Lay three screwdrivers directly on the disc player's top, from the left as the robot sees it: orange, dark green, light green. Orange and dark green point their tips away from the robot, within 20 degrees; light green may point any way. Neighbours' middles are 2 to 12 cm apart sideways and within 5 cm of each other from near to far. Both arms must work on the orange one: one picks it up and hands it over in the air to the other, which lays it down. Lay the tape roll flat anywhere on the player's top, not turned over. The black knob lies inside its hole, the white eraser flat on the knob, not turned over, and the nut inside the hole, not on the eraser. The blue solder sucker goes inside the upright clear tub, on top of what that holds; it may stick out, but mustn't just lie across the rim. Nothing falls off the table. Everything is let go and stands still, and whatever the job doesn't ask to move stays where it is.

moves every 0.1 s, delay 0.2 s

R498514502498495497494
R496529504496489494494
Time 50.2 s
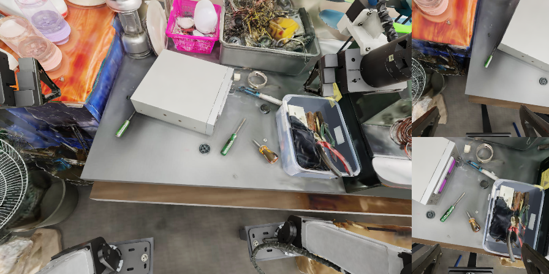C563 R567569314493589545599500515093 L431566301494587550599500513093

R492553503491482492485
R488566504489478490488
R486574503488476490483
R485578504487476490489
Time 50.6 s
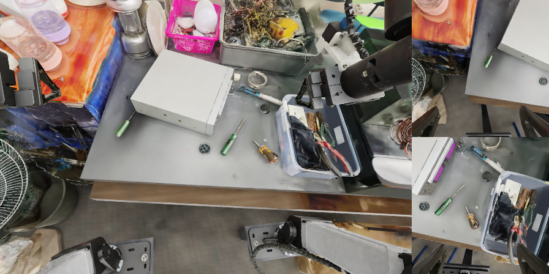C563 R565584313493594532596497528077 L431566301494587550599500513093

R487575504487478491485
R488570503487480492491
R490557502489483493489
R491549500490485495494
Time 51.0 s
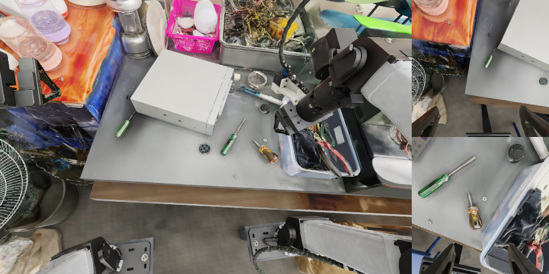C563 R560610311496599511586498550058 L431566301494587550599500513093

R493536497492489496494
R494528494492492497500
R496516494495495498500
R498509496497497499500
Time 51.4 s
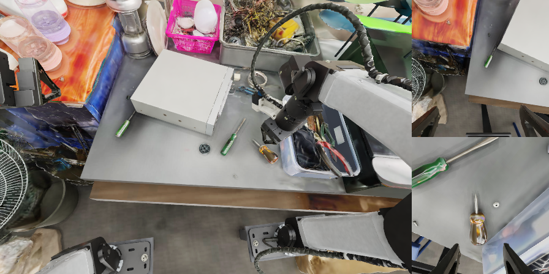C563 R557623311499600501580500560050 L431566301494587550599500513093

R499504495
R499503495
R499503494497499500500
R499503494497499500500
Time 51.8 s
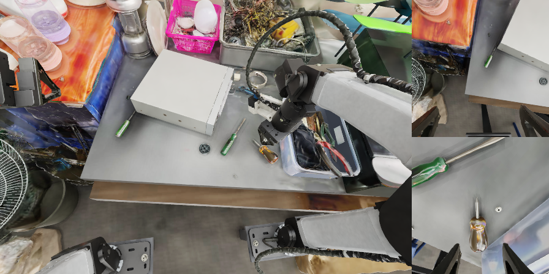C563 R557624312500600501579500562050 L431566301494587550599500513093

R499503494497499500500
R499502495497499500500
R500502496
R500501496
R500500497
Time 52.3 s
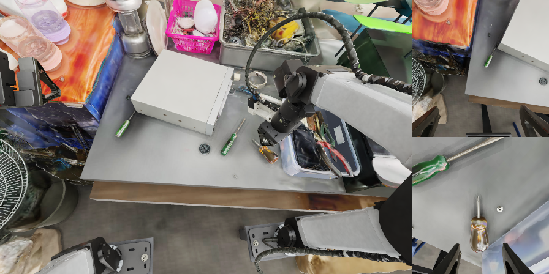C563 R557625311500600500578500562050 L431566301494587550599500513093

hold
hold
hold
hold
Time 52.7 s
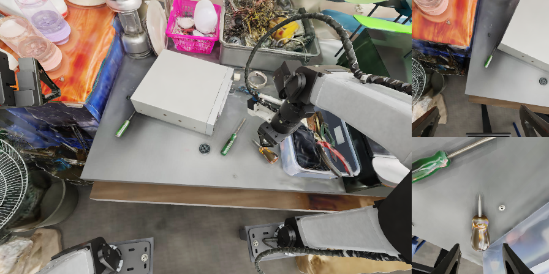C563 R557625310500600498578501562050 L431566301494587550599500513093

hold
R500504502502500500500
R499509504
R499513504
R499514507504500500500
R499516507504500500500
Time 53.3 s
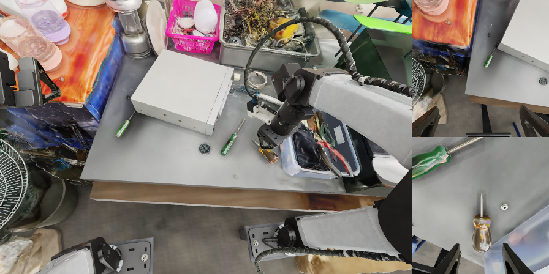C563 R557627309500600497578502563050 L431566301494587550599500513093

R499516508504500500500
R499516509503500500500
R499516509504501501500
R499516508504501501500
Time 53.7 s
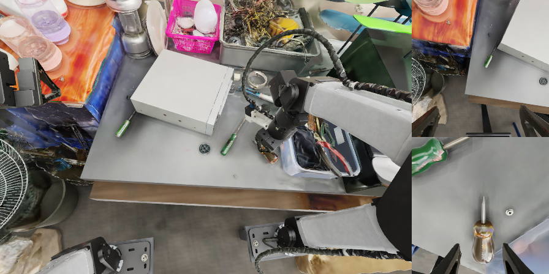C563 R557632309500600497578501563050 L431566301494587550599500513093

R499515508503501501500
R500514507502501500500
R500514505
R500510503
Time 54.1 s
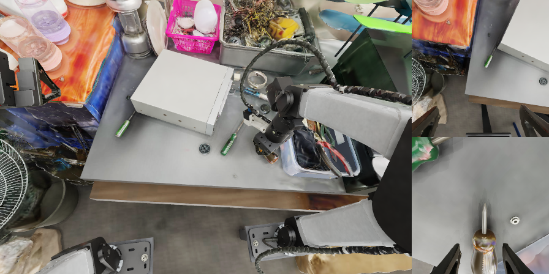C563 R557637309500600497578502563050 L431566301494587550599500513093

R500505504
R499502507
R500501507
R500501506502500500465
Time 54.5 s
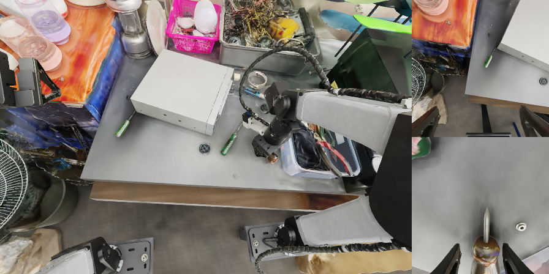C563 R557639308500600497578502563050 L431566301494587550599500513093

R500501505501500500465
R500501504501500500482
R500501504501501500487
R500501503501500500487
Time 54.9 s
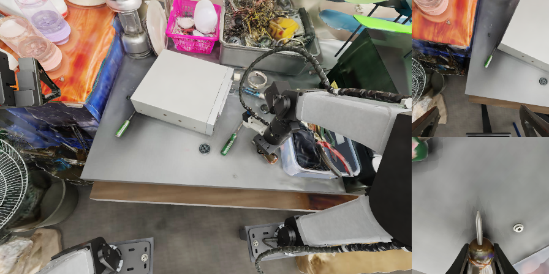C563 R557640309501600498578501563029 L431566301494587550599500513093

R500501502500500500487
R499488495497501501490 L512505514502500490495
R499476488495501502490 L523511528504500480495
R496456486492505506490 L537522547504502468487
R492438484490509510490 L545529561504503460490
R468433500492515516490 L548532566504503457485
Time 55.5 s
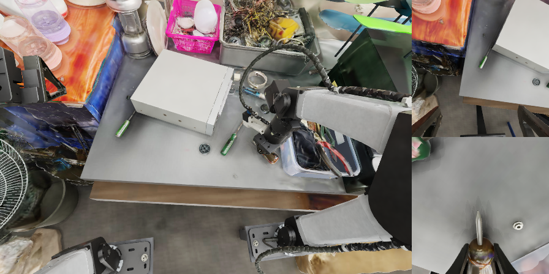C563 R557637308500600494578503563029 L436570306505587550598487512084

R447437512492521520490 L549531566504503456490
R428453519491521522490 L545527559504503460487
R417467522488519523490 L541523554504502463492
R415475520486518522490 L534519544503502470491
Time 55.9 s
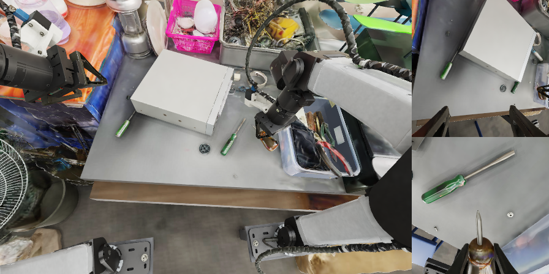C563 R545618316484599495584516552029 L449585323540579546585449512066

R417473522487519522490 L529516537502502474494
R417469524488519523490 L521514526501502481494
R417467525489518524490 L516514517499502486500
R416466527490517525490 L511508509499501491500
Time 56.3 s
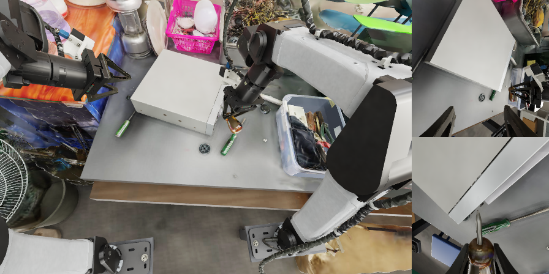C563 R518613327465593490585537537029 L457593334559567545570430513056

R416467527490517525490 L508503506500501494500
R416466529491516525490 L506499503501501496500
R417465531492515526490 L506499503501501497500
R425468529494512523490 L505500502501501497500
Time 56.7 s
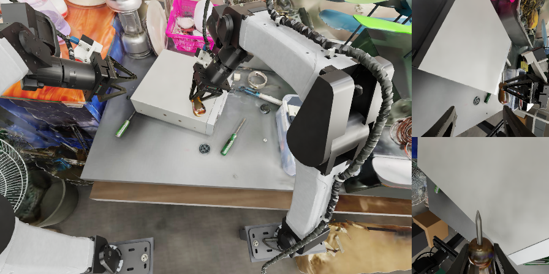C563 R496608336447584490581553523029 L459595336562565544567427513055

R433470526496510521490 L505500501500501497500
R445477521496508517490 L504500501
R453481517496507515490 L503500501
R468490511494505511490 L502501501
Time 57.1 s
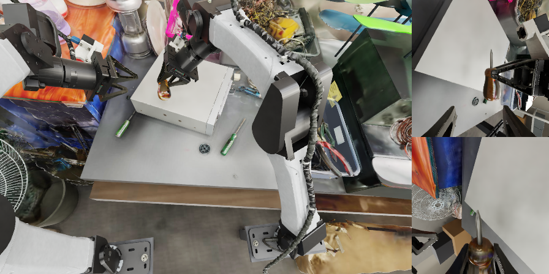C563 R471604346431572494571569510029 L459595336564563544565425513055

R480497506494504507490
R490495502495502505490
R494490500498501505490
R494484500500500505490
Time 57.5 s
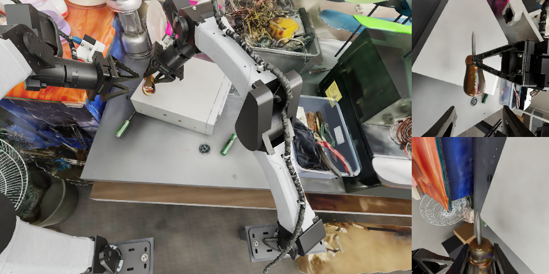C563 R464607349428569494569573501029 L460595337565563544565425512055

R495483499501499505490
R495483499502499505490
R495484498501498505490
R496486498501499504490
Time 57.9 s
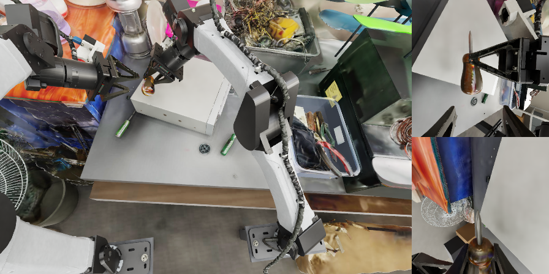C563 R464607349427568494568573500029 L460595337565563544565425512055

R497487499502499504490
R498493499
R499494499
R500493499
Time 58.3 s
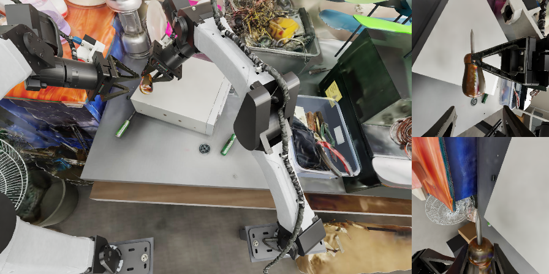C563 R463605349425566493566575500029 L460595337565563544565425512055

R500492499
R501492499
R501492500
R501494500
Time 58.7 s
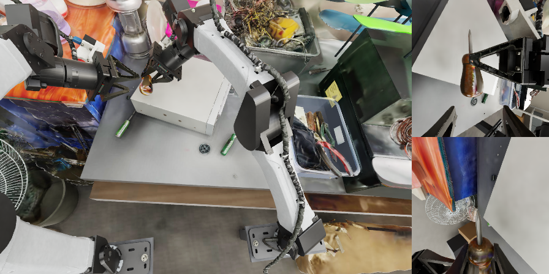C563 R463605349425565493565576501029 L460595337565563544565425512055

hold
hold
R500502501
R500502501
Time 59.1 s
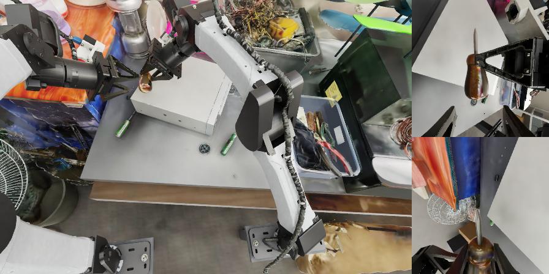C563 R463603349424565494565576502029 L460595337565563544565425512055

R500502501
R500502501
hold
R500502501
R501503500
R501505500
R501506499
R501506499
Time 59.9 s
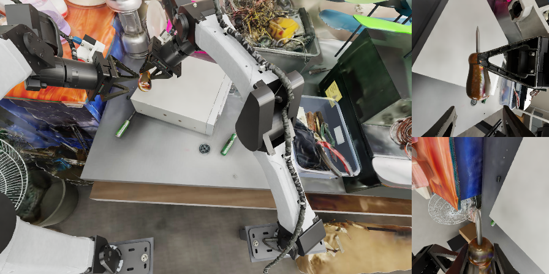C563 R462602349424564495564577503029 L460595337565563544565425512055

R501506500
R501506500
R501506500 L505506505
R500506500 L511512509501499499500
R500505500 L516517513
R500505500 L516517515
R500505500 L511511516
R500505500 L507507515502498501500
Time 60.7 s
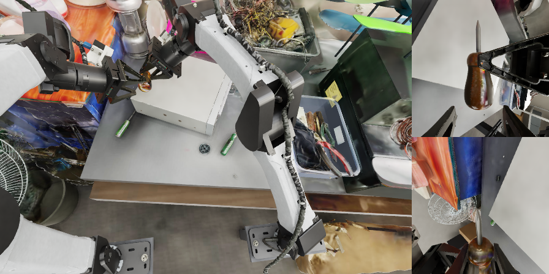C563 R463602349424565494565576502029 L465600338566562542564424513055

R500505500 L502503510502498501500
R500504500 L499501507
R501503500 L498499505
L498499504
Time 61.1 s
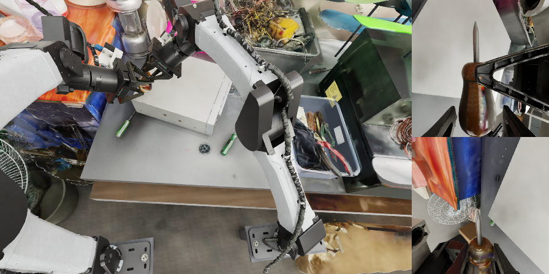C563 R463603349424565494565576502029 L467602341566562542564424513055

L498499503501498501468
R500498501 L498499503501499501468
R500498501 L500497503502499500483
R499498500 L501495503502500499487
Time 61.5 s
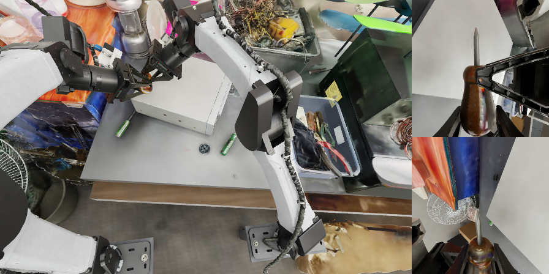C563 R463604349424565493565576501029 L467604341564563543565425514036

R499497500 L501495503502500499487
R499497500 L501495503502500499487
R500498500 L501495502
R499498500 L501495502
R500498500 L501495502
R500498500 L501495502
L501496502
R500498500 L501496502
L501496501
L501496501
L501496501
L501496501
L501496501
L501497501
L501497500
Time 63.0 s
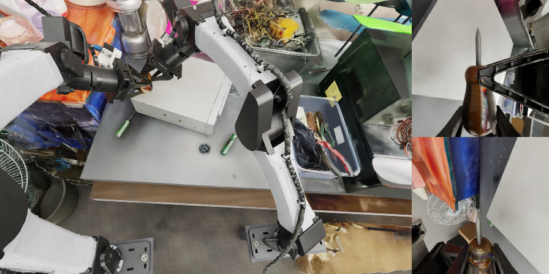C563 R463604349424565494565576502029 L467603342564563544565425514036

L501497500
R500500498 L501498500
R500500498 L501498500
R500500498 L501498500
R500500498 L501498500
R500500498 L501498500
R500500498 L501498500
R500500498 L501498500
R500500498 L501498500
L501498500
R500500498499500500517 L501498500
R500500498499500500517 L501498500
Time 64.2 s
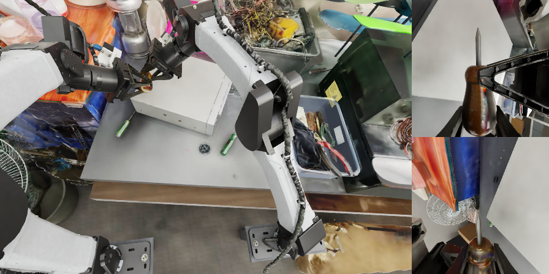C563 R463603350424565495565576502029 L467603342564563544564425514036

R500500499499500500513
R500498502 L496505497499500504490
R500497504 L495509496497499505490
R500497504 L495508496497499504490
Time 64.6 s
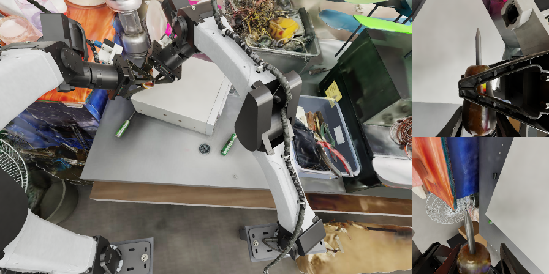C563 R463604348425566493566575501045 L468600343567559545561422510036

R511488505 L495508496497499504490
R522479505 L495507497498499504490
R539474499504504496500 L494514502497500516490
R553469495507508492500 L492520508496501528490
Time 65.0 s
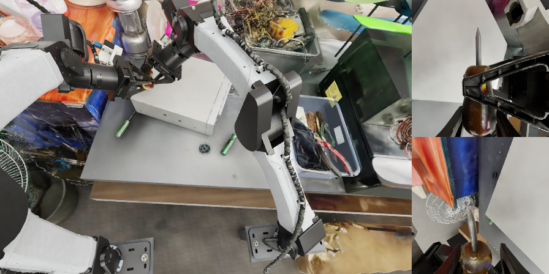C563 R463604347425566491566575500045 L468602342566561544563423512036

R574472486513518481500 L485528513493501543490
R588479485519526472500 L472540517491499555490
R591494472517528467495 L473544518491498551490
R588503471516529466495 L481543512489499543490
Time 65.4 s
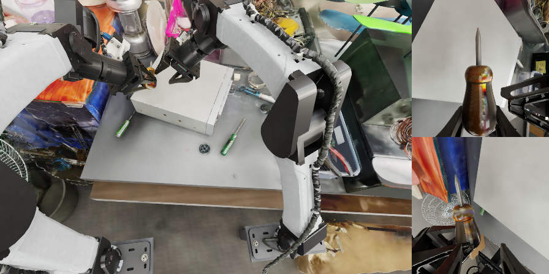C563 R484597340436576503576564494045 L468603346544579543585448509036

R587511473513529466495 L491534509491500529490
R587515472512530465500 L497525510494500518490
R582521476513531466500 L497520505496500510490
R578527477515533466500 L496518503496499506490
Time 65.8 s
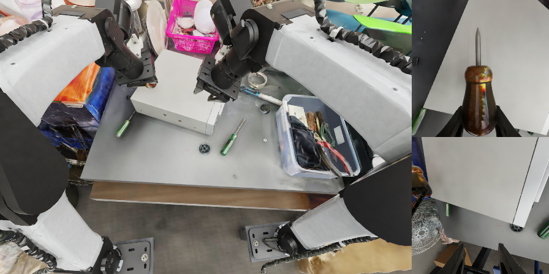C563 R510598325466591523590539479039 L467610351517591538597478509036

R557544489513530470500 L495517501496499504490
R537557500512527473500 L496517501496498503490
R519558509510521479500 L497517501496499502490
R510554510508516483500 L498517501496499502490
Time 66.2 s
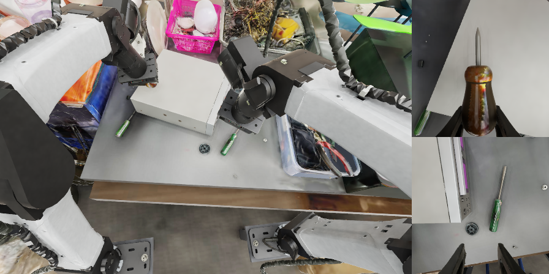C563 R527612314501594533590513459039 L467610351513591538598482509036

R507540508506510487500 L499515500496499501490
R507530505504506489500 L499509500
R507516504504504492500
R508509505504504493500
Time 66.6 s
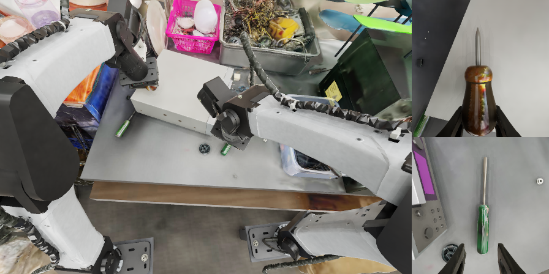C563 R527628313516593532588501452039 L466615351512593535598484510036

R508504505504503494500
R509503505503503494500
R509504504502502494500
R509504503502502494500
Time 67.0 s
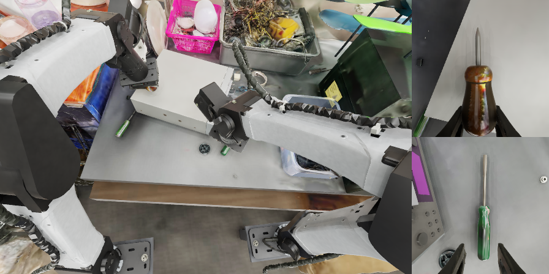C563 R527629313517593533587502451039 L466615351511593535598484510036

R508503503502502495500
R506501502502502496500
R504500501
hold
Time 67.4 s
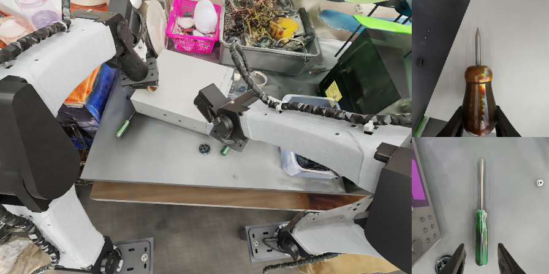C563 R529630314522591535586499449039 L466615351511593535598484510036

hold
hold
hold
hold
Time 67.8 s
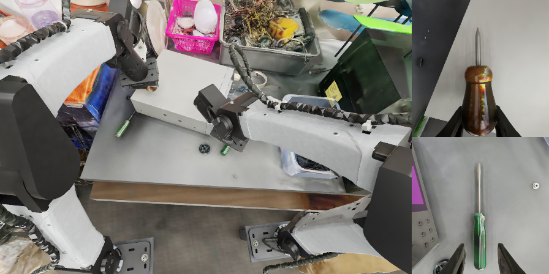C563 R529630314523591535586498449039 L466615351511593535598484510036

R497506501500500501500
R494511502500500502500
R494516503
R494517503
R495516503501500503500 L501504503501500500490
R495516503501500503500 L501509505502500500490
R497516501 L500513503
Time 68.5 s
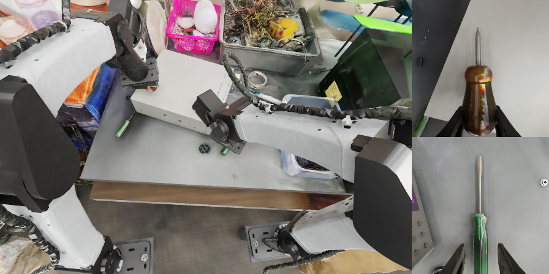C563 R529635314524591535586497449039 L466615351511593535598484510036

R498516499499500501500 L500518499500500500490
R498511499 L500517497
R497505501 L500510499
R496501501 L500506501
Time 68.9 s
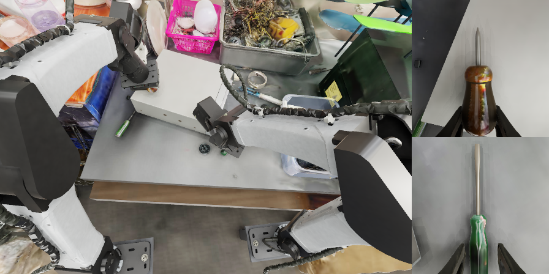C563 R529640314524591534586496449039 L466617351512593535598484510036

R497500501 L500507500
R497500500500499502469 L500507500500500500514
R498500500500499502469 L500507499499500500512
R498500500500499502485 L500506499499500500509
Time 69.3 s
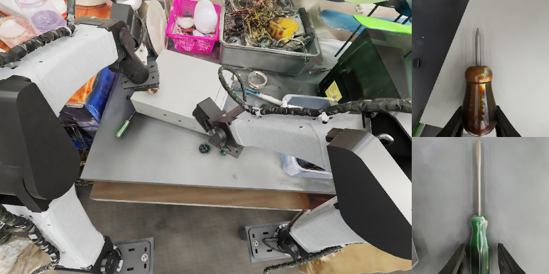C563 R529641314524591534586497449031 L466617352512593536598484510037

R498500500500499502489 L500506498
R498500500500499502489 L500506498
R498500500500500502489 L500505498
R501488496498499500490 L499493492497501501500
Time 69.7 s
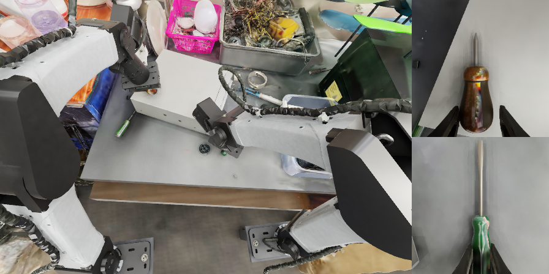C563 R529641314524591535586497449020 L466618352512593536598484510047

R504475492497498499490 L498481486496502501500
R505455490496493498490 L497457484500508502500
R506436492496489497490 L497434486505513503500
R499424500496484497490 L483440486514523507495
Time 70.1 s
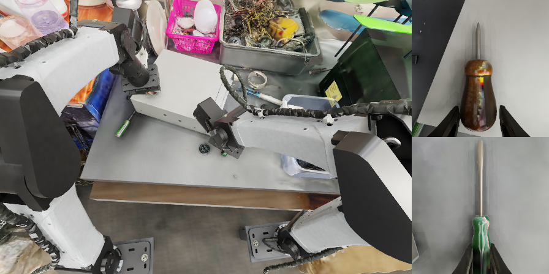C563 R530638312523592533587496451020 L466618349511594531598485510047

R496422503495481496490 L471453483522531510495
R475438519497478497490 L457492474519532511493
R457454534500476498490 L453521475515530511495
R442479544500476499490 L459536479511526509494
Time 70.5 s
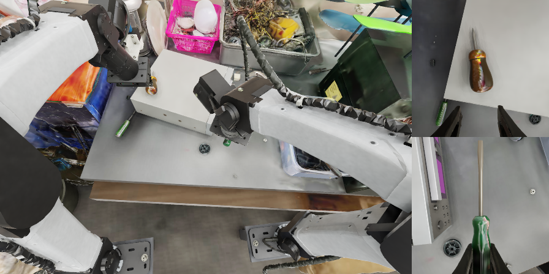C563 R525614316515592537594498466020 L458608342512591540599492487041

R435500547499477498490 L466538481509524508500
R435510543498478497490 L475526488510520506500
R436509543499478498490 L480517494511516504500
R441505540500480499490 L489508499509511502500
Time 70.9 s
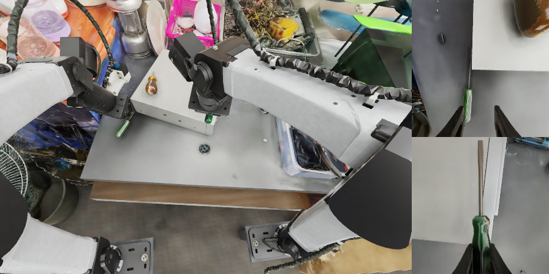C563 R505612331507592538599498487020 L445628330513593535595498469036

R447503536500482499490 L495506499506507501500
R457503529499486498490 L499498502505505500500
R465503524499488497490 L501494503505503499500
R474502518499492498490 L501492504504503499500
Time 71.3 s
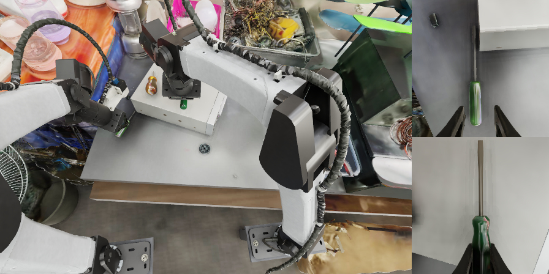C563 R487615345498592540600499505020 L442634327514592536593500463036

R479500515500494499490 L500492503504502499500
R489499507500497499490 L500492502503502499500
R495499502 L500492502503502499500
R500499497 L500492502503502499500
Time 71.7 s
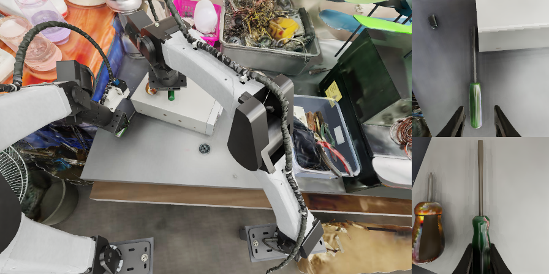C563 R478615352495591540599500512020 L442634328514592537593501462036

R499498498 L500492502
R498498500 L500493501
R498498500 L500494501
R498499501 L500497501
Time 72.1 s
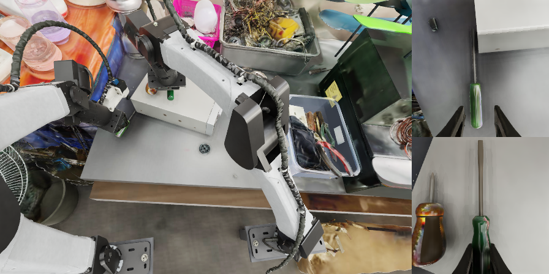C563 R479616351496592539599499512020 L442633328516591538592500461036

hold
hold
hold
hold
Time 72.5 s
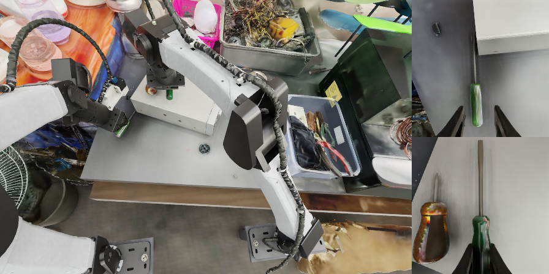C563 R478615351496592539599499513020 L442632328516590540592501461036

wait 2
L497505502500498501500
L495509504501496501500
R500501503502500500490 L494514504501496501500
R500503506 L494520502500496501500
R500506506502500501490 L495524500499497500500
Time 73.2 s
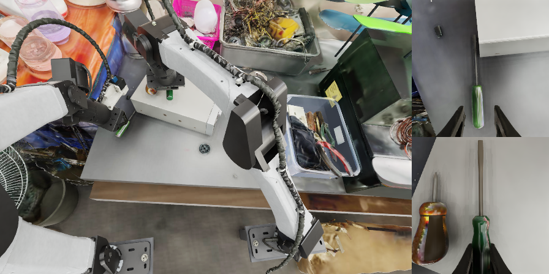C563 R478616351496592539599499513020 L442632330515590542592502461036

R500509505 L497527500498497500500
R502513503 L498527497497497500500
R503511501500501500490 L499526496496498500500
R502504502 L499520496497498500500
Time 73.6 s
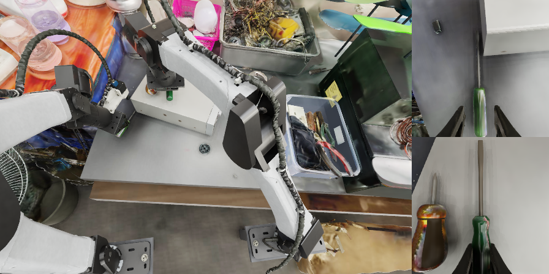C563 R478619351496592539599498513020 L441637329515590542593502462036

R503500501 L499515497497498500500
R503500501 L499511497498498500500
R503500500 L499510498497498500500
R503500500500501501514 L499510497497498500471
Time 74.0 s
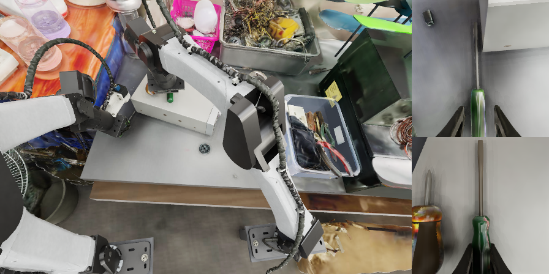C563 R478620352496592540599498513020 L441640329515590541593502462036

R503500500500501501512 L499510497497498500471
R503499500500500500509 L499508497497498500487
R501497499 L499507497498498501492
R500497499 L499507497498499501492
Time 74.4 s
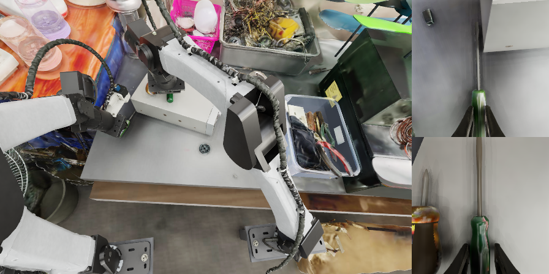C563 R478620352497591540599498513031 L441640329515590541593501463015

R500497499 L499507497498499501492
R503488495498499499500 L499497492495499500490
R505479491497497498500 L499486487493499499490
R503448494501489502500 L496465486491497499490
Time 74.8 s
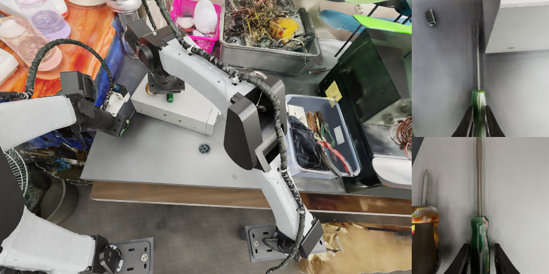C563 R478620352497592540599498513031 L441640330515590542593501464015

R498421499507482506500 L493445487490494499490
R519428509509471506500 L489422496493491499490
R542441519510464506500 L487407501496488500490
R571480521504464500500 L500404510500483501490
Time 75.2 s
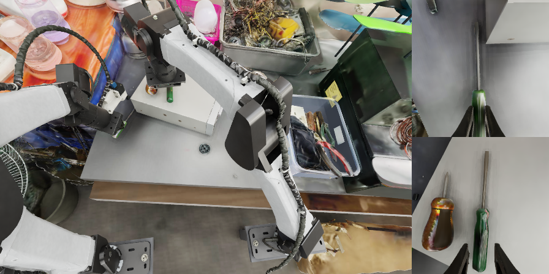C563 R478606351488590541596500527031 L439632328513594533595497469015

R578508525501465497500 L514409514501479501490
R574530521498464495500 L542433520503479501490
R568538514495462494500 L564454527505480501490
R566528512497462497500 L576480524501481500490
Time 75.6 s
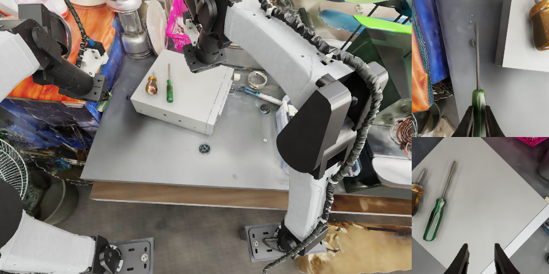C563 R509604357481592534586498552031 L441604338505592539599501485015

R568519513499463499500 L575492522499481500490
R572523509497464500500 L571491523500480501490
R573529506494465500500 L570486525503481501490
R565533509494468501505 L563495527506483500490
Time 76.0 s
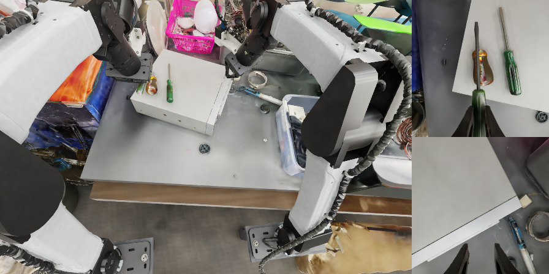C563 R535610363476593526567496574031 L469603347500593538600501495015

R557532510496471501505 L555508526508486498490
R537535509498476502500 L532521516506489499490
R522538508499481502500 L517525515506492499490
R506537502497488503500 L503519508505494500490
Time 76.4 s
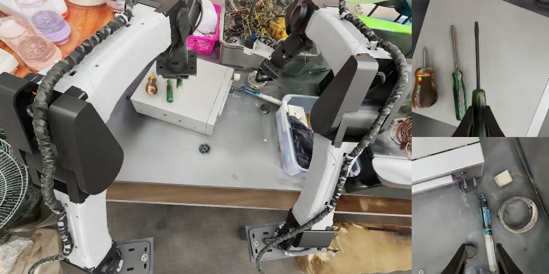C563 R559619369473595518548497588036 L491610354497592539600501505015

R498533499496493503500 L498516501502497501490
R495522499497496504500 L499505501503499501490
R495517498497497504500 L500495503504499500490
R494514499497498504500 L500491502503500500490
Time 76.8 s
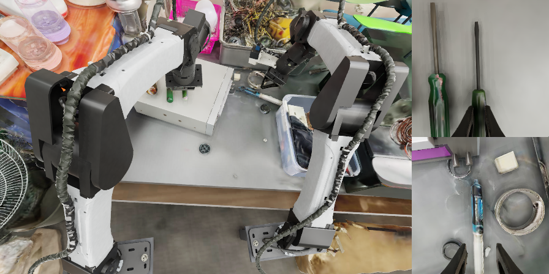C563 R562627369473595514541498591036 L491619354494592539600502509015

R494514498496498504500 L499491500
R494514497496499504500 L499491499
R494514497496499504500 L500491499
R495510498496499503500 L500491499
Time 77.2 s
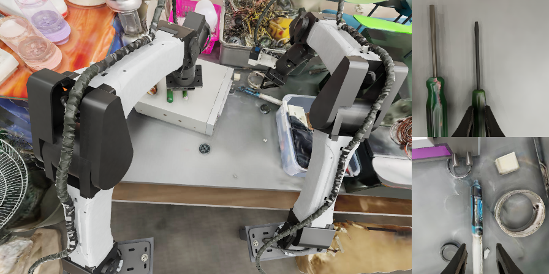C563 R562628369472595514540498592036 L492619355494592540599502510015

R497505498498500502500 L499491499
L499491500
R499495500 L499492500
R499496500 L499492499
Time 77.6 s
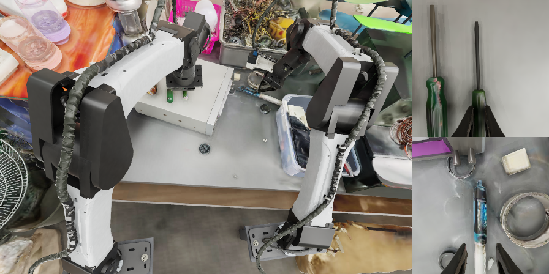C563 R561631369469595511539502592036 L492619355494592540599502510015

R500496500 L499492500
R501496500 L499493500
R501496500 L500493501
R500496500 L501494502
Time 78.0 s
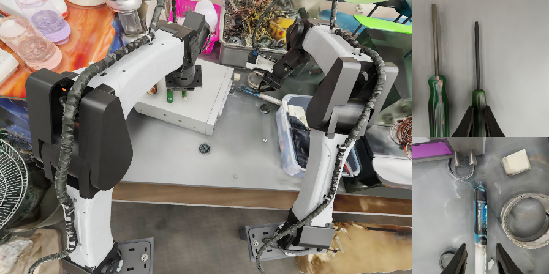C563 R561631369469594511539502592036 L491618354493592539599503510015

R500496500 L501495502
R501496500 L501497502
R501496500 L501499502
R500496500 L501499502
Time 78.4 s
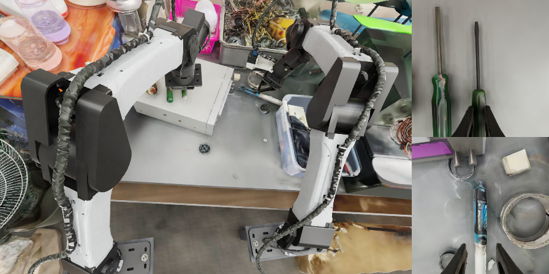C563 R561631369469594511539502592036 L491617354494591540599502510015

R500496500 L501499502
R501496501 L501499502
R501498501 L501499502
L501499502
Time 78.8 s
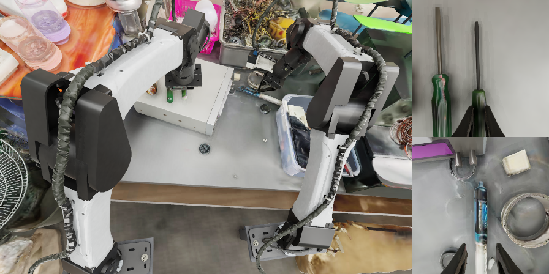C563 R561631369469594512539501592036 L491617354494591540599502510015

L501499502
hold
hold
hold
hold
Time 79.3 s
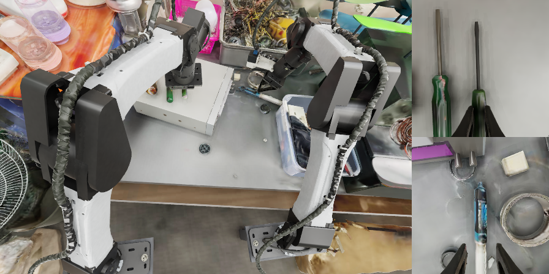C563 R561630369469594512539501592036 L491617355494591541599502510015

hold
R500505503501500500500
R500510505503501499500
R500516504
R501519502501500500500
R501517503 L502504502501500500490
R501517504 L503508505
R500520499499500500500 L502512503
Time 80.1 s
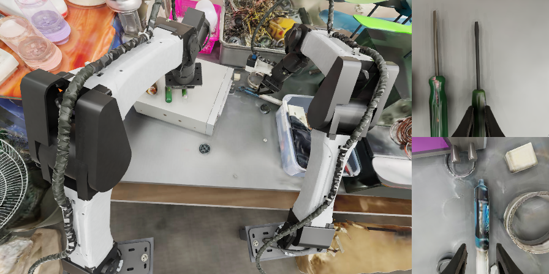C563 R561635369469594513540501592036 L491617355494591541599502510015

R499520497 L501516499499499501490
R499516498 L500517496
R500512498 L499517495496499501490
R500506501 L499515495496500501490
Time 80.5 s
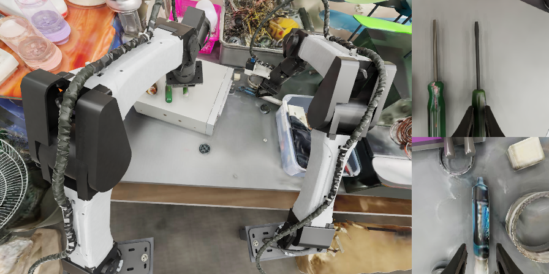C563 R561639368469594512540501592036 L492617357495590544599501510015

R500506501 L499515495497500501490
R500506500498500500472 L499514495497500501514
R500506499498500500472 L499515495496500501512
R500506499498500500486 L499511495497500501509
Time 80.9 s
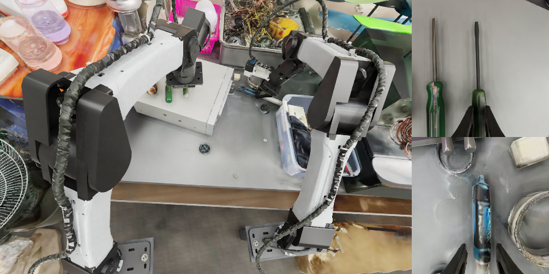C563 R561640369469594513540501592022 L492618356495590544599501510017

R500506500499500500490 L500509497
R500505501499500500490 L500509497
R500505500499500500490 L500507498
R500495503 L498498493496500501500
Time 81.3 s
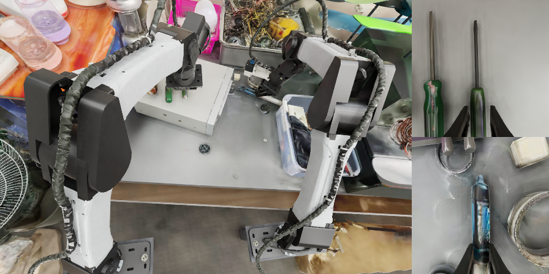C563 R561640369469594513540500592019 L492619356494590543599501510026

R498485504 L497489489494500502500
R497459518508500500490 L494462487497500501500
R496437528518500501490 L493438489501500500500
R495419533523502501490 L478433478505501499512
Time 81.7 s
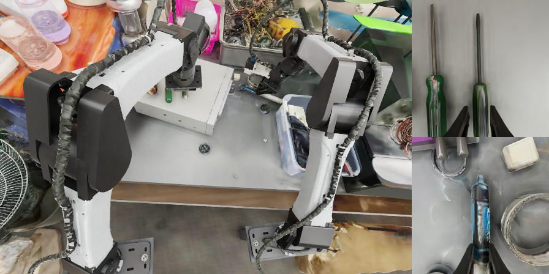C563 R561636372469594515540498591019 L491616354493592540599503510026

R494402535527503502490 L463432466508502498512
R505396514521517503490 L449439449506502498517
R515400488512531504490 L442445447505502499511
R527432454496541506490 L444454447503503499516
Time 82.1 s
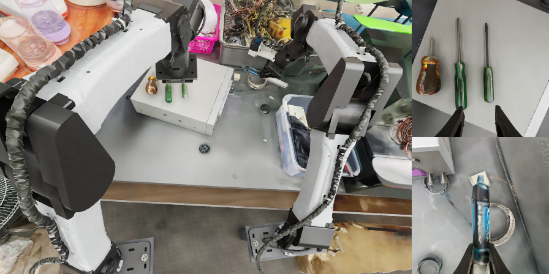C563 R561617381471589534545481587019 L483600345494590543600502509043

R534464436485545507490 L448463444500504500511
R543492426481548508490 L450466442499505500516
R548504425482550508490 L451466440499506499511
R548502425491550505490 L453465441500506499515
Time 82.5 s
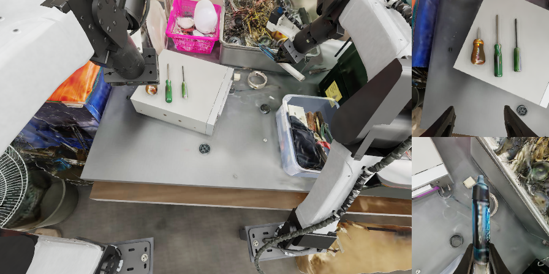C563 R568601365480591537576491564019 L464586329494588547599502511063

R547493429500549502490 L456467442500506499510
R542492437506544499490 L462472449499506499513
R546497443508541498490 L466478454498506498509
R534516465507529498490 L472481464498506498510
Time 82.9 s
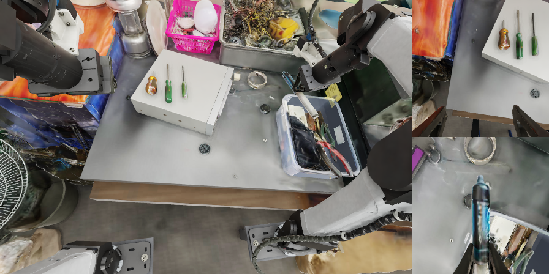C563 R580604338492595531597501523019 L446575313493587549599502512081

R522530481505518498490 L477478471501505498505
R512533493502508499490 L484477480503503499505
R506529495501504499490 L487478485505501499500
R505514500502502498490 L494482490505501499500
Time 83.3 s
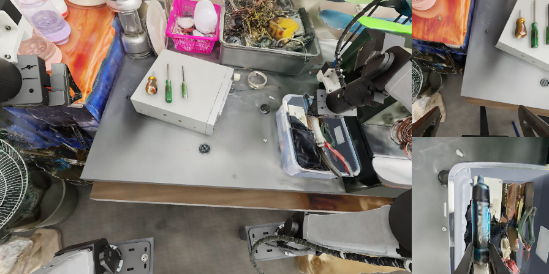C563 R587614325499595530600501499019 L434571304492588546599501513091

R505507502503501498490 L500487493504502499500
R506501504503501498490 L504488496504503499500
R505500503503501498490 L505488497504503499500
R505501501502501498490 L504488497504502499500
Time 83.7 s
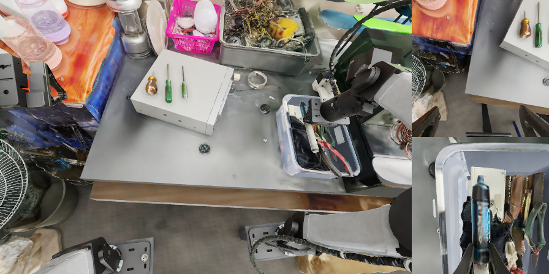C563 R587617325499595530600502498019 L432570302492588546599501514092

R505501501 L504488497504502499500
R504501500 L503490497504501499500
R503500500 L502494498
R502498500 L501498499
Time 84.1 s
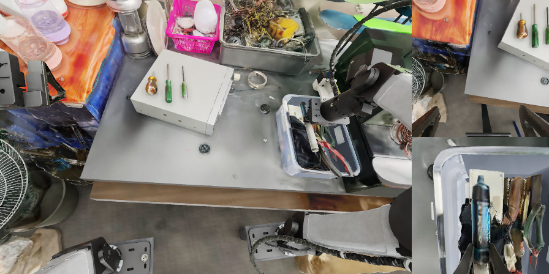C563 R588618325500595531600501498019 L432567302493587549599500513092

R501497500
R500497500
R500497500
R499497500
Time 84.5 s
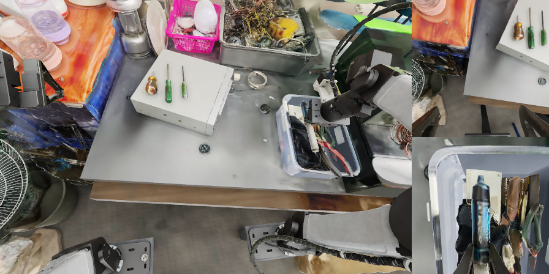C563 R588618325501595531600500497019 L433567301494586550599500512092

R499498500
R499498500
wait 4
R500504502501500500490
R501508503502500499490
R501511503
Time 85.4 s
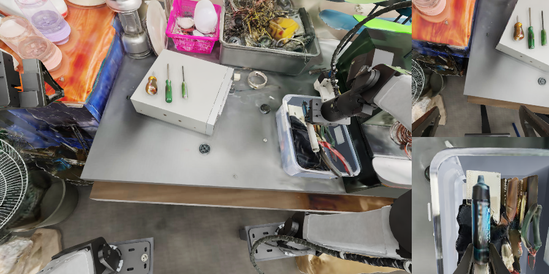C563 R588618325501595532600500497019 L433567301494586550599500512092

R501512504
R501511504
R501511504
R500512502500500500490
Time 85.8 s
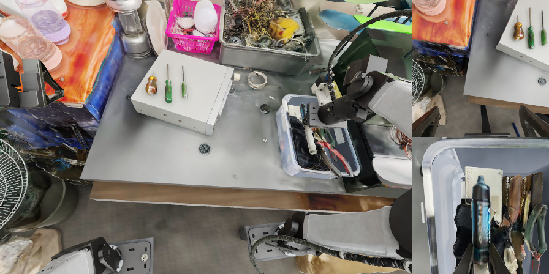C563 R588621325502594533600499497019 L433567301494586550599500512092

R500512501499500501490
R500509501
R500508501
R500508501
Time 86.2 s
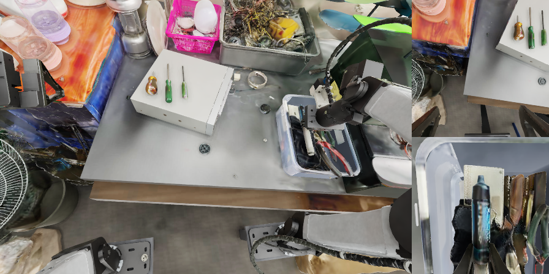C563 R588623325502594533600499497019 L433567301494586550599500512092

R500508501
R499508500498500501514
R499507500498500501512
R499505499499500501509
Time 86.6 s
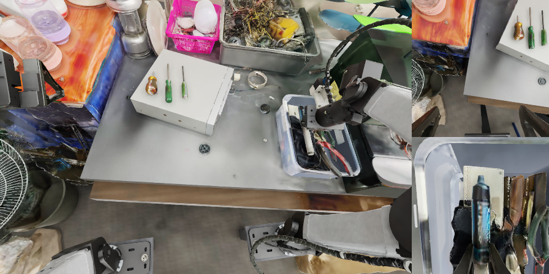C563 R588624325502594533600499497021 L433567301494586550599500512092

R499503499
hold
hold
R498489495497501501500
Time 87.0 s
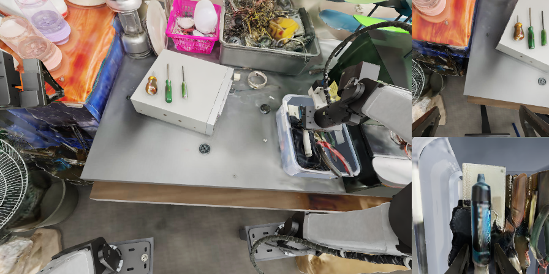C563 R588625325502595532600499497030 L433567301494586550599500512092

R496478489496501502500
R490456487497506501500
R485436487500510500500
R465430490507516498494
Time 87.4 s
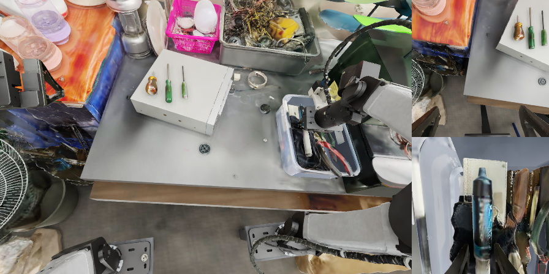C563 R588623323500596529600501495030 L433567301494586550599500512092

R445436491511519497494
R434476494512517499494
R438509501512517500500
R465544504508513500500
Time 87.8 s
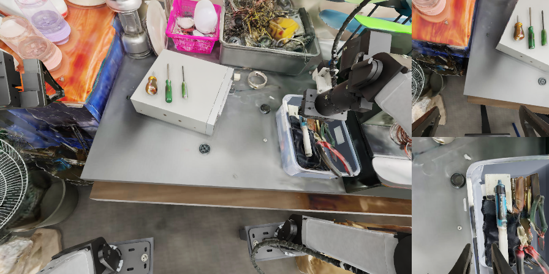C563 R570604323504591540599501488024 L433567301494586550599500512092

R485558510508508499500
R501552512508507498500
R503544512508504498500
R503530508506503498500
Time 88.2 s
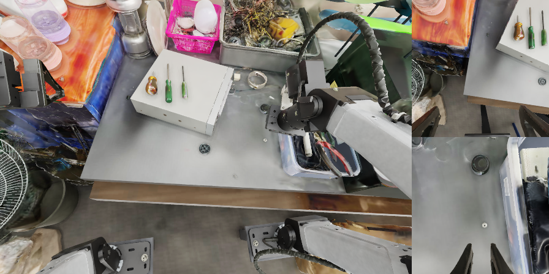C563 R560621319506592538598501482023 L433567301494586550599500512092

R502523503503502497500
R502510504502501497500
R502502505503501497500
R502496506503501498500
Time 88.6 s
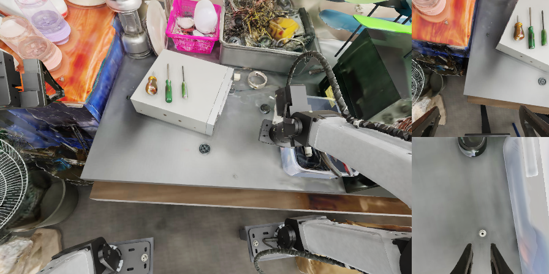C563 R561635318507593537598501479023 L433567301494586550599500512092

R502496505503501498500
R502496503502500497500
R502497503502500497500
R501497502
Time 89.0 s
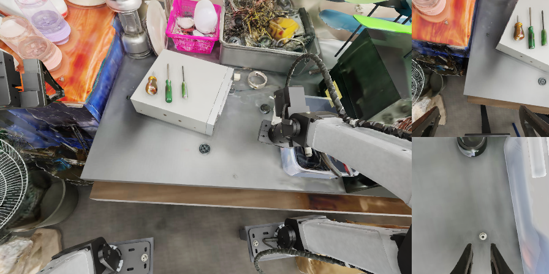C563 R561635319508592538598501478023 L433567301494586550599500512092

R501497502
R500498501
R500498501
hold
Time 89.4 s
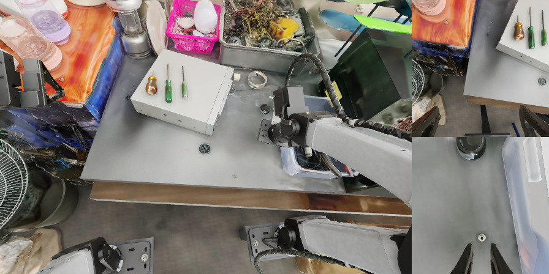C563 R561635319510592539598499478023 L433567301494586550599500512092

hold
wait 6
R500502503502500501500
R500506506503500501500
R500511505
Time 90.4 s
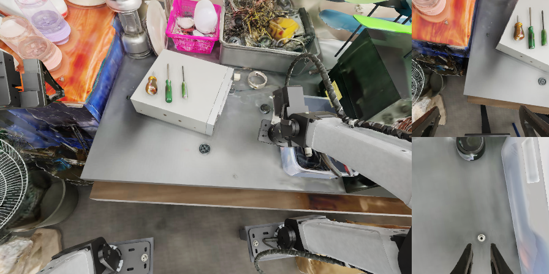C563 R561635319510591539598499479023 L433567301494586550599500512092

R501517502
R501522497498500500500
R502525493495500500500
R502520494496500500500
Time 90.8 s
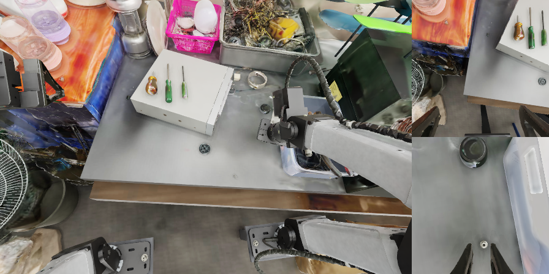C563 R561637321510590543598500479023 L433567301494586550599500512092

R501514495497500500500
R501509497
R501508497
R501509496
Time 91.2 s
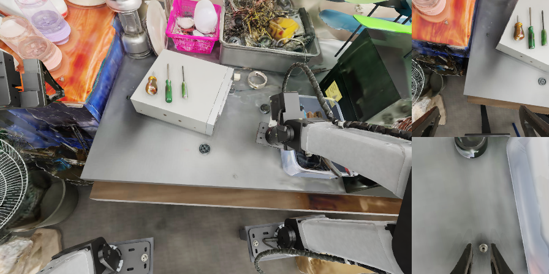C563 R561640320510590542598499479023 L433567301494586550599500512092

R501509495
R501508495
R501505496
R501502499
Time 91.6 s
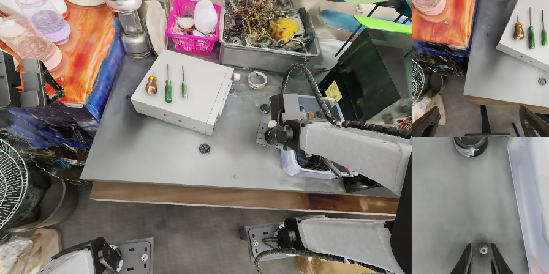C563 R561641320510591540598499479023 L433567301494586550599500512092

hold
hold
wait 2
R499500500500500501478
R500500500500500501478
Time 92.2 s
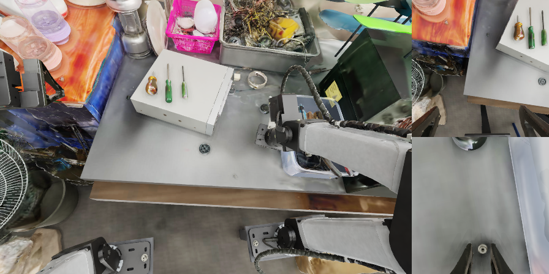C563 R561642319510591540598499479023 L433567301494586550599500512092

R500500500500500500492
R500500500500500500492
R501500500500500500492
R501491494497500500492
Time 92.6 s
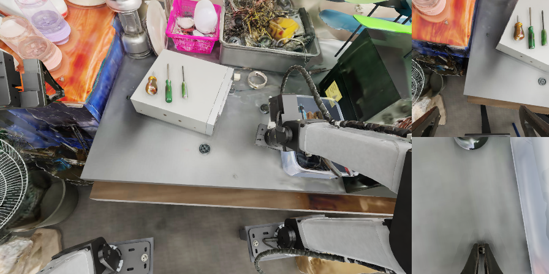C563 R561642319509591539598499479009 L433567301494586550599500512092

R502482489495500499492
R492470501495498499492
R482460517497495499492
R465456539499490500492
R453462548498486499492
R448470549496484499492
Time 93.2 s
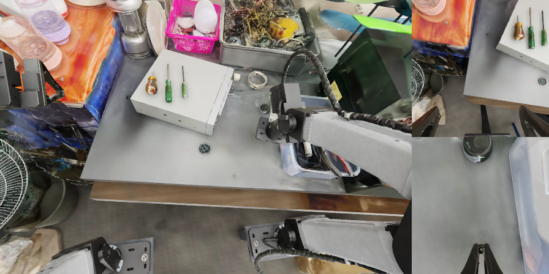C563 R556631325507592539599499483009 L433567301494586550599500512092

R447472547495484499492
R448470546496484499492
R447469547497483499492
R447471545497483499492
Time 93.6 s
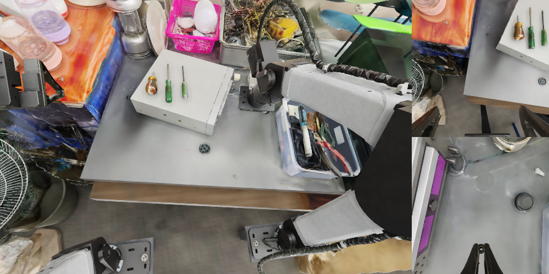C563 R539621346501592540600499499009 L433567301494586550599500512092

R448473543497482499492
R451477539497483499492
R455481534497484498492
R464499525496486498492
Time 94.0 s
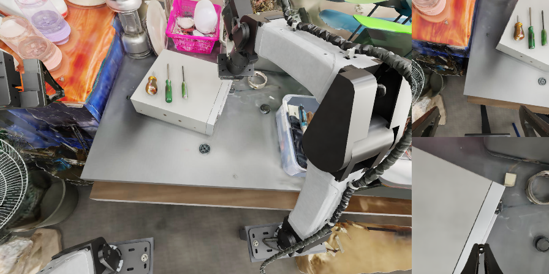C563 R522610366493590543599500516009 L433567301494586550599500512092

R472516517495487498492
R484527505493491497492
R491527501494495497492
R494515497496497498492
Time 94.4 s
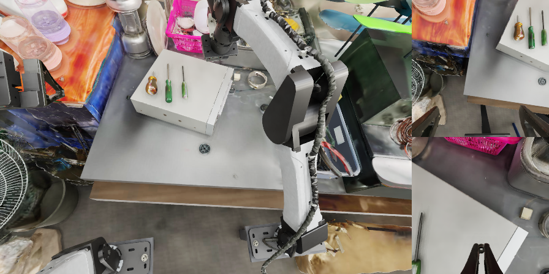C563 R513611378489590542596499527009 L433567301494586550599500512092

R495502497
R494497497
R494496498
R494497497
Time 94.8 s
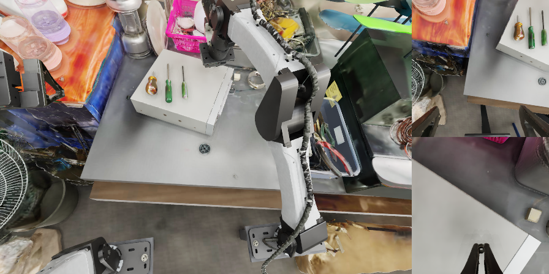C563 R513616377490592539596499528009 L433567301494586550599500512092

R494497497
R495499497
R496499498
R498499499
hold
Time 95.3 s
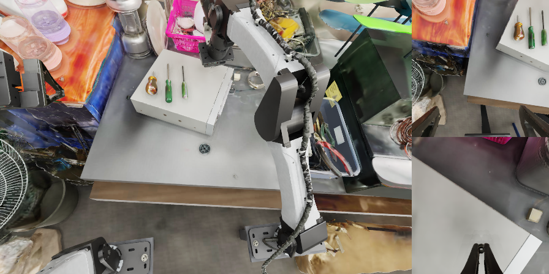C563 R512615377489592539596499529009 L433567301494586550599500512092

hold
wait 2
R498504502
R496506503501500501492
R495509503
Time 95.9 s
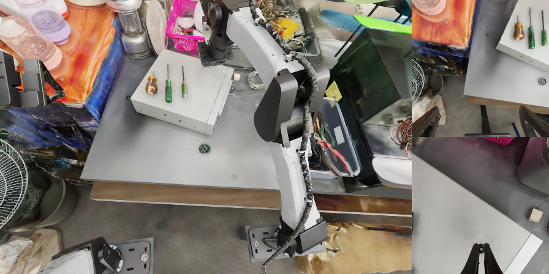C563 R511615377489591539596499530009 L433567301494586550599500512092

R496510503
R497512501
R498513499500500500492
R499508499
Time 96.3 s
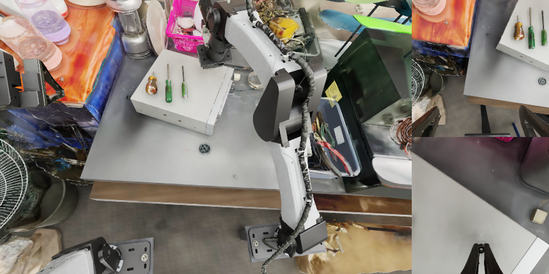C563 R511618377489592538595499530009 L433567301494586550599500512092

hold
hold
hold
hold
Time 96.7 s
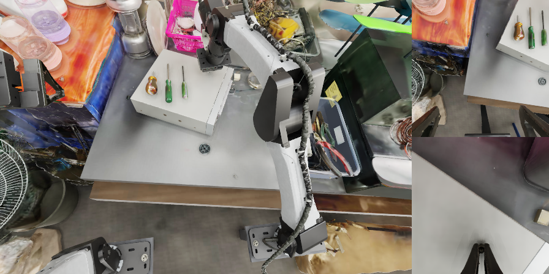C563 R511620377489592537595499530009 L433567301494586550599500512092

hold
R500500498500500500514
R500500498500500500507
R500500498
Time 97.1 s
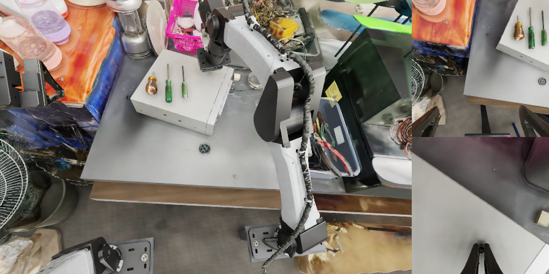C563 R511620377489592539595499530010 L433567301494586550599500512092

R499500497
R501500497
R501500498
R501500498
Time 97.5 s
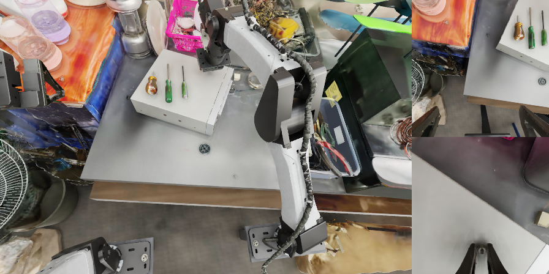C563 R510620377489591539595499530016 L433567301494586550599500512092

R503487496498502500500
R505474494498503499500
R520459497505516501505
R535452502514529504505
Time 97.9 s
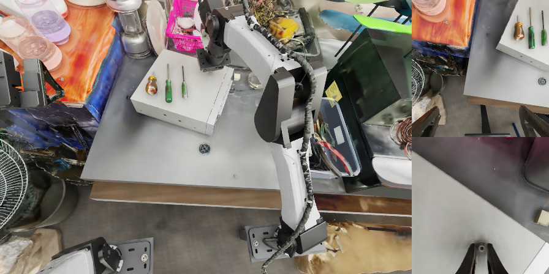C563 R511618376490592537596499530016 L433567301494586550599500512092

R562469490514544503514
R578468489519553502511
R589471488521558501515
R594478486520560499510
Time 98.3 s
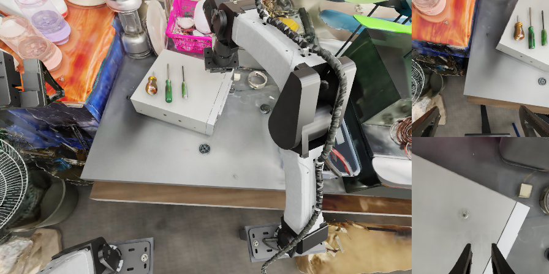C563 R522614365503592539600497501030 L433567301494586550599500512092

R592491484517560498515
R589501481515559497510
R576516486515556497511
R565527490515553496506
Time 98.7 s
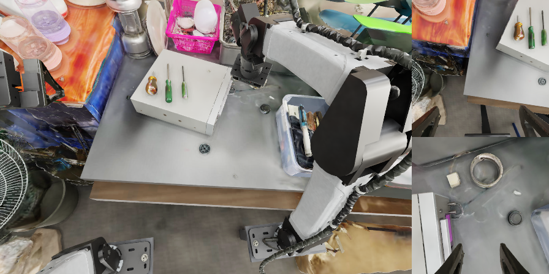C563 R548614356529588538585495448049 L433567301494586550599500512092

R542532498514541496500
R526536505511531496500
R516536506506520496500
R512530506503513495500
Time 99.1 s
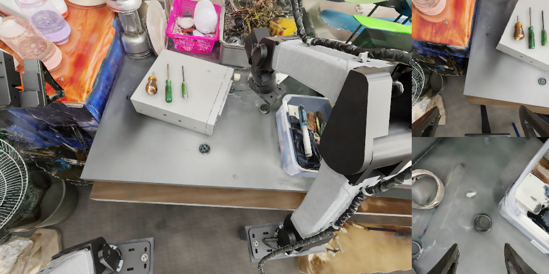C563 R561625351545585528556497417054 L433567301494586550599500512092

R510515506503508496500
R510505507504506496500
R510500507504504496500
R510500507503504495500
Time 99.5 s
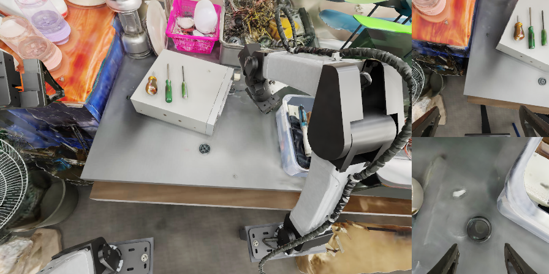C563 R562633350547585523549497413054 L433567301494586550599500512092

R511500506503503495500
R511500506502503495500
R508500505502502496500
R506500504501502498500
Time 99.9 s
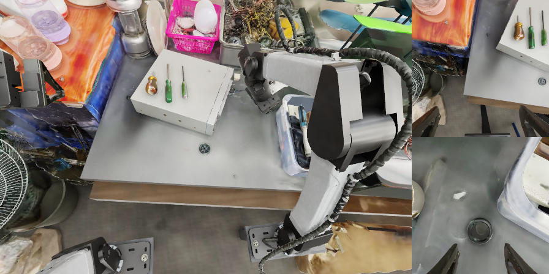C563 R563632351549584524548497412054 L433567301494586550599500512092

R504498504
R503497504
R501497503
R500498502
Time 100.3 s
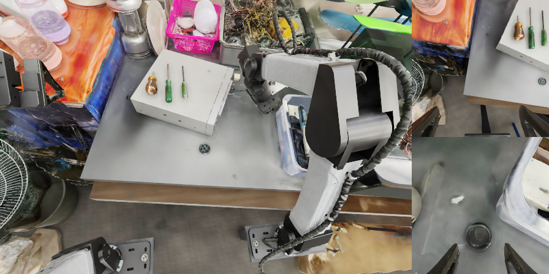C563 R564633352551583524546497412054 L433567301494586550599500512092

hold
hold
R503503506504500496500
R507508511508500492500
R505516508506500493500
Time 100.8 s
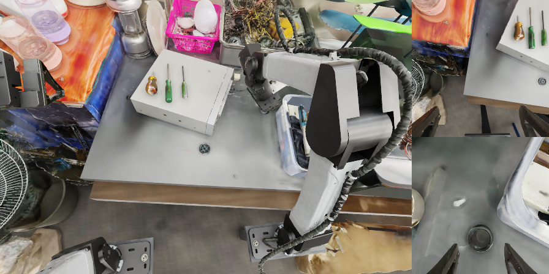C563 R564632353552582525546498411054 L433567301494586550599500512092

R503525501501499496500
R500525495498499498500
R499523492497498498500
R500515492497498499500
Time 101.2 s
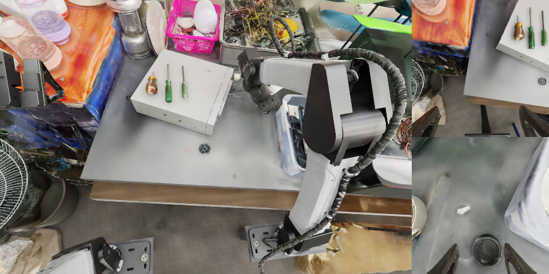C563 R566637355555578528545500411054 L433567301494586550599500512092

R499510494497498499500
R499507495
R499506495
R499506495
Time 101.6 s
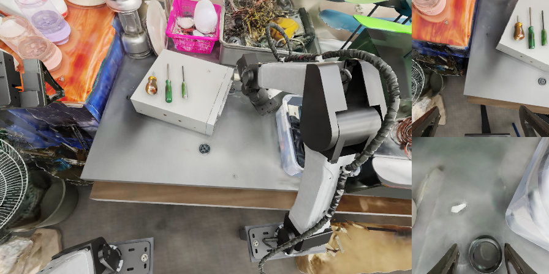C563 R566640354556578528545500411054 L433567301494586550599500512092

R499506495498499499500
R499506494498499499473
R499505495498499499473
R500502497499499499485
R500502498499500500489
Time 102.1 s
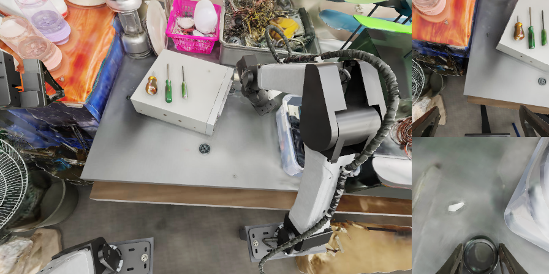C563 R566641354556578527546498411039 L433567301494586550599500512092

R500502498499500500489
R500502498499500500489
R500488496498499500490
R501474493497498500490
R492455496496492500490
R484436500497486500490
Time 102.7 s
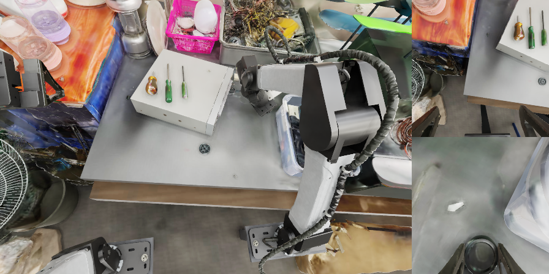C563 R567641353556578527546497411039 L433567301494586550599500512092

R457432515500478501490
R432438525502471503490
R416449526500467503490
R414456522498466503490
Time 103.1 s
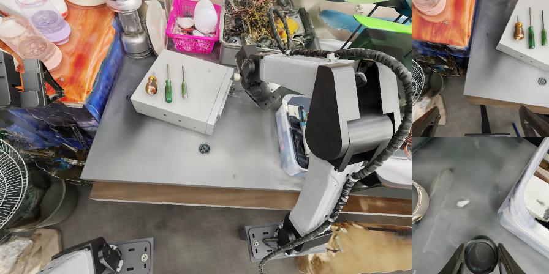C563 R558627355553578533561492421039 L433567301494586550599500512092

R418459521497467503490
R420464521497468502490
R423469521498469502490
R425471521500470503490
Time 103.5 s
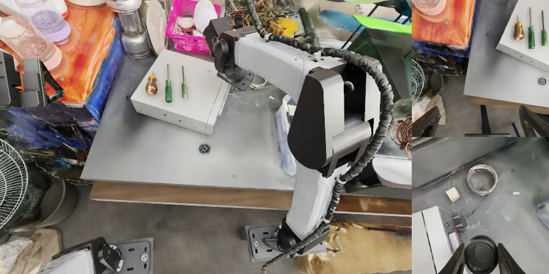C563 R532614363538578550584494446039 L433567301494586550599500512092

R438486520502474505490
R450498520505476506490
R472513509502484504490
R486520503500490503490
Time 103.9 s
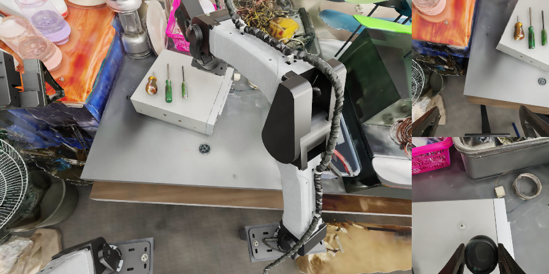C563 R514609369524578558595495468039 L433567301494586550599500512092

R491510501500495504490
R490497504503497505490
R489488508505498506490
R490487507504498506490
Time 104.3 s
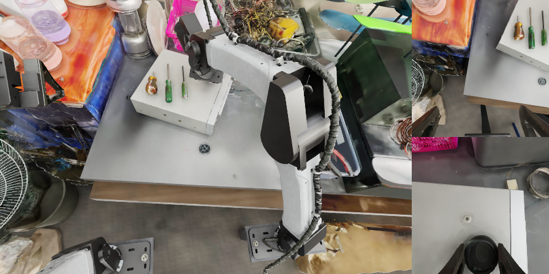C563 R512618368520580556597492477039 L433567301494586550599500512092

R490488505504498506490
R491489505503498505490
R492489504503498505490
R494489503503499504490
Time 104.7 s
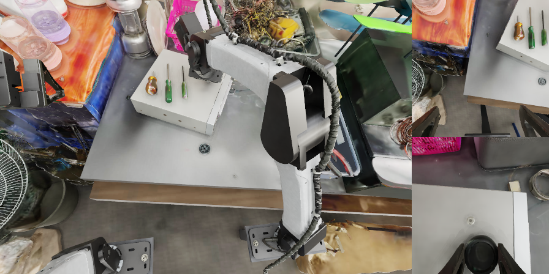C563 R511618369518580558597494477039 L433567301494586550599500512092

R496490502502499503490
R498490502
R499490501
R500490501
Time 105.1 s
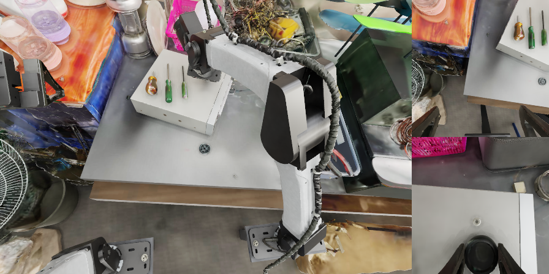C563 R510618369516580558598497478039 L433567301494586550599500512092

R500490501
R500491501
R500494501
R501498500
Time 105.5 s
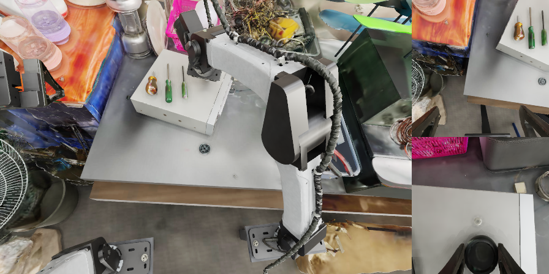C563 R509616369515579559598498479039 L433567301494586550599500512092

hold
R502502499
R501502499
R501502499
R501502499
R501502500
R501502500
hold
R498505504501501500490
R496509508
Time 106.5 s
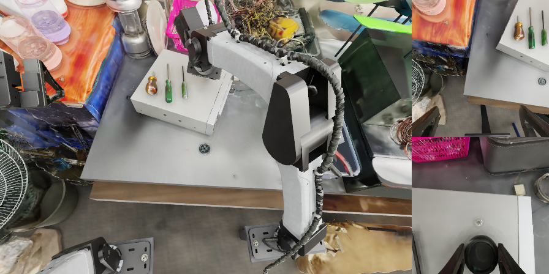C563 R509615369514579559598498479039 L433567301494586550599500512092

R497513507
R498520505500501499490
R500524503
R500525502498500498490
R501525501497501497490
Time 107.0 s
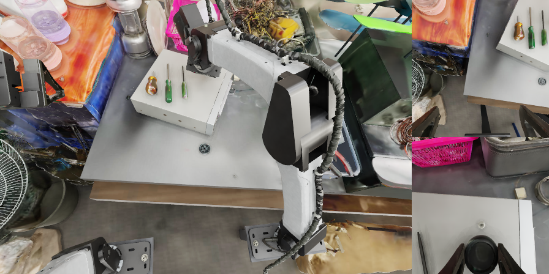C563 R508613371513578561598500479039 L433567301494586550599500512092

R501526500497501497490
R501525500497501497490
R501525500497501497490
R501522500497501498514
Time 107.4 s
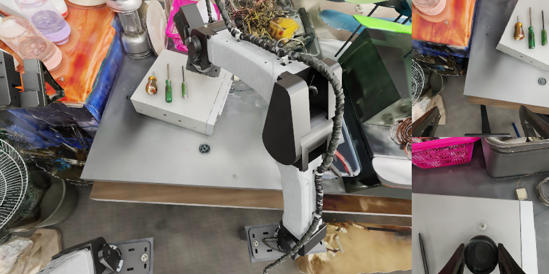C563 R508613371513578561598500479039 L433567301494586550599500512092

R501515499498500498512
R501505500500500499509
hold
R500496501
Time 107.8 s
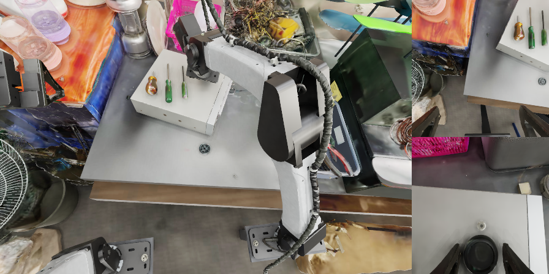C563 R509620371515579559598497478050 L433567301494586550599500512092

R500497500
R498484499500498500500
R497471498499495500500
R501453506504478500500
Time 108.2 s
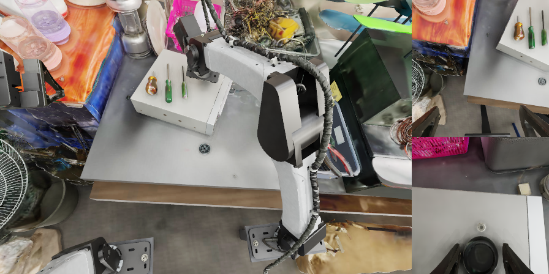C563 R509620371516579559598497478050 L433567301494586550599500512092

R504439515510462500500
R519450514510448499500
R532459518512440498500
R538481513508437498500
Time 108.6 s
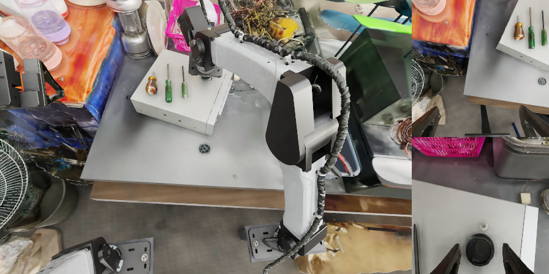C563 R512612372502578562600495504050 L433567301494586550599500512092

R535498506504435498500
R531500498503435499500
R530497492502435501500
R530502499502438502500
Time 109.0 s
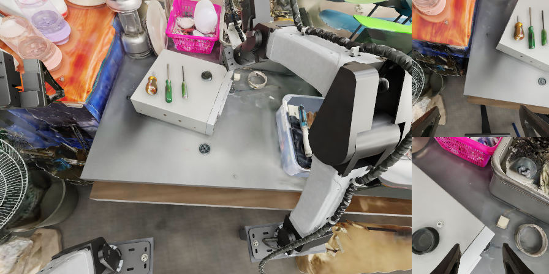C563 R533610377474578557585491552050 L433567301494586550599500512092

R531506505503442503500
R516525514504460503500
R500542519504478503500
R483547510501489505500
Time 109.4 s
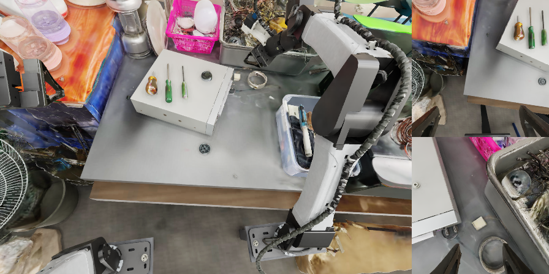C563 R550612387453577544552484584050 L433567301494586550599500512092

R474541510501494506500
R475529504500495506500
R479523500498496506500
R486513498498497506500
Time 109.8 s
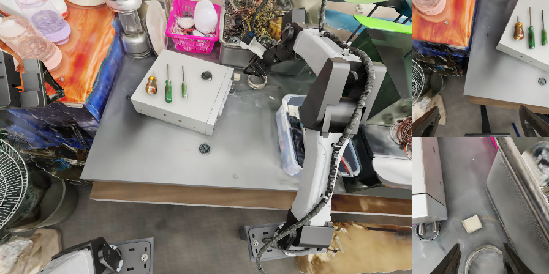C563 R547628390451578539546485588050 L433567301494586550599500512092

R490508497498498506500
R491504496498498506500
R491502496498498506500
R491501496497498506500
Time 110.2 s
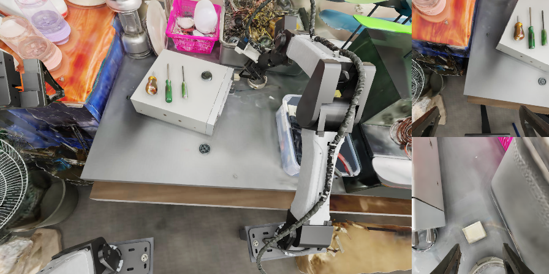C563 R546631390451578539545484588050 L433567301494586550599500512092

R491502495497498506500
R492502495497498505500
R494501496498499504500
R496499497498499503500
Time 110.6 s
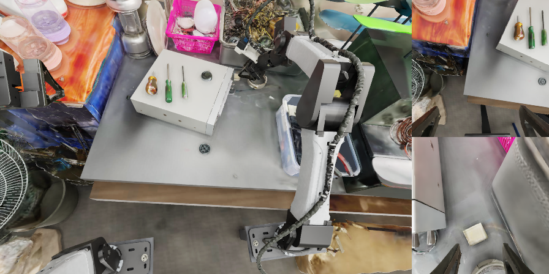C563 R545632390448577538545486588050 L433567301494586550599500512092

R497500497
R499500498
hold
hold
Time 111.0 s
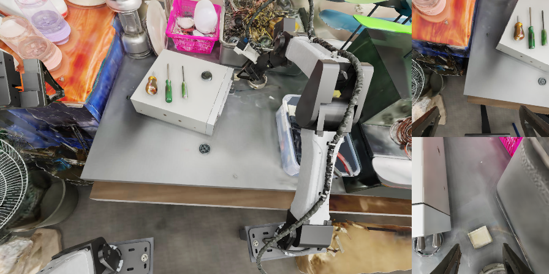C563 R543632389446576536544489589050 L433567301494586550599500512093

R500498502
R500497502
R501497502
R501498502
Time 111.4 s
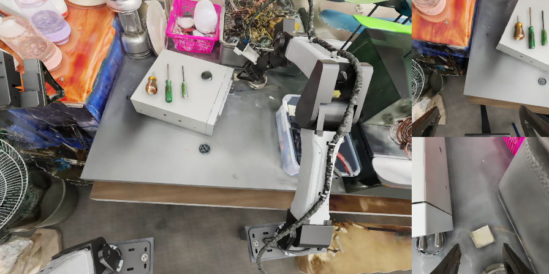C563 R543632389446576536544490589050 L433567301494586550599500512093

R500498501
R500499501
hold
hold
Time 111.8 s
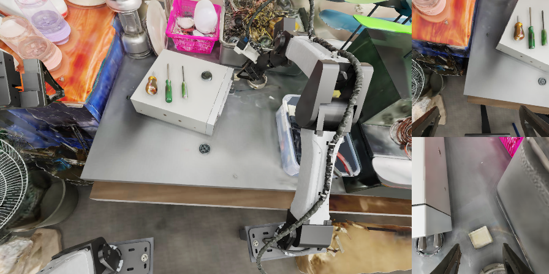C563 R543632389446576536544489589050 L433567301494586550599500512093

R499507505502501500500
R498513509504501500500
R496520508503501500500
R496527505
R496528501498501500500
R497524500
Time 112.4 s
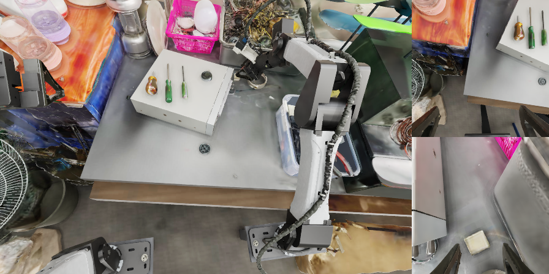C563 R542635391445574538544487589050 L433567301494586550599500512093

R499516500
R500510501
R501507501
R502507500
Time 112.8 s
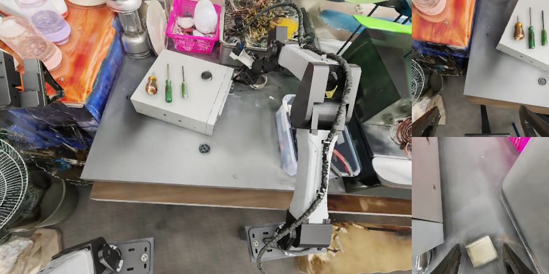C563 R541639391445575537545488589050 L433567301494586550599500512093

R502507500
R502507499
R502507499
R502506499
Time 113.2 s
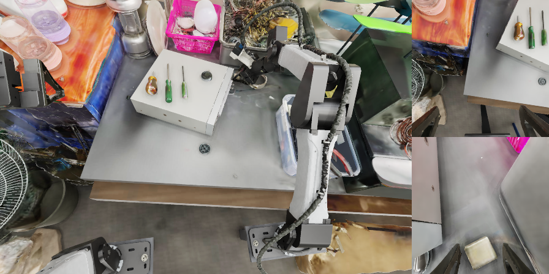C563 R541639391445574538545488589050 L433567301494586550599500512093

R501503500
hold
hold
hold
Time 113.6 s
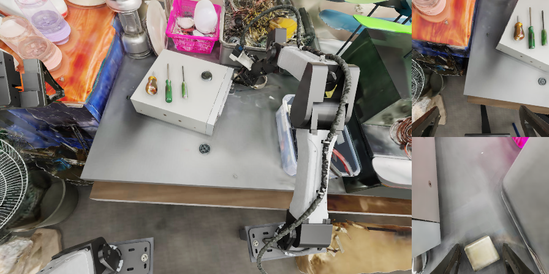C563 R541641391446575538545488588050 L433567301494586550599500512093

hold
R500500499499500500467
R500500499499500500467
R500500499499500500480
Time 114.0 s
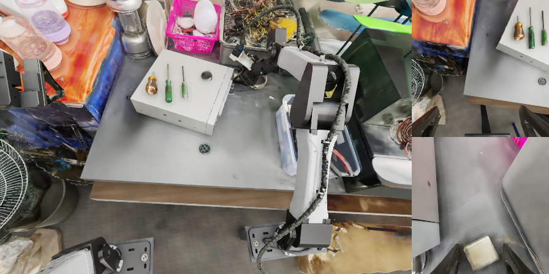C563 R541641391446575538545488588038 L433567301494586550599500512093

R500499499499500500480
R500500499499499500480
R500486497
R499473494
R498449494502496501490
R498425495506494501490
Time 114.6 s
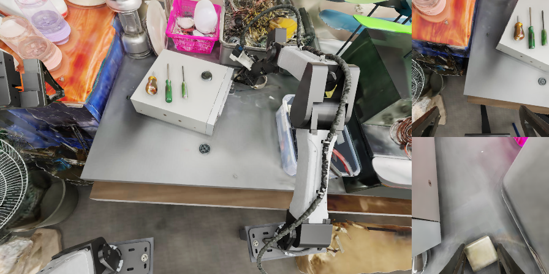C563 R541641390446576536545490589038 L433567301494586550599500512093

R495400495510493502490
R493384493513492502490
R471400482509492502490
R449425470503492501490
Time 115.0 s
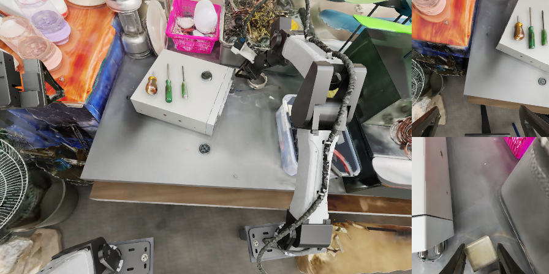C563 R541625390445576536542488590038 L433567301494586550599500512093

R432457462500491501490
R428477462500491501490
R443491467500494500490
R459490478504496501490
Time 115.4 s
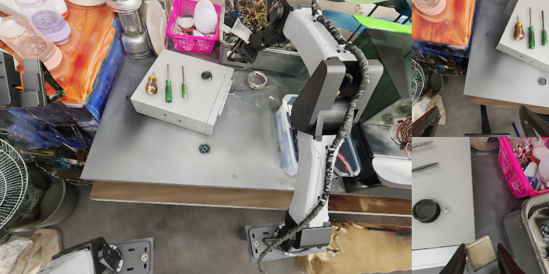C563 R521611380441575529532488594038 L433567301494586550599500512093

R474489486505498501490
R483489489504499501490
R491483497506500501490
R496480500506500501490
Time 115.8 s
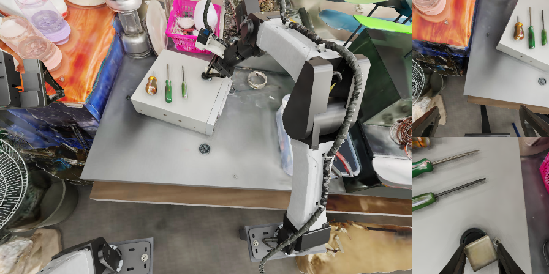C563 R510617371440577522526493596038 L433567301494586550599500512093

R496480500506500501490
R497479500505500502490
R498480500505500502490
R498480500505499502490
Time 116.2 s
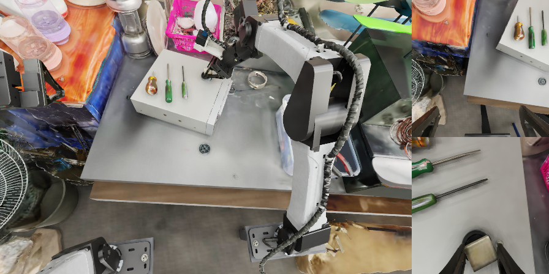C563 R509617371441577523527492596038 L433567301494586550599500512093

R498480500505499501490
R498483502505500501490
R499489502503500501490
R500496502
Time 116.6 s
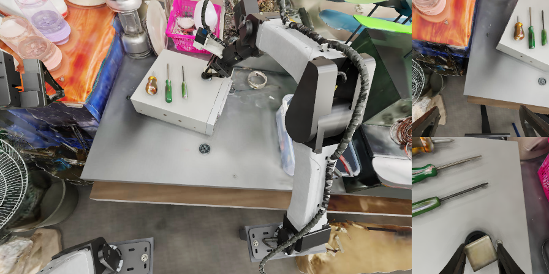C563 R509613370440576525526490596038 L433567301494586550599500512093

R501503501
R501504500
R501504500
R501504500
R501504500
R501504500
R501503500
R501503500
R500503500
R500507501500500500490
R499510503
R499513502
R499514502
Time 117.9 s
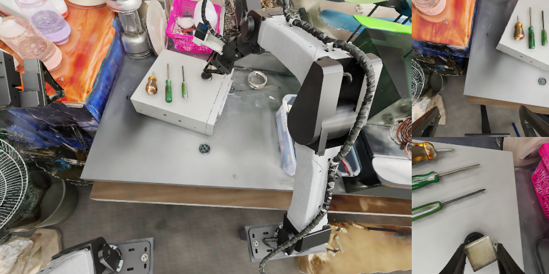C563 R508611371440575526526488596038 L433567301494586550599500512093

R500517500
R500516499
R500512500
R500506502
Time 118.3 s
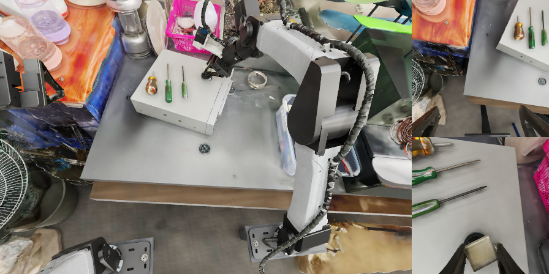C563 R508615370440575526526488596038 L433567301494586550599500512093

R499501503
R500501502
hold
hold
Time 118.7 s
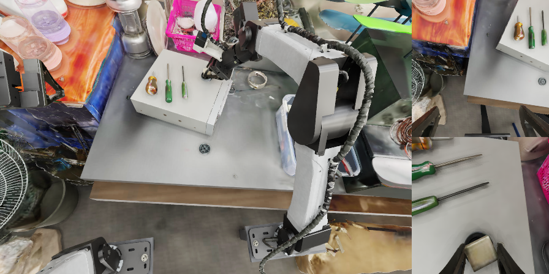C563 R508616371440575526526488596038 L433567301494586550599500512093

R500502500499500500514
R500502500499500500509
R500502500499500500507
hold
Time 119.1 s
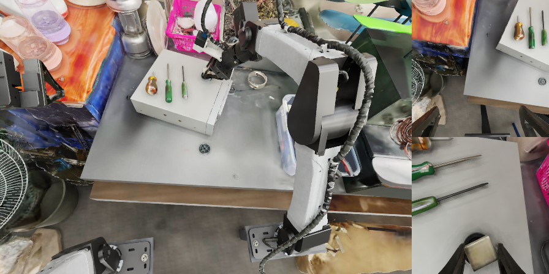C563 R508616371440575526526488596048 L433567301494586550599500512093

hold
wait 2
R501490497497502500500
R502478495496503499500
R503454495496511500500
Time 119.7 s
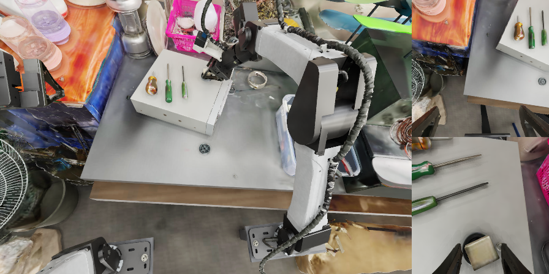C563 R508617370440576526527489596047 L433567301494586550599500512093

R505436496497517501500
R507417498499524502506
R506396500503527504506
R520394514513534508511
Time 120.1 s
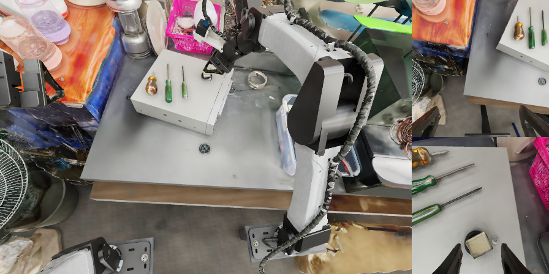C563 R509606371443577529539494592049 L433567301494586550599500512093

R537406524518540512508
R553465529516539511510
R561511538514535510506
R569548540509534507510
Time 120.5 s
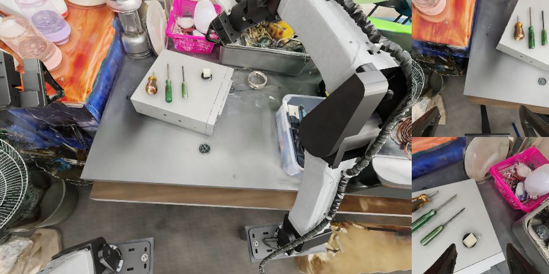C563 R514580374449567555566489574062 L433567301494586550599500512093

R569557541508533506507
R566545538511532506512
R564539538512531506509
R560540534511529505512
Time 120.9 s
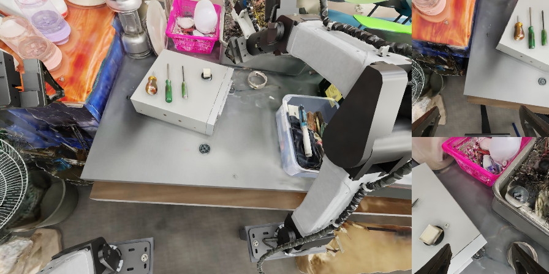C563 R535605381466567566587495549075 L433567301494586550599500512093

R557541529509527504508
R549535523507523503509
R542528519506519502505
R533519514505514500505
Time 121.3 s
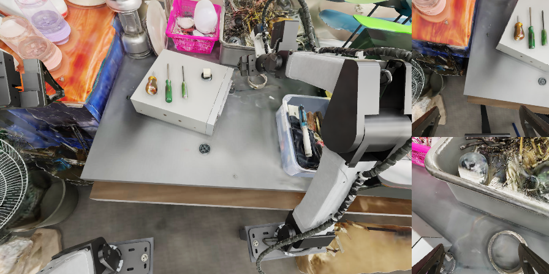C563 R551624387482566573597499526089 L433567301494586550599500512093

R525515509504510499500
R517507506504507499500
R512501505504505498500
R510497504504504498500
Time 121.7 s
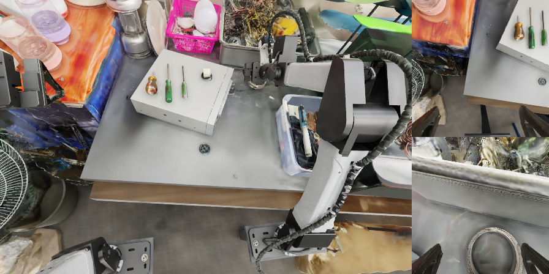C563 R558631389487566574599501516093 L433567301494586550599500512093

R509496504504503498500
R509497503503503498500
R509497503503503498500
R508497502502503498500
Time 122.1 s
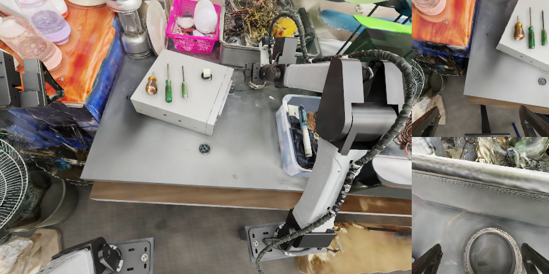C563 R558631390488565575599501516093 L433567301494586550599500512093

R506498501502502499500
R503498501
hold
R499498501
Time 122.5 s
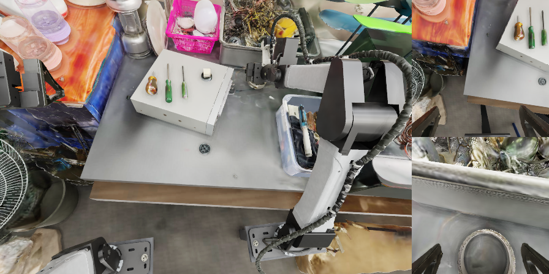C563 R560631390490564576599499513093 L433567301494586550599500512093

R499498500
hold
hold
R501500504505500500500
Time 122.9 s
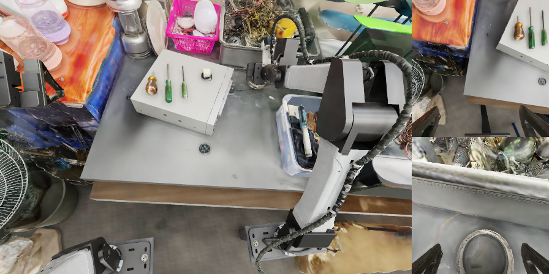C563 R560631390491563577599499513093 L433567301494586550599500512093

R503500509510499501500
R503508507508500501500
R504516505505500500500
R502522502
R500524500500499500500
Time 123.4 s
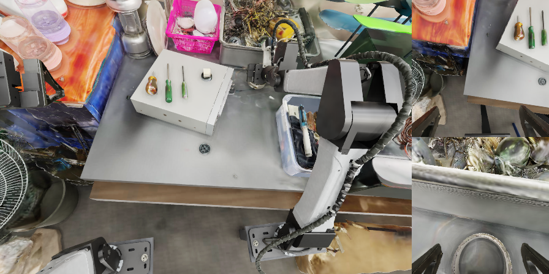C563 R562633392491558581599498512093 L433567301494586550599500512093

R500522499
R500519498498499500500
R500513498
R499508499
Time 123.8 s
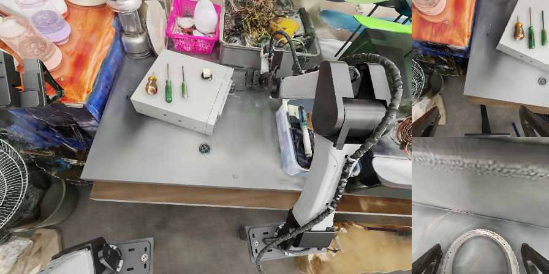C563 R562639391492559580599498512093 L433567301494586550599500512093

R499506500
R499505500
R499506500
R499506500
R499505500500499500470
R499502500500499500470
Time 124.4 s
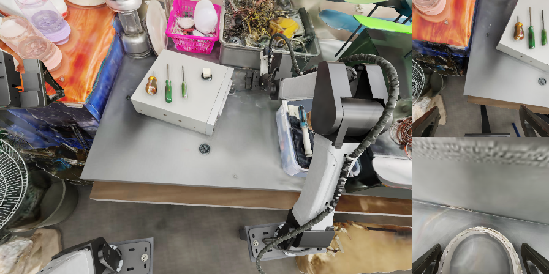C563 R562641391492560580599498512093 L433567301494586550599500512093

R499499500500499500484
R499500500500499500487
R500499500500500500487
R500500500500500500487
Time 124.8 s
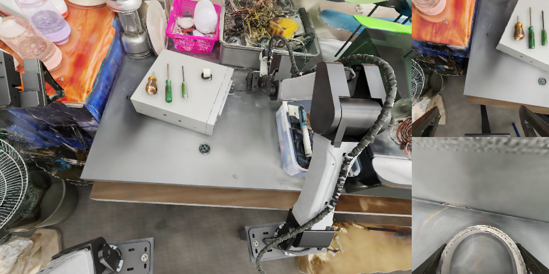C563 R562641391491560580599498512077 L433567301494586550599500512093

R500483495501500500490
R500467491
R501452479500499500490
R501437471500498500490
R486427471
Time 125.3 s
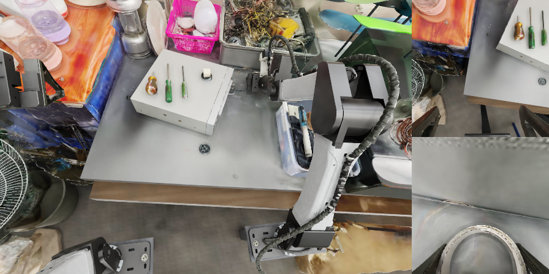C563 R562640388491561578599499513077 L433567301494586550599500512093

R470428473500499500490
R449446477497499500490
R433463479494498499490
R428469483493498499490
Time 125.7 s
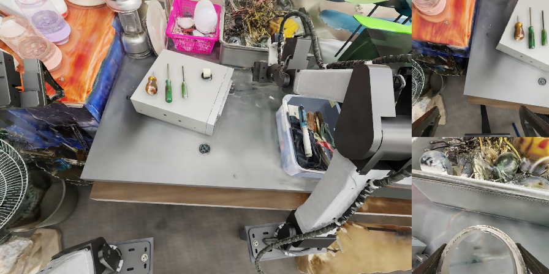C563 R556617381489558581599498515077 L433567301494586550599500512093

R432463486495499499490
R436451489499500499490
R436444491502500500490
R439456493505499501490
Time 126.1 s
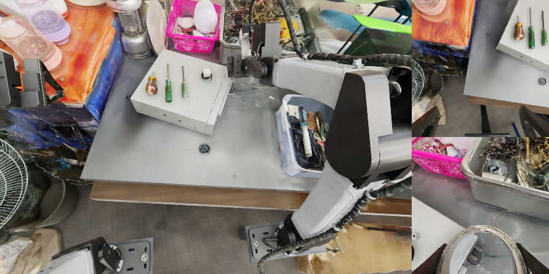C563 R530611378483563576597498524077 L433567301494586550599500512093

R443471496506498503490
R464500497504498502490
R479518501504499502490
R493526501501501500490
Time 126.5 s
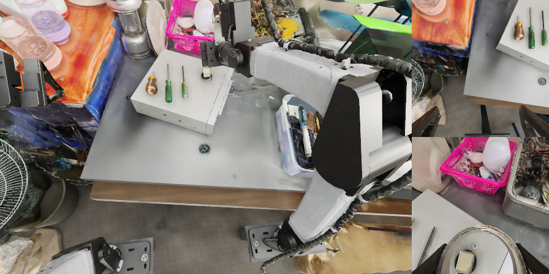C563 R510602376476559577595498530077 L433567301494586550599500512093

R499530498499501499490
R500515499
R500503500
R498495501
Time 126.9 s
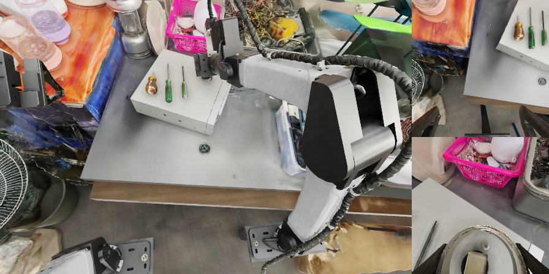C563 R509612375476561575595498531077 L433567301494586550599500512093

R498494501
R499496500
R499496499
R500497499
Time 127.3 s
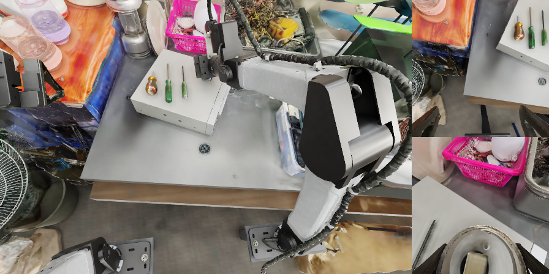C563 R509612376476560576595498531077 L433567301494586550599500512093

R500497499
R501496500
R500496500
R499496500
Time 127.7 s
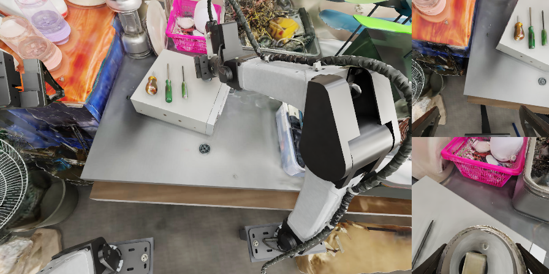C563 R509612376477560577595498530077 L433567301494586550599500512093

R499496500
R499496499
R499496499
R496500500
R493503500502500501490
R493509500
R494515499
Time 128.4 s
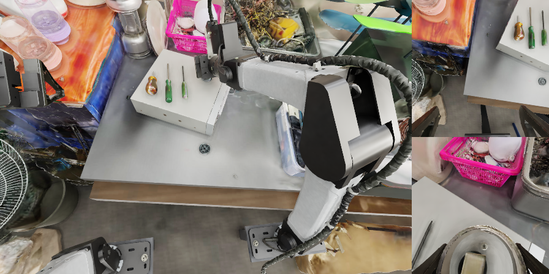C563 R509612376477559577596498530077 L433567301494586550599500512093

R498519500
R499520501
R500523500498500499490
R500526500497500499490
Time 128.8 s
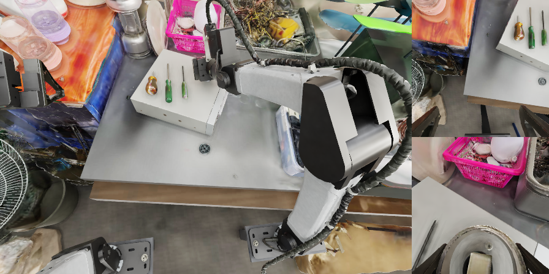C563 R508613375477557579595498530077 L433567301494586550599500512093

R500523499497500499490
R500519500497500499490
R500515500
R499514501
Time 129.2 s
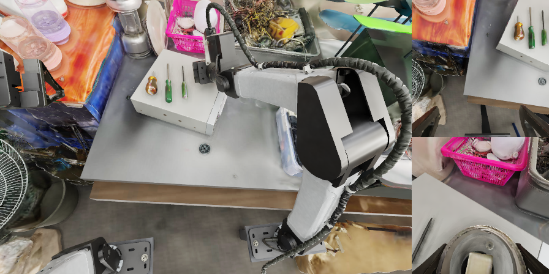C563 R508616375477558578596498529077 L433567301494586550599500512093

R499514500
R500514500
R500512500
R500507500
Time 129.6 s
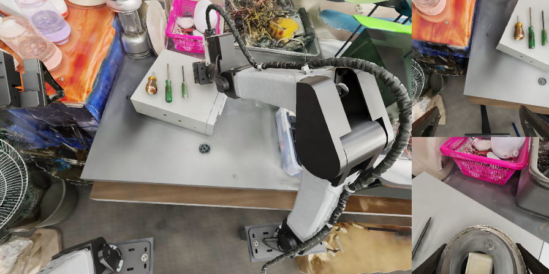C563 R508617375477558578596498529077 L433567301494586550599500512093

R500503500
hold
hold
hold
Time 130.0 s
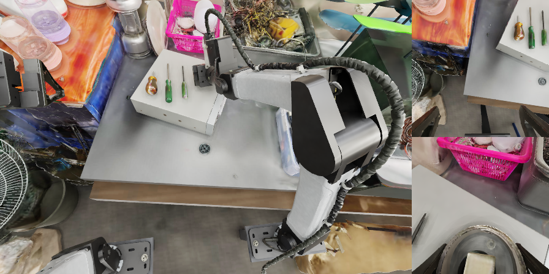C563 R508620375477559577596498529077 L433567301494586550599500512093

R500500500500500500514
R500500500500500500512
R500500500500500500509
hold
hold
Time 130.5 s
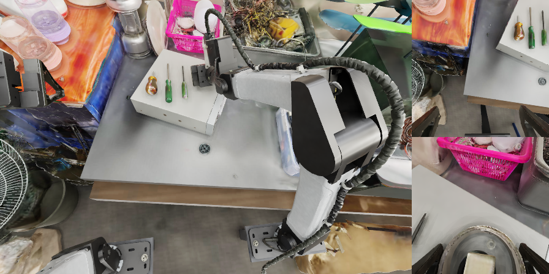C563 R508620375477559577596498529088 L433567301494586550599500512093

hold
R501490497498500499500
R502480494497500498500
R503461492497500498500
R503441490
R503429488501500500500
R502426485504500502500
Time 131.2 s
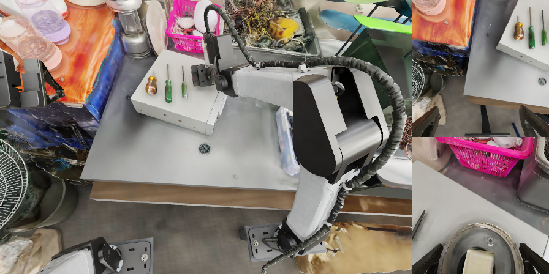C563 R509617374479563574596497529088 L433567301494586550599500512093

R501444486503500501505
R500464488501500500505
R500479493
R501485494
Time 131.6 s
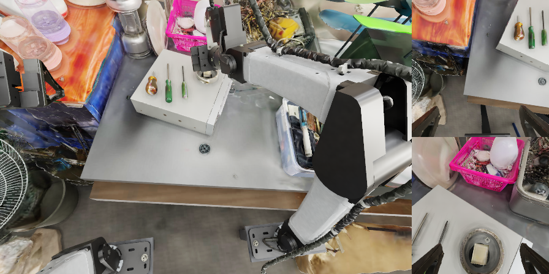C563 R508600372477559577595498530092 L433567301494586550599500512093

R502484496
R501483497
R501482497
R501481498
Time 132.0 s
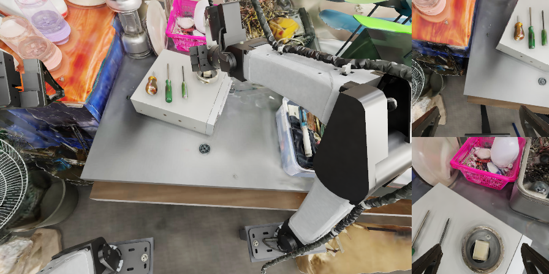C563 R508601371477561576595498530092 L433567301494586550599500512093

R501482498
R501484498
R500489499
R500496499
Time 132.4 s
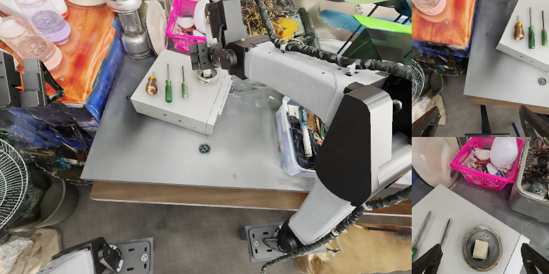C563 R508597370478560577595498530092 L433567301494586550599500512093

hold
R500504500
R500504500
R500503500
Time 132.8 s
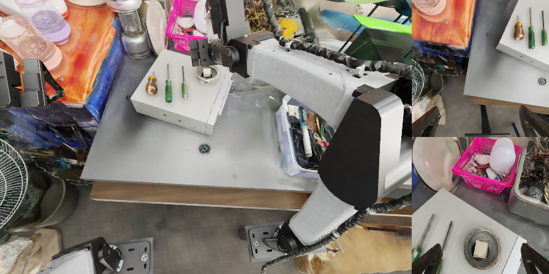C563 R508596370477559577595498530092 L433567301494586550599500512093

R500503500
R500503500
R500503500
R500503500
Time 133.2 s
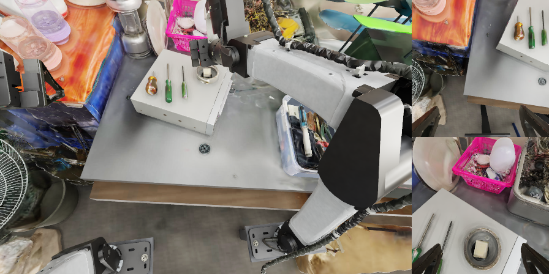C563 R508596370477559577595498530092 L433567301494586550599500512093

R500503500
R500503500
R500503500
R500503500
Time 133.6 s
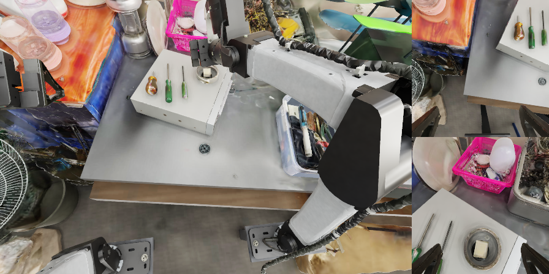C563 R508596370477559577595498530092 L433567301494586550599500512093

R500503500
R500503500
R500502500
R500503500
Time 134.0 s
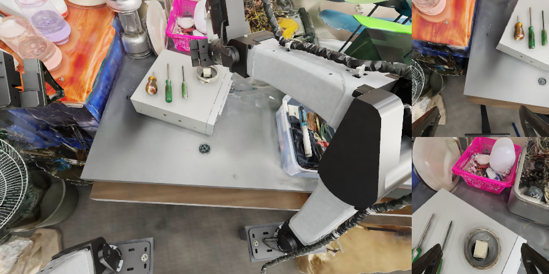C563 R508596370477559577595498530092 L433567301494586550599500512093

R500503500
R500503500
R500502500
done
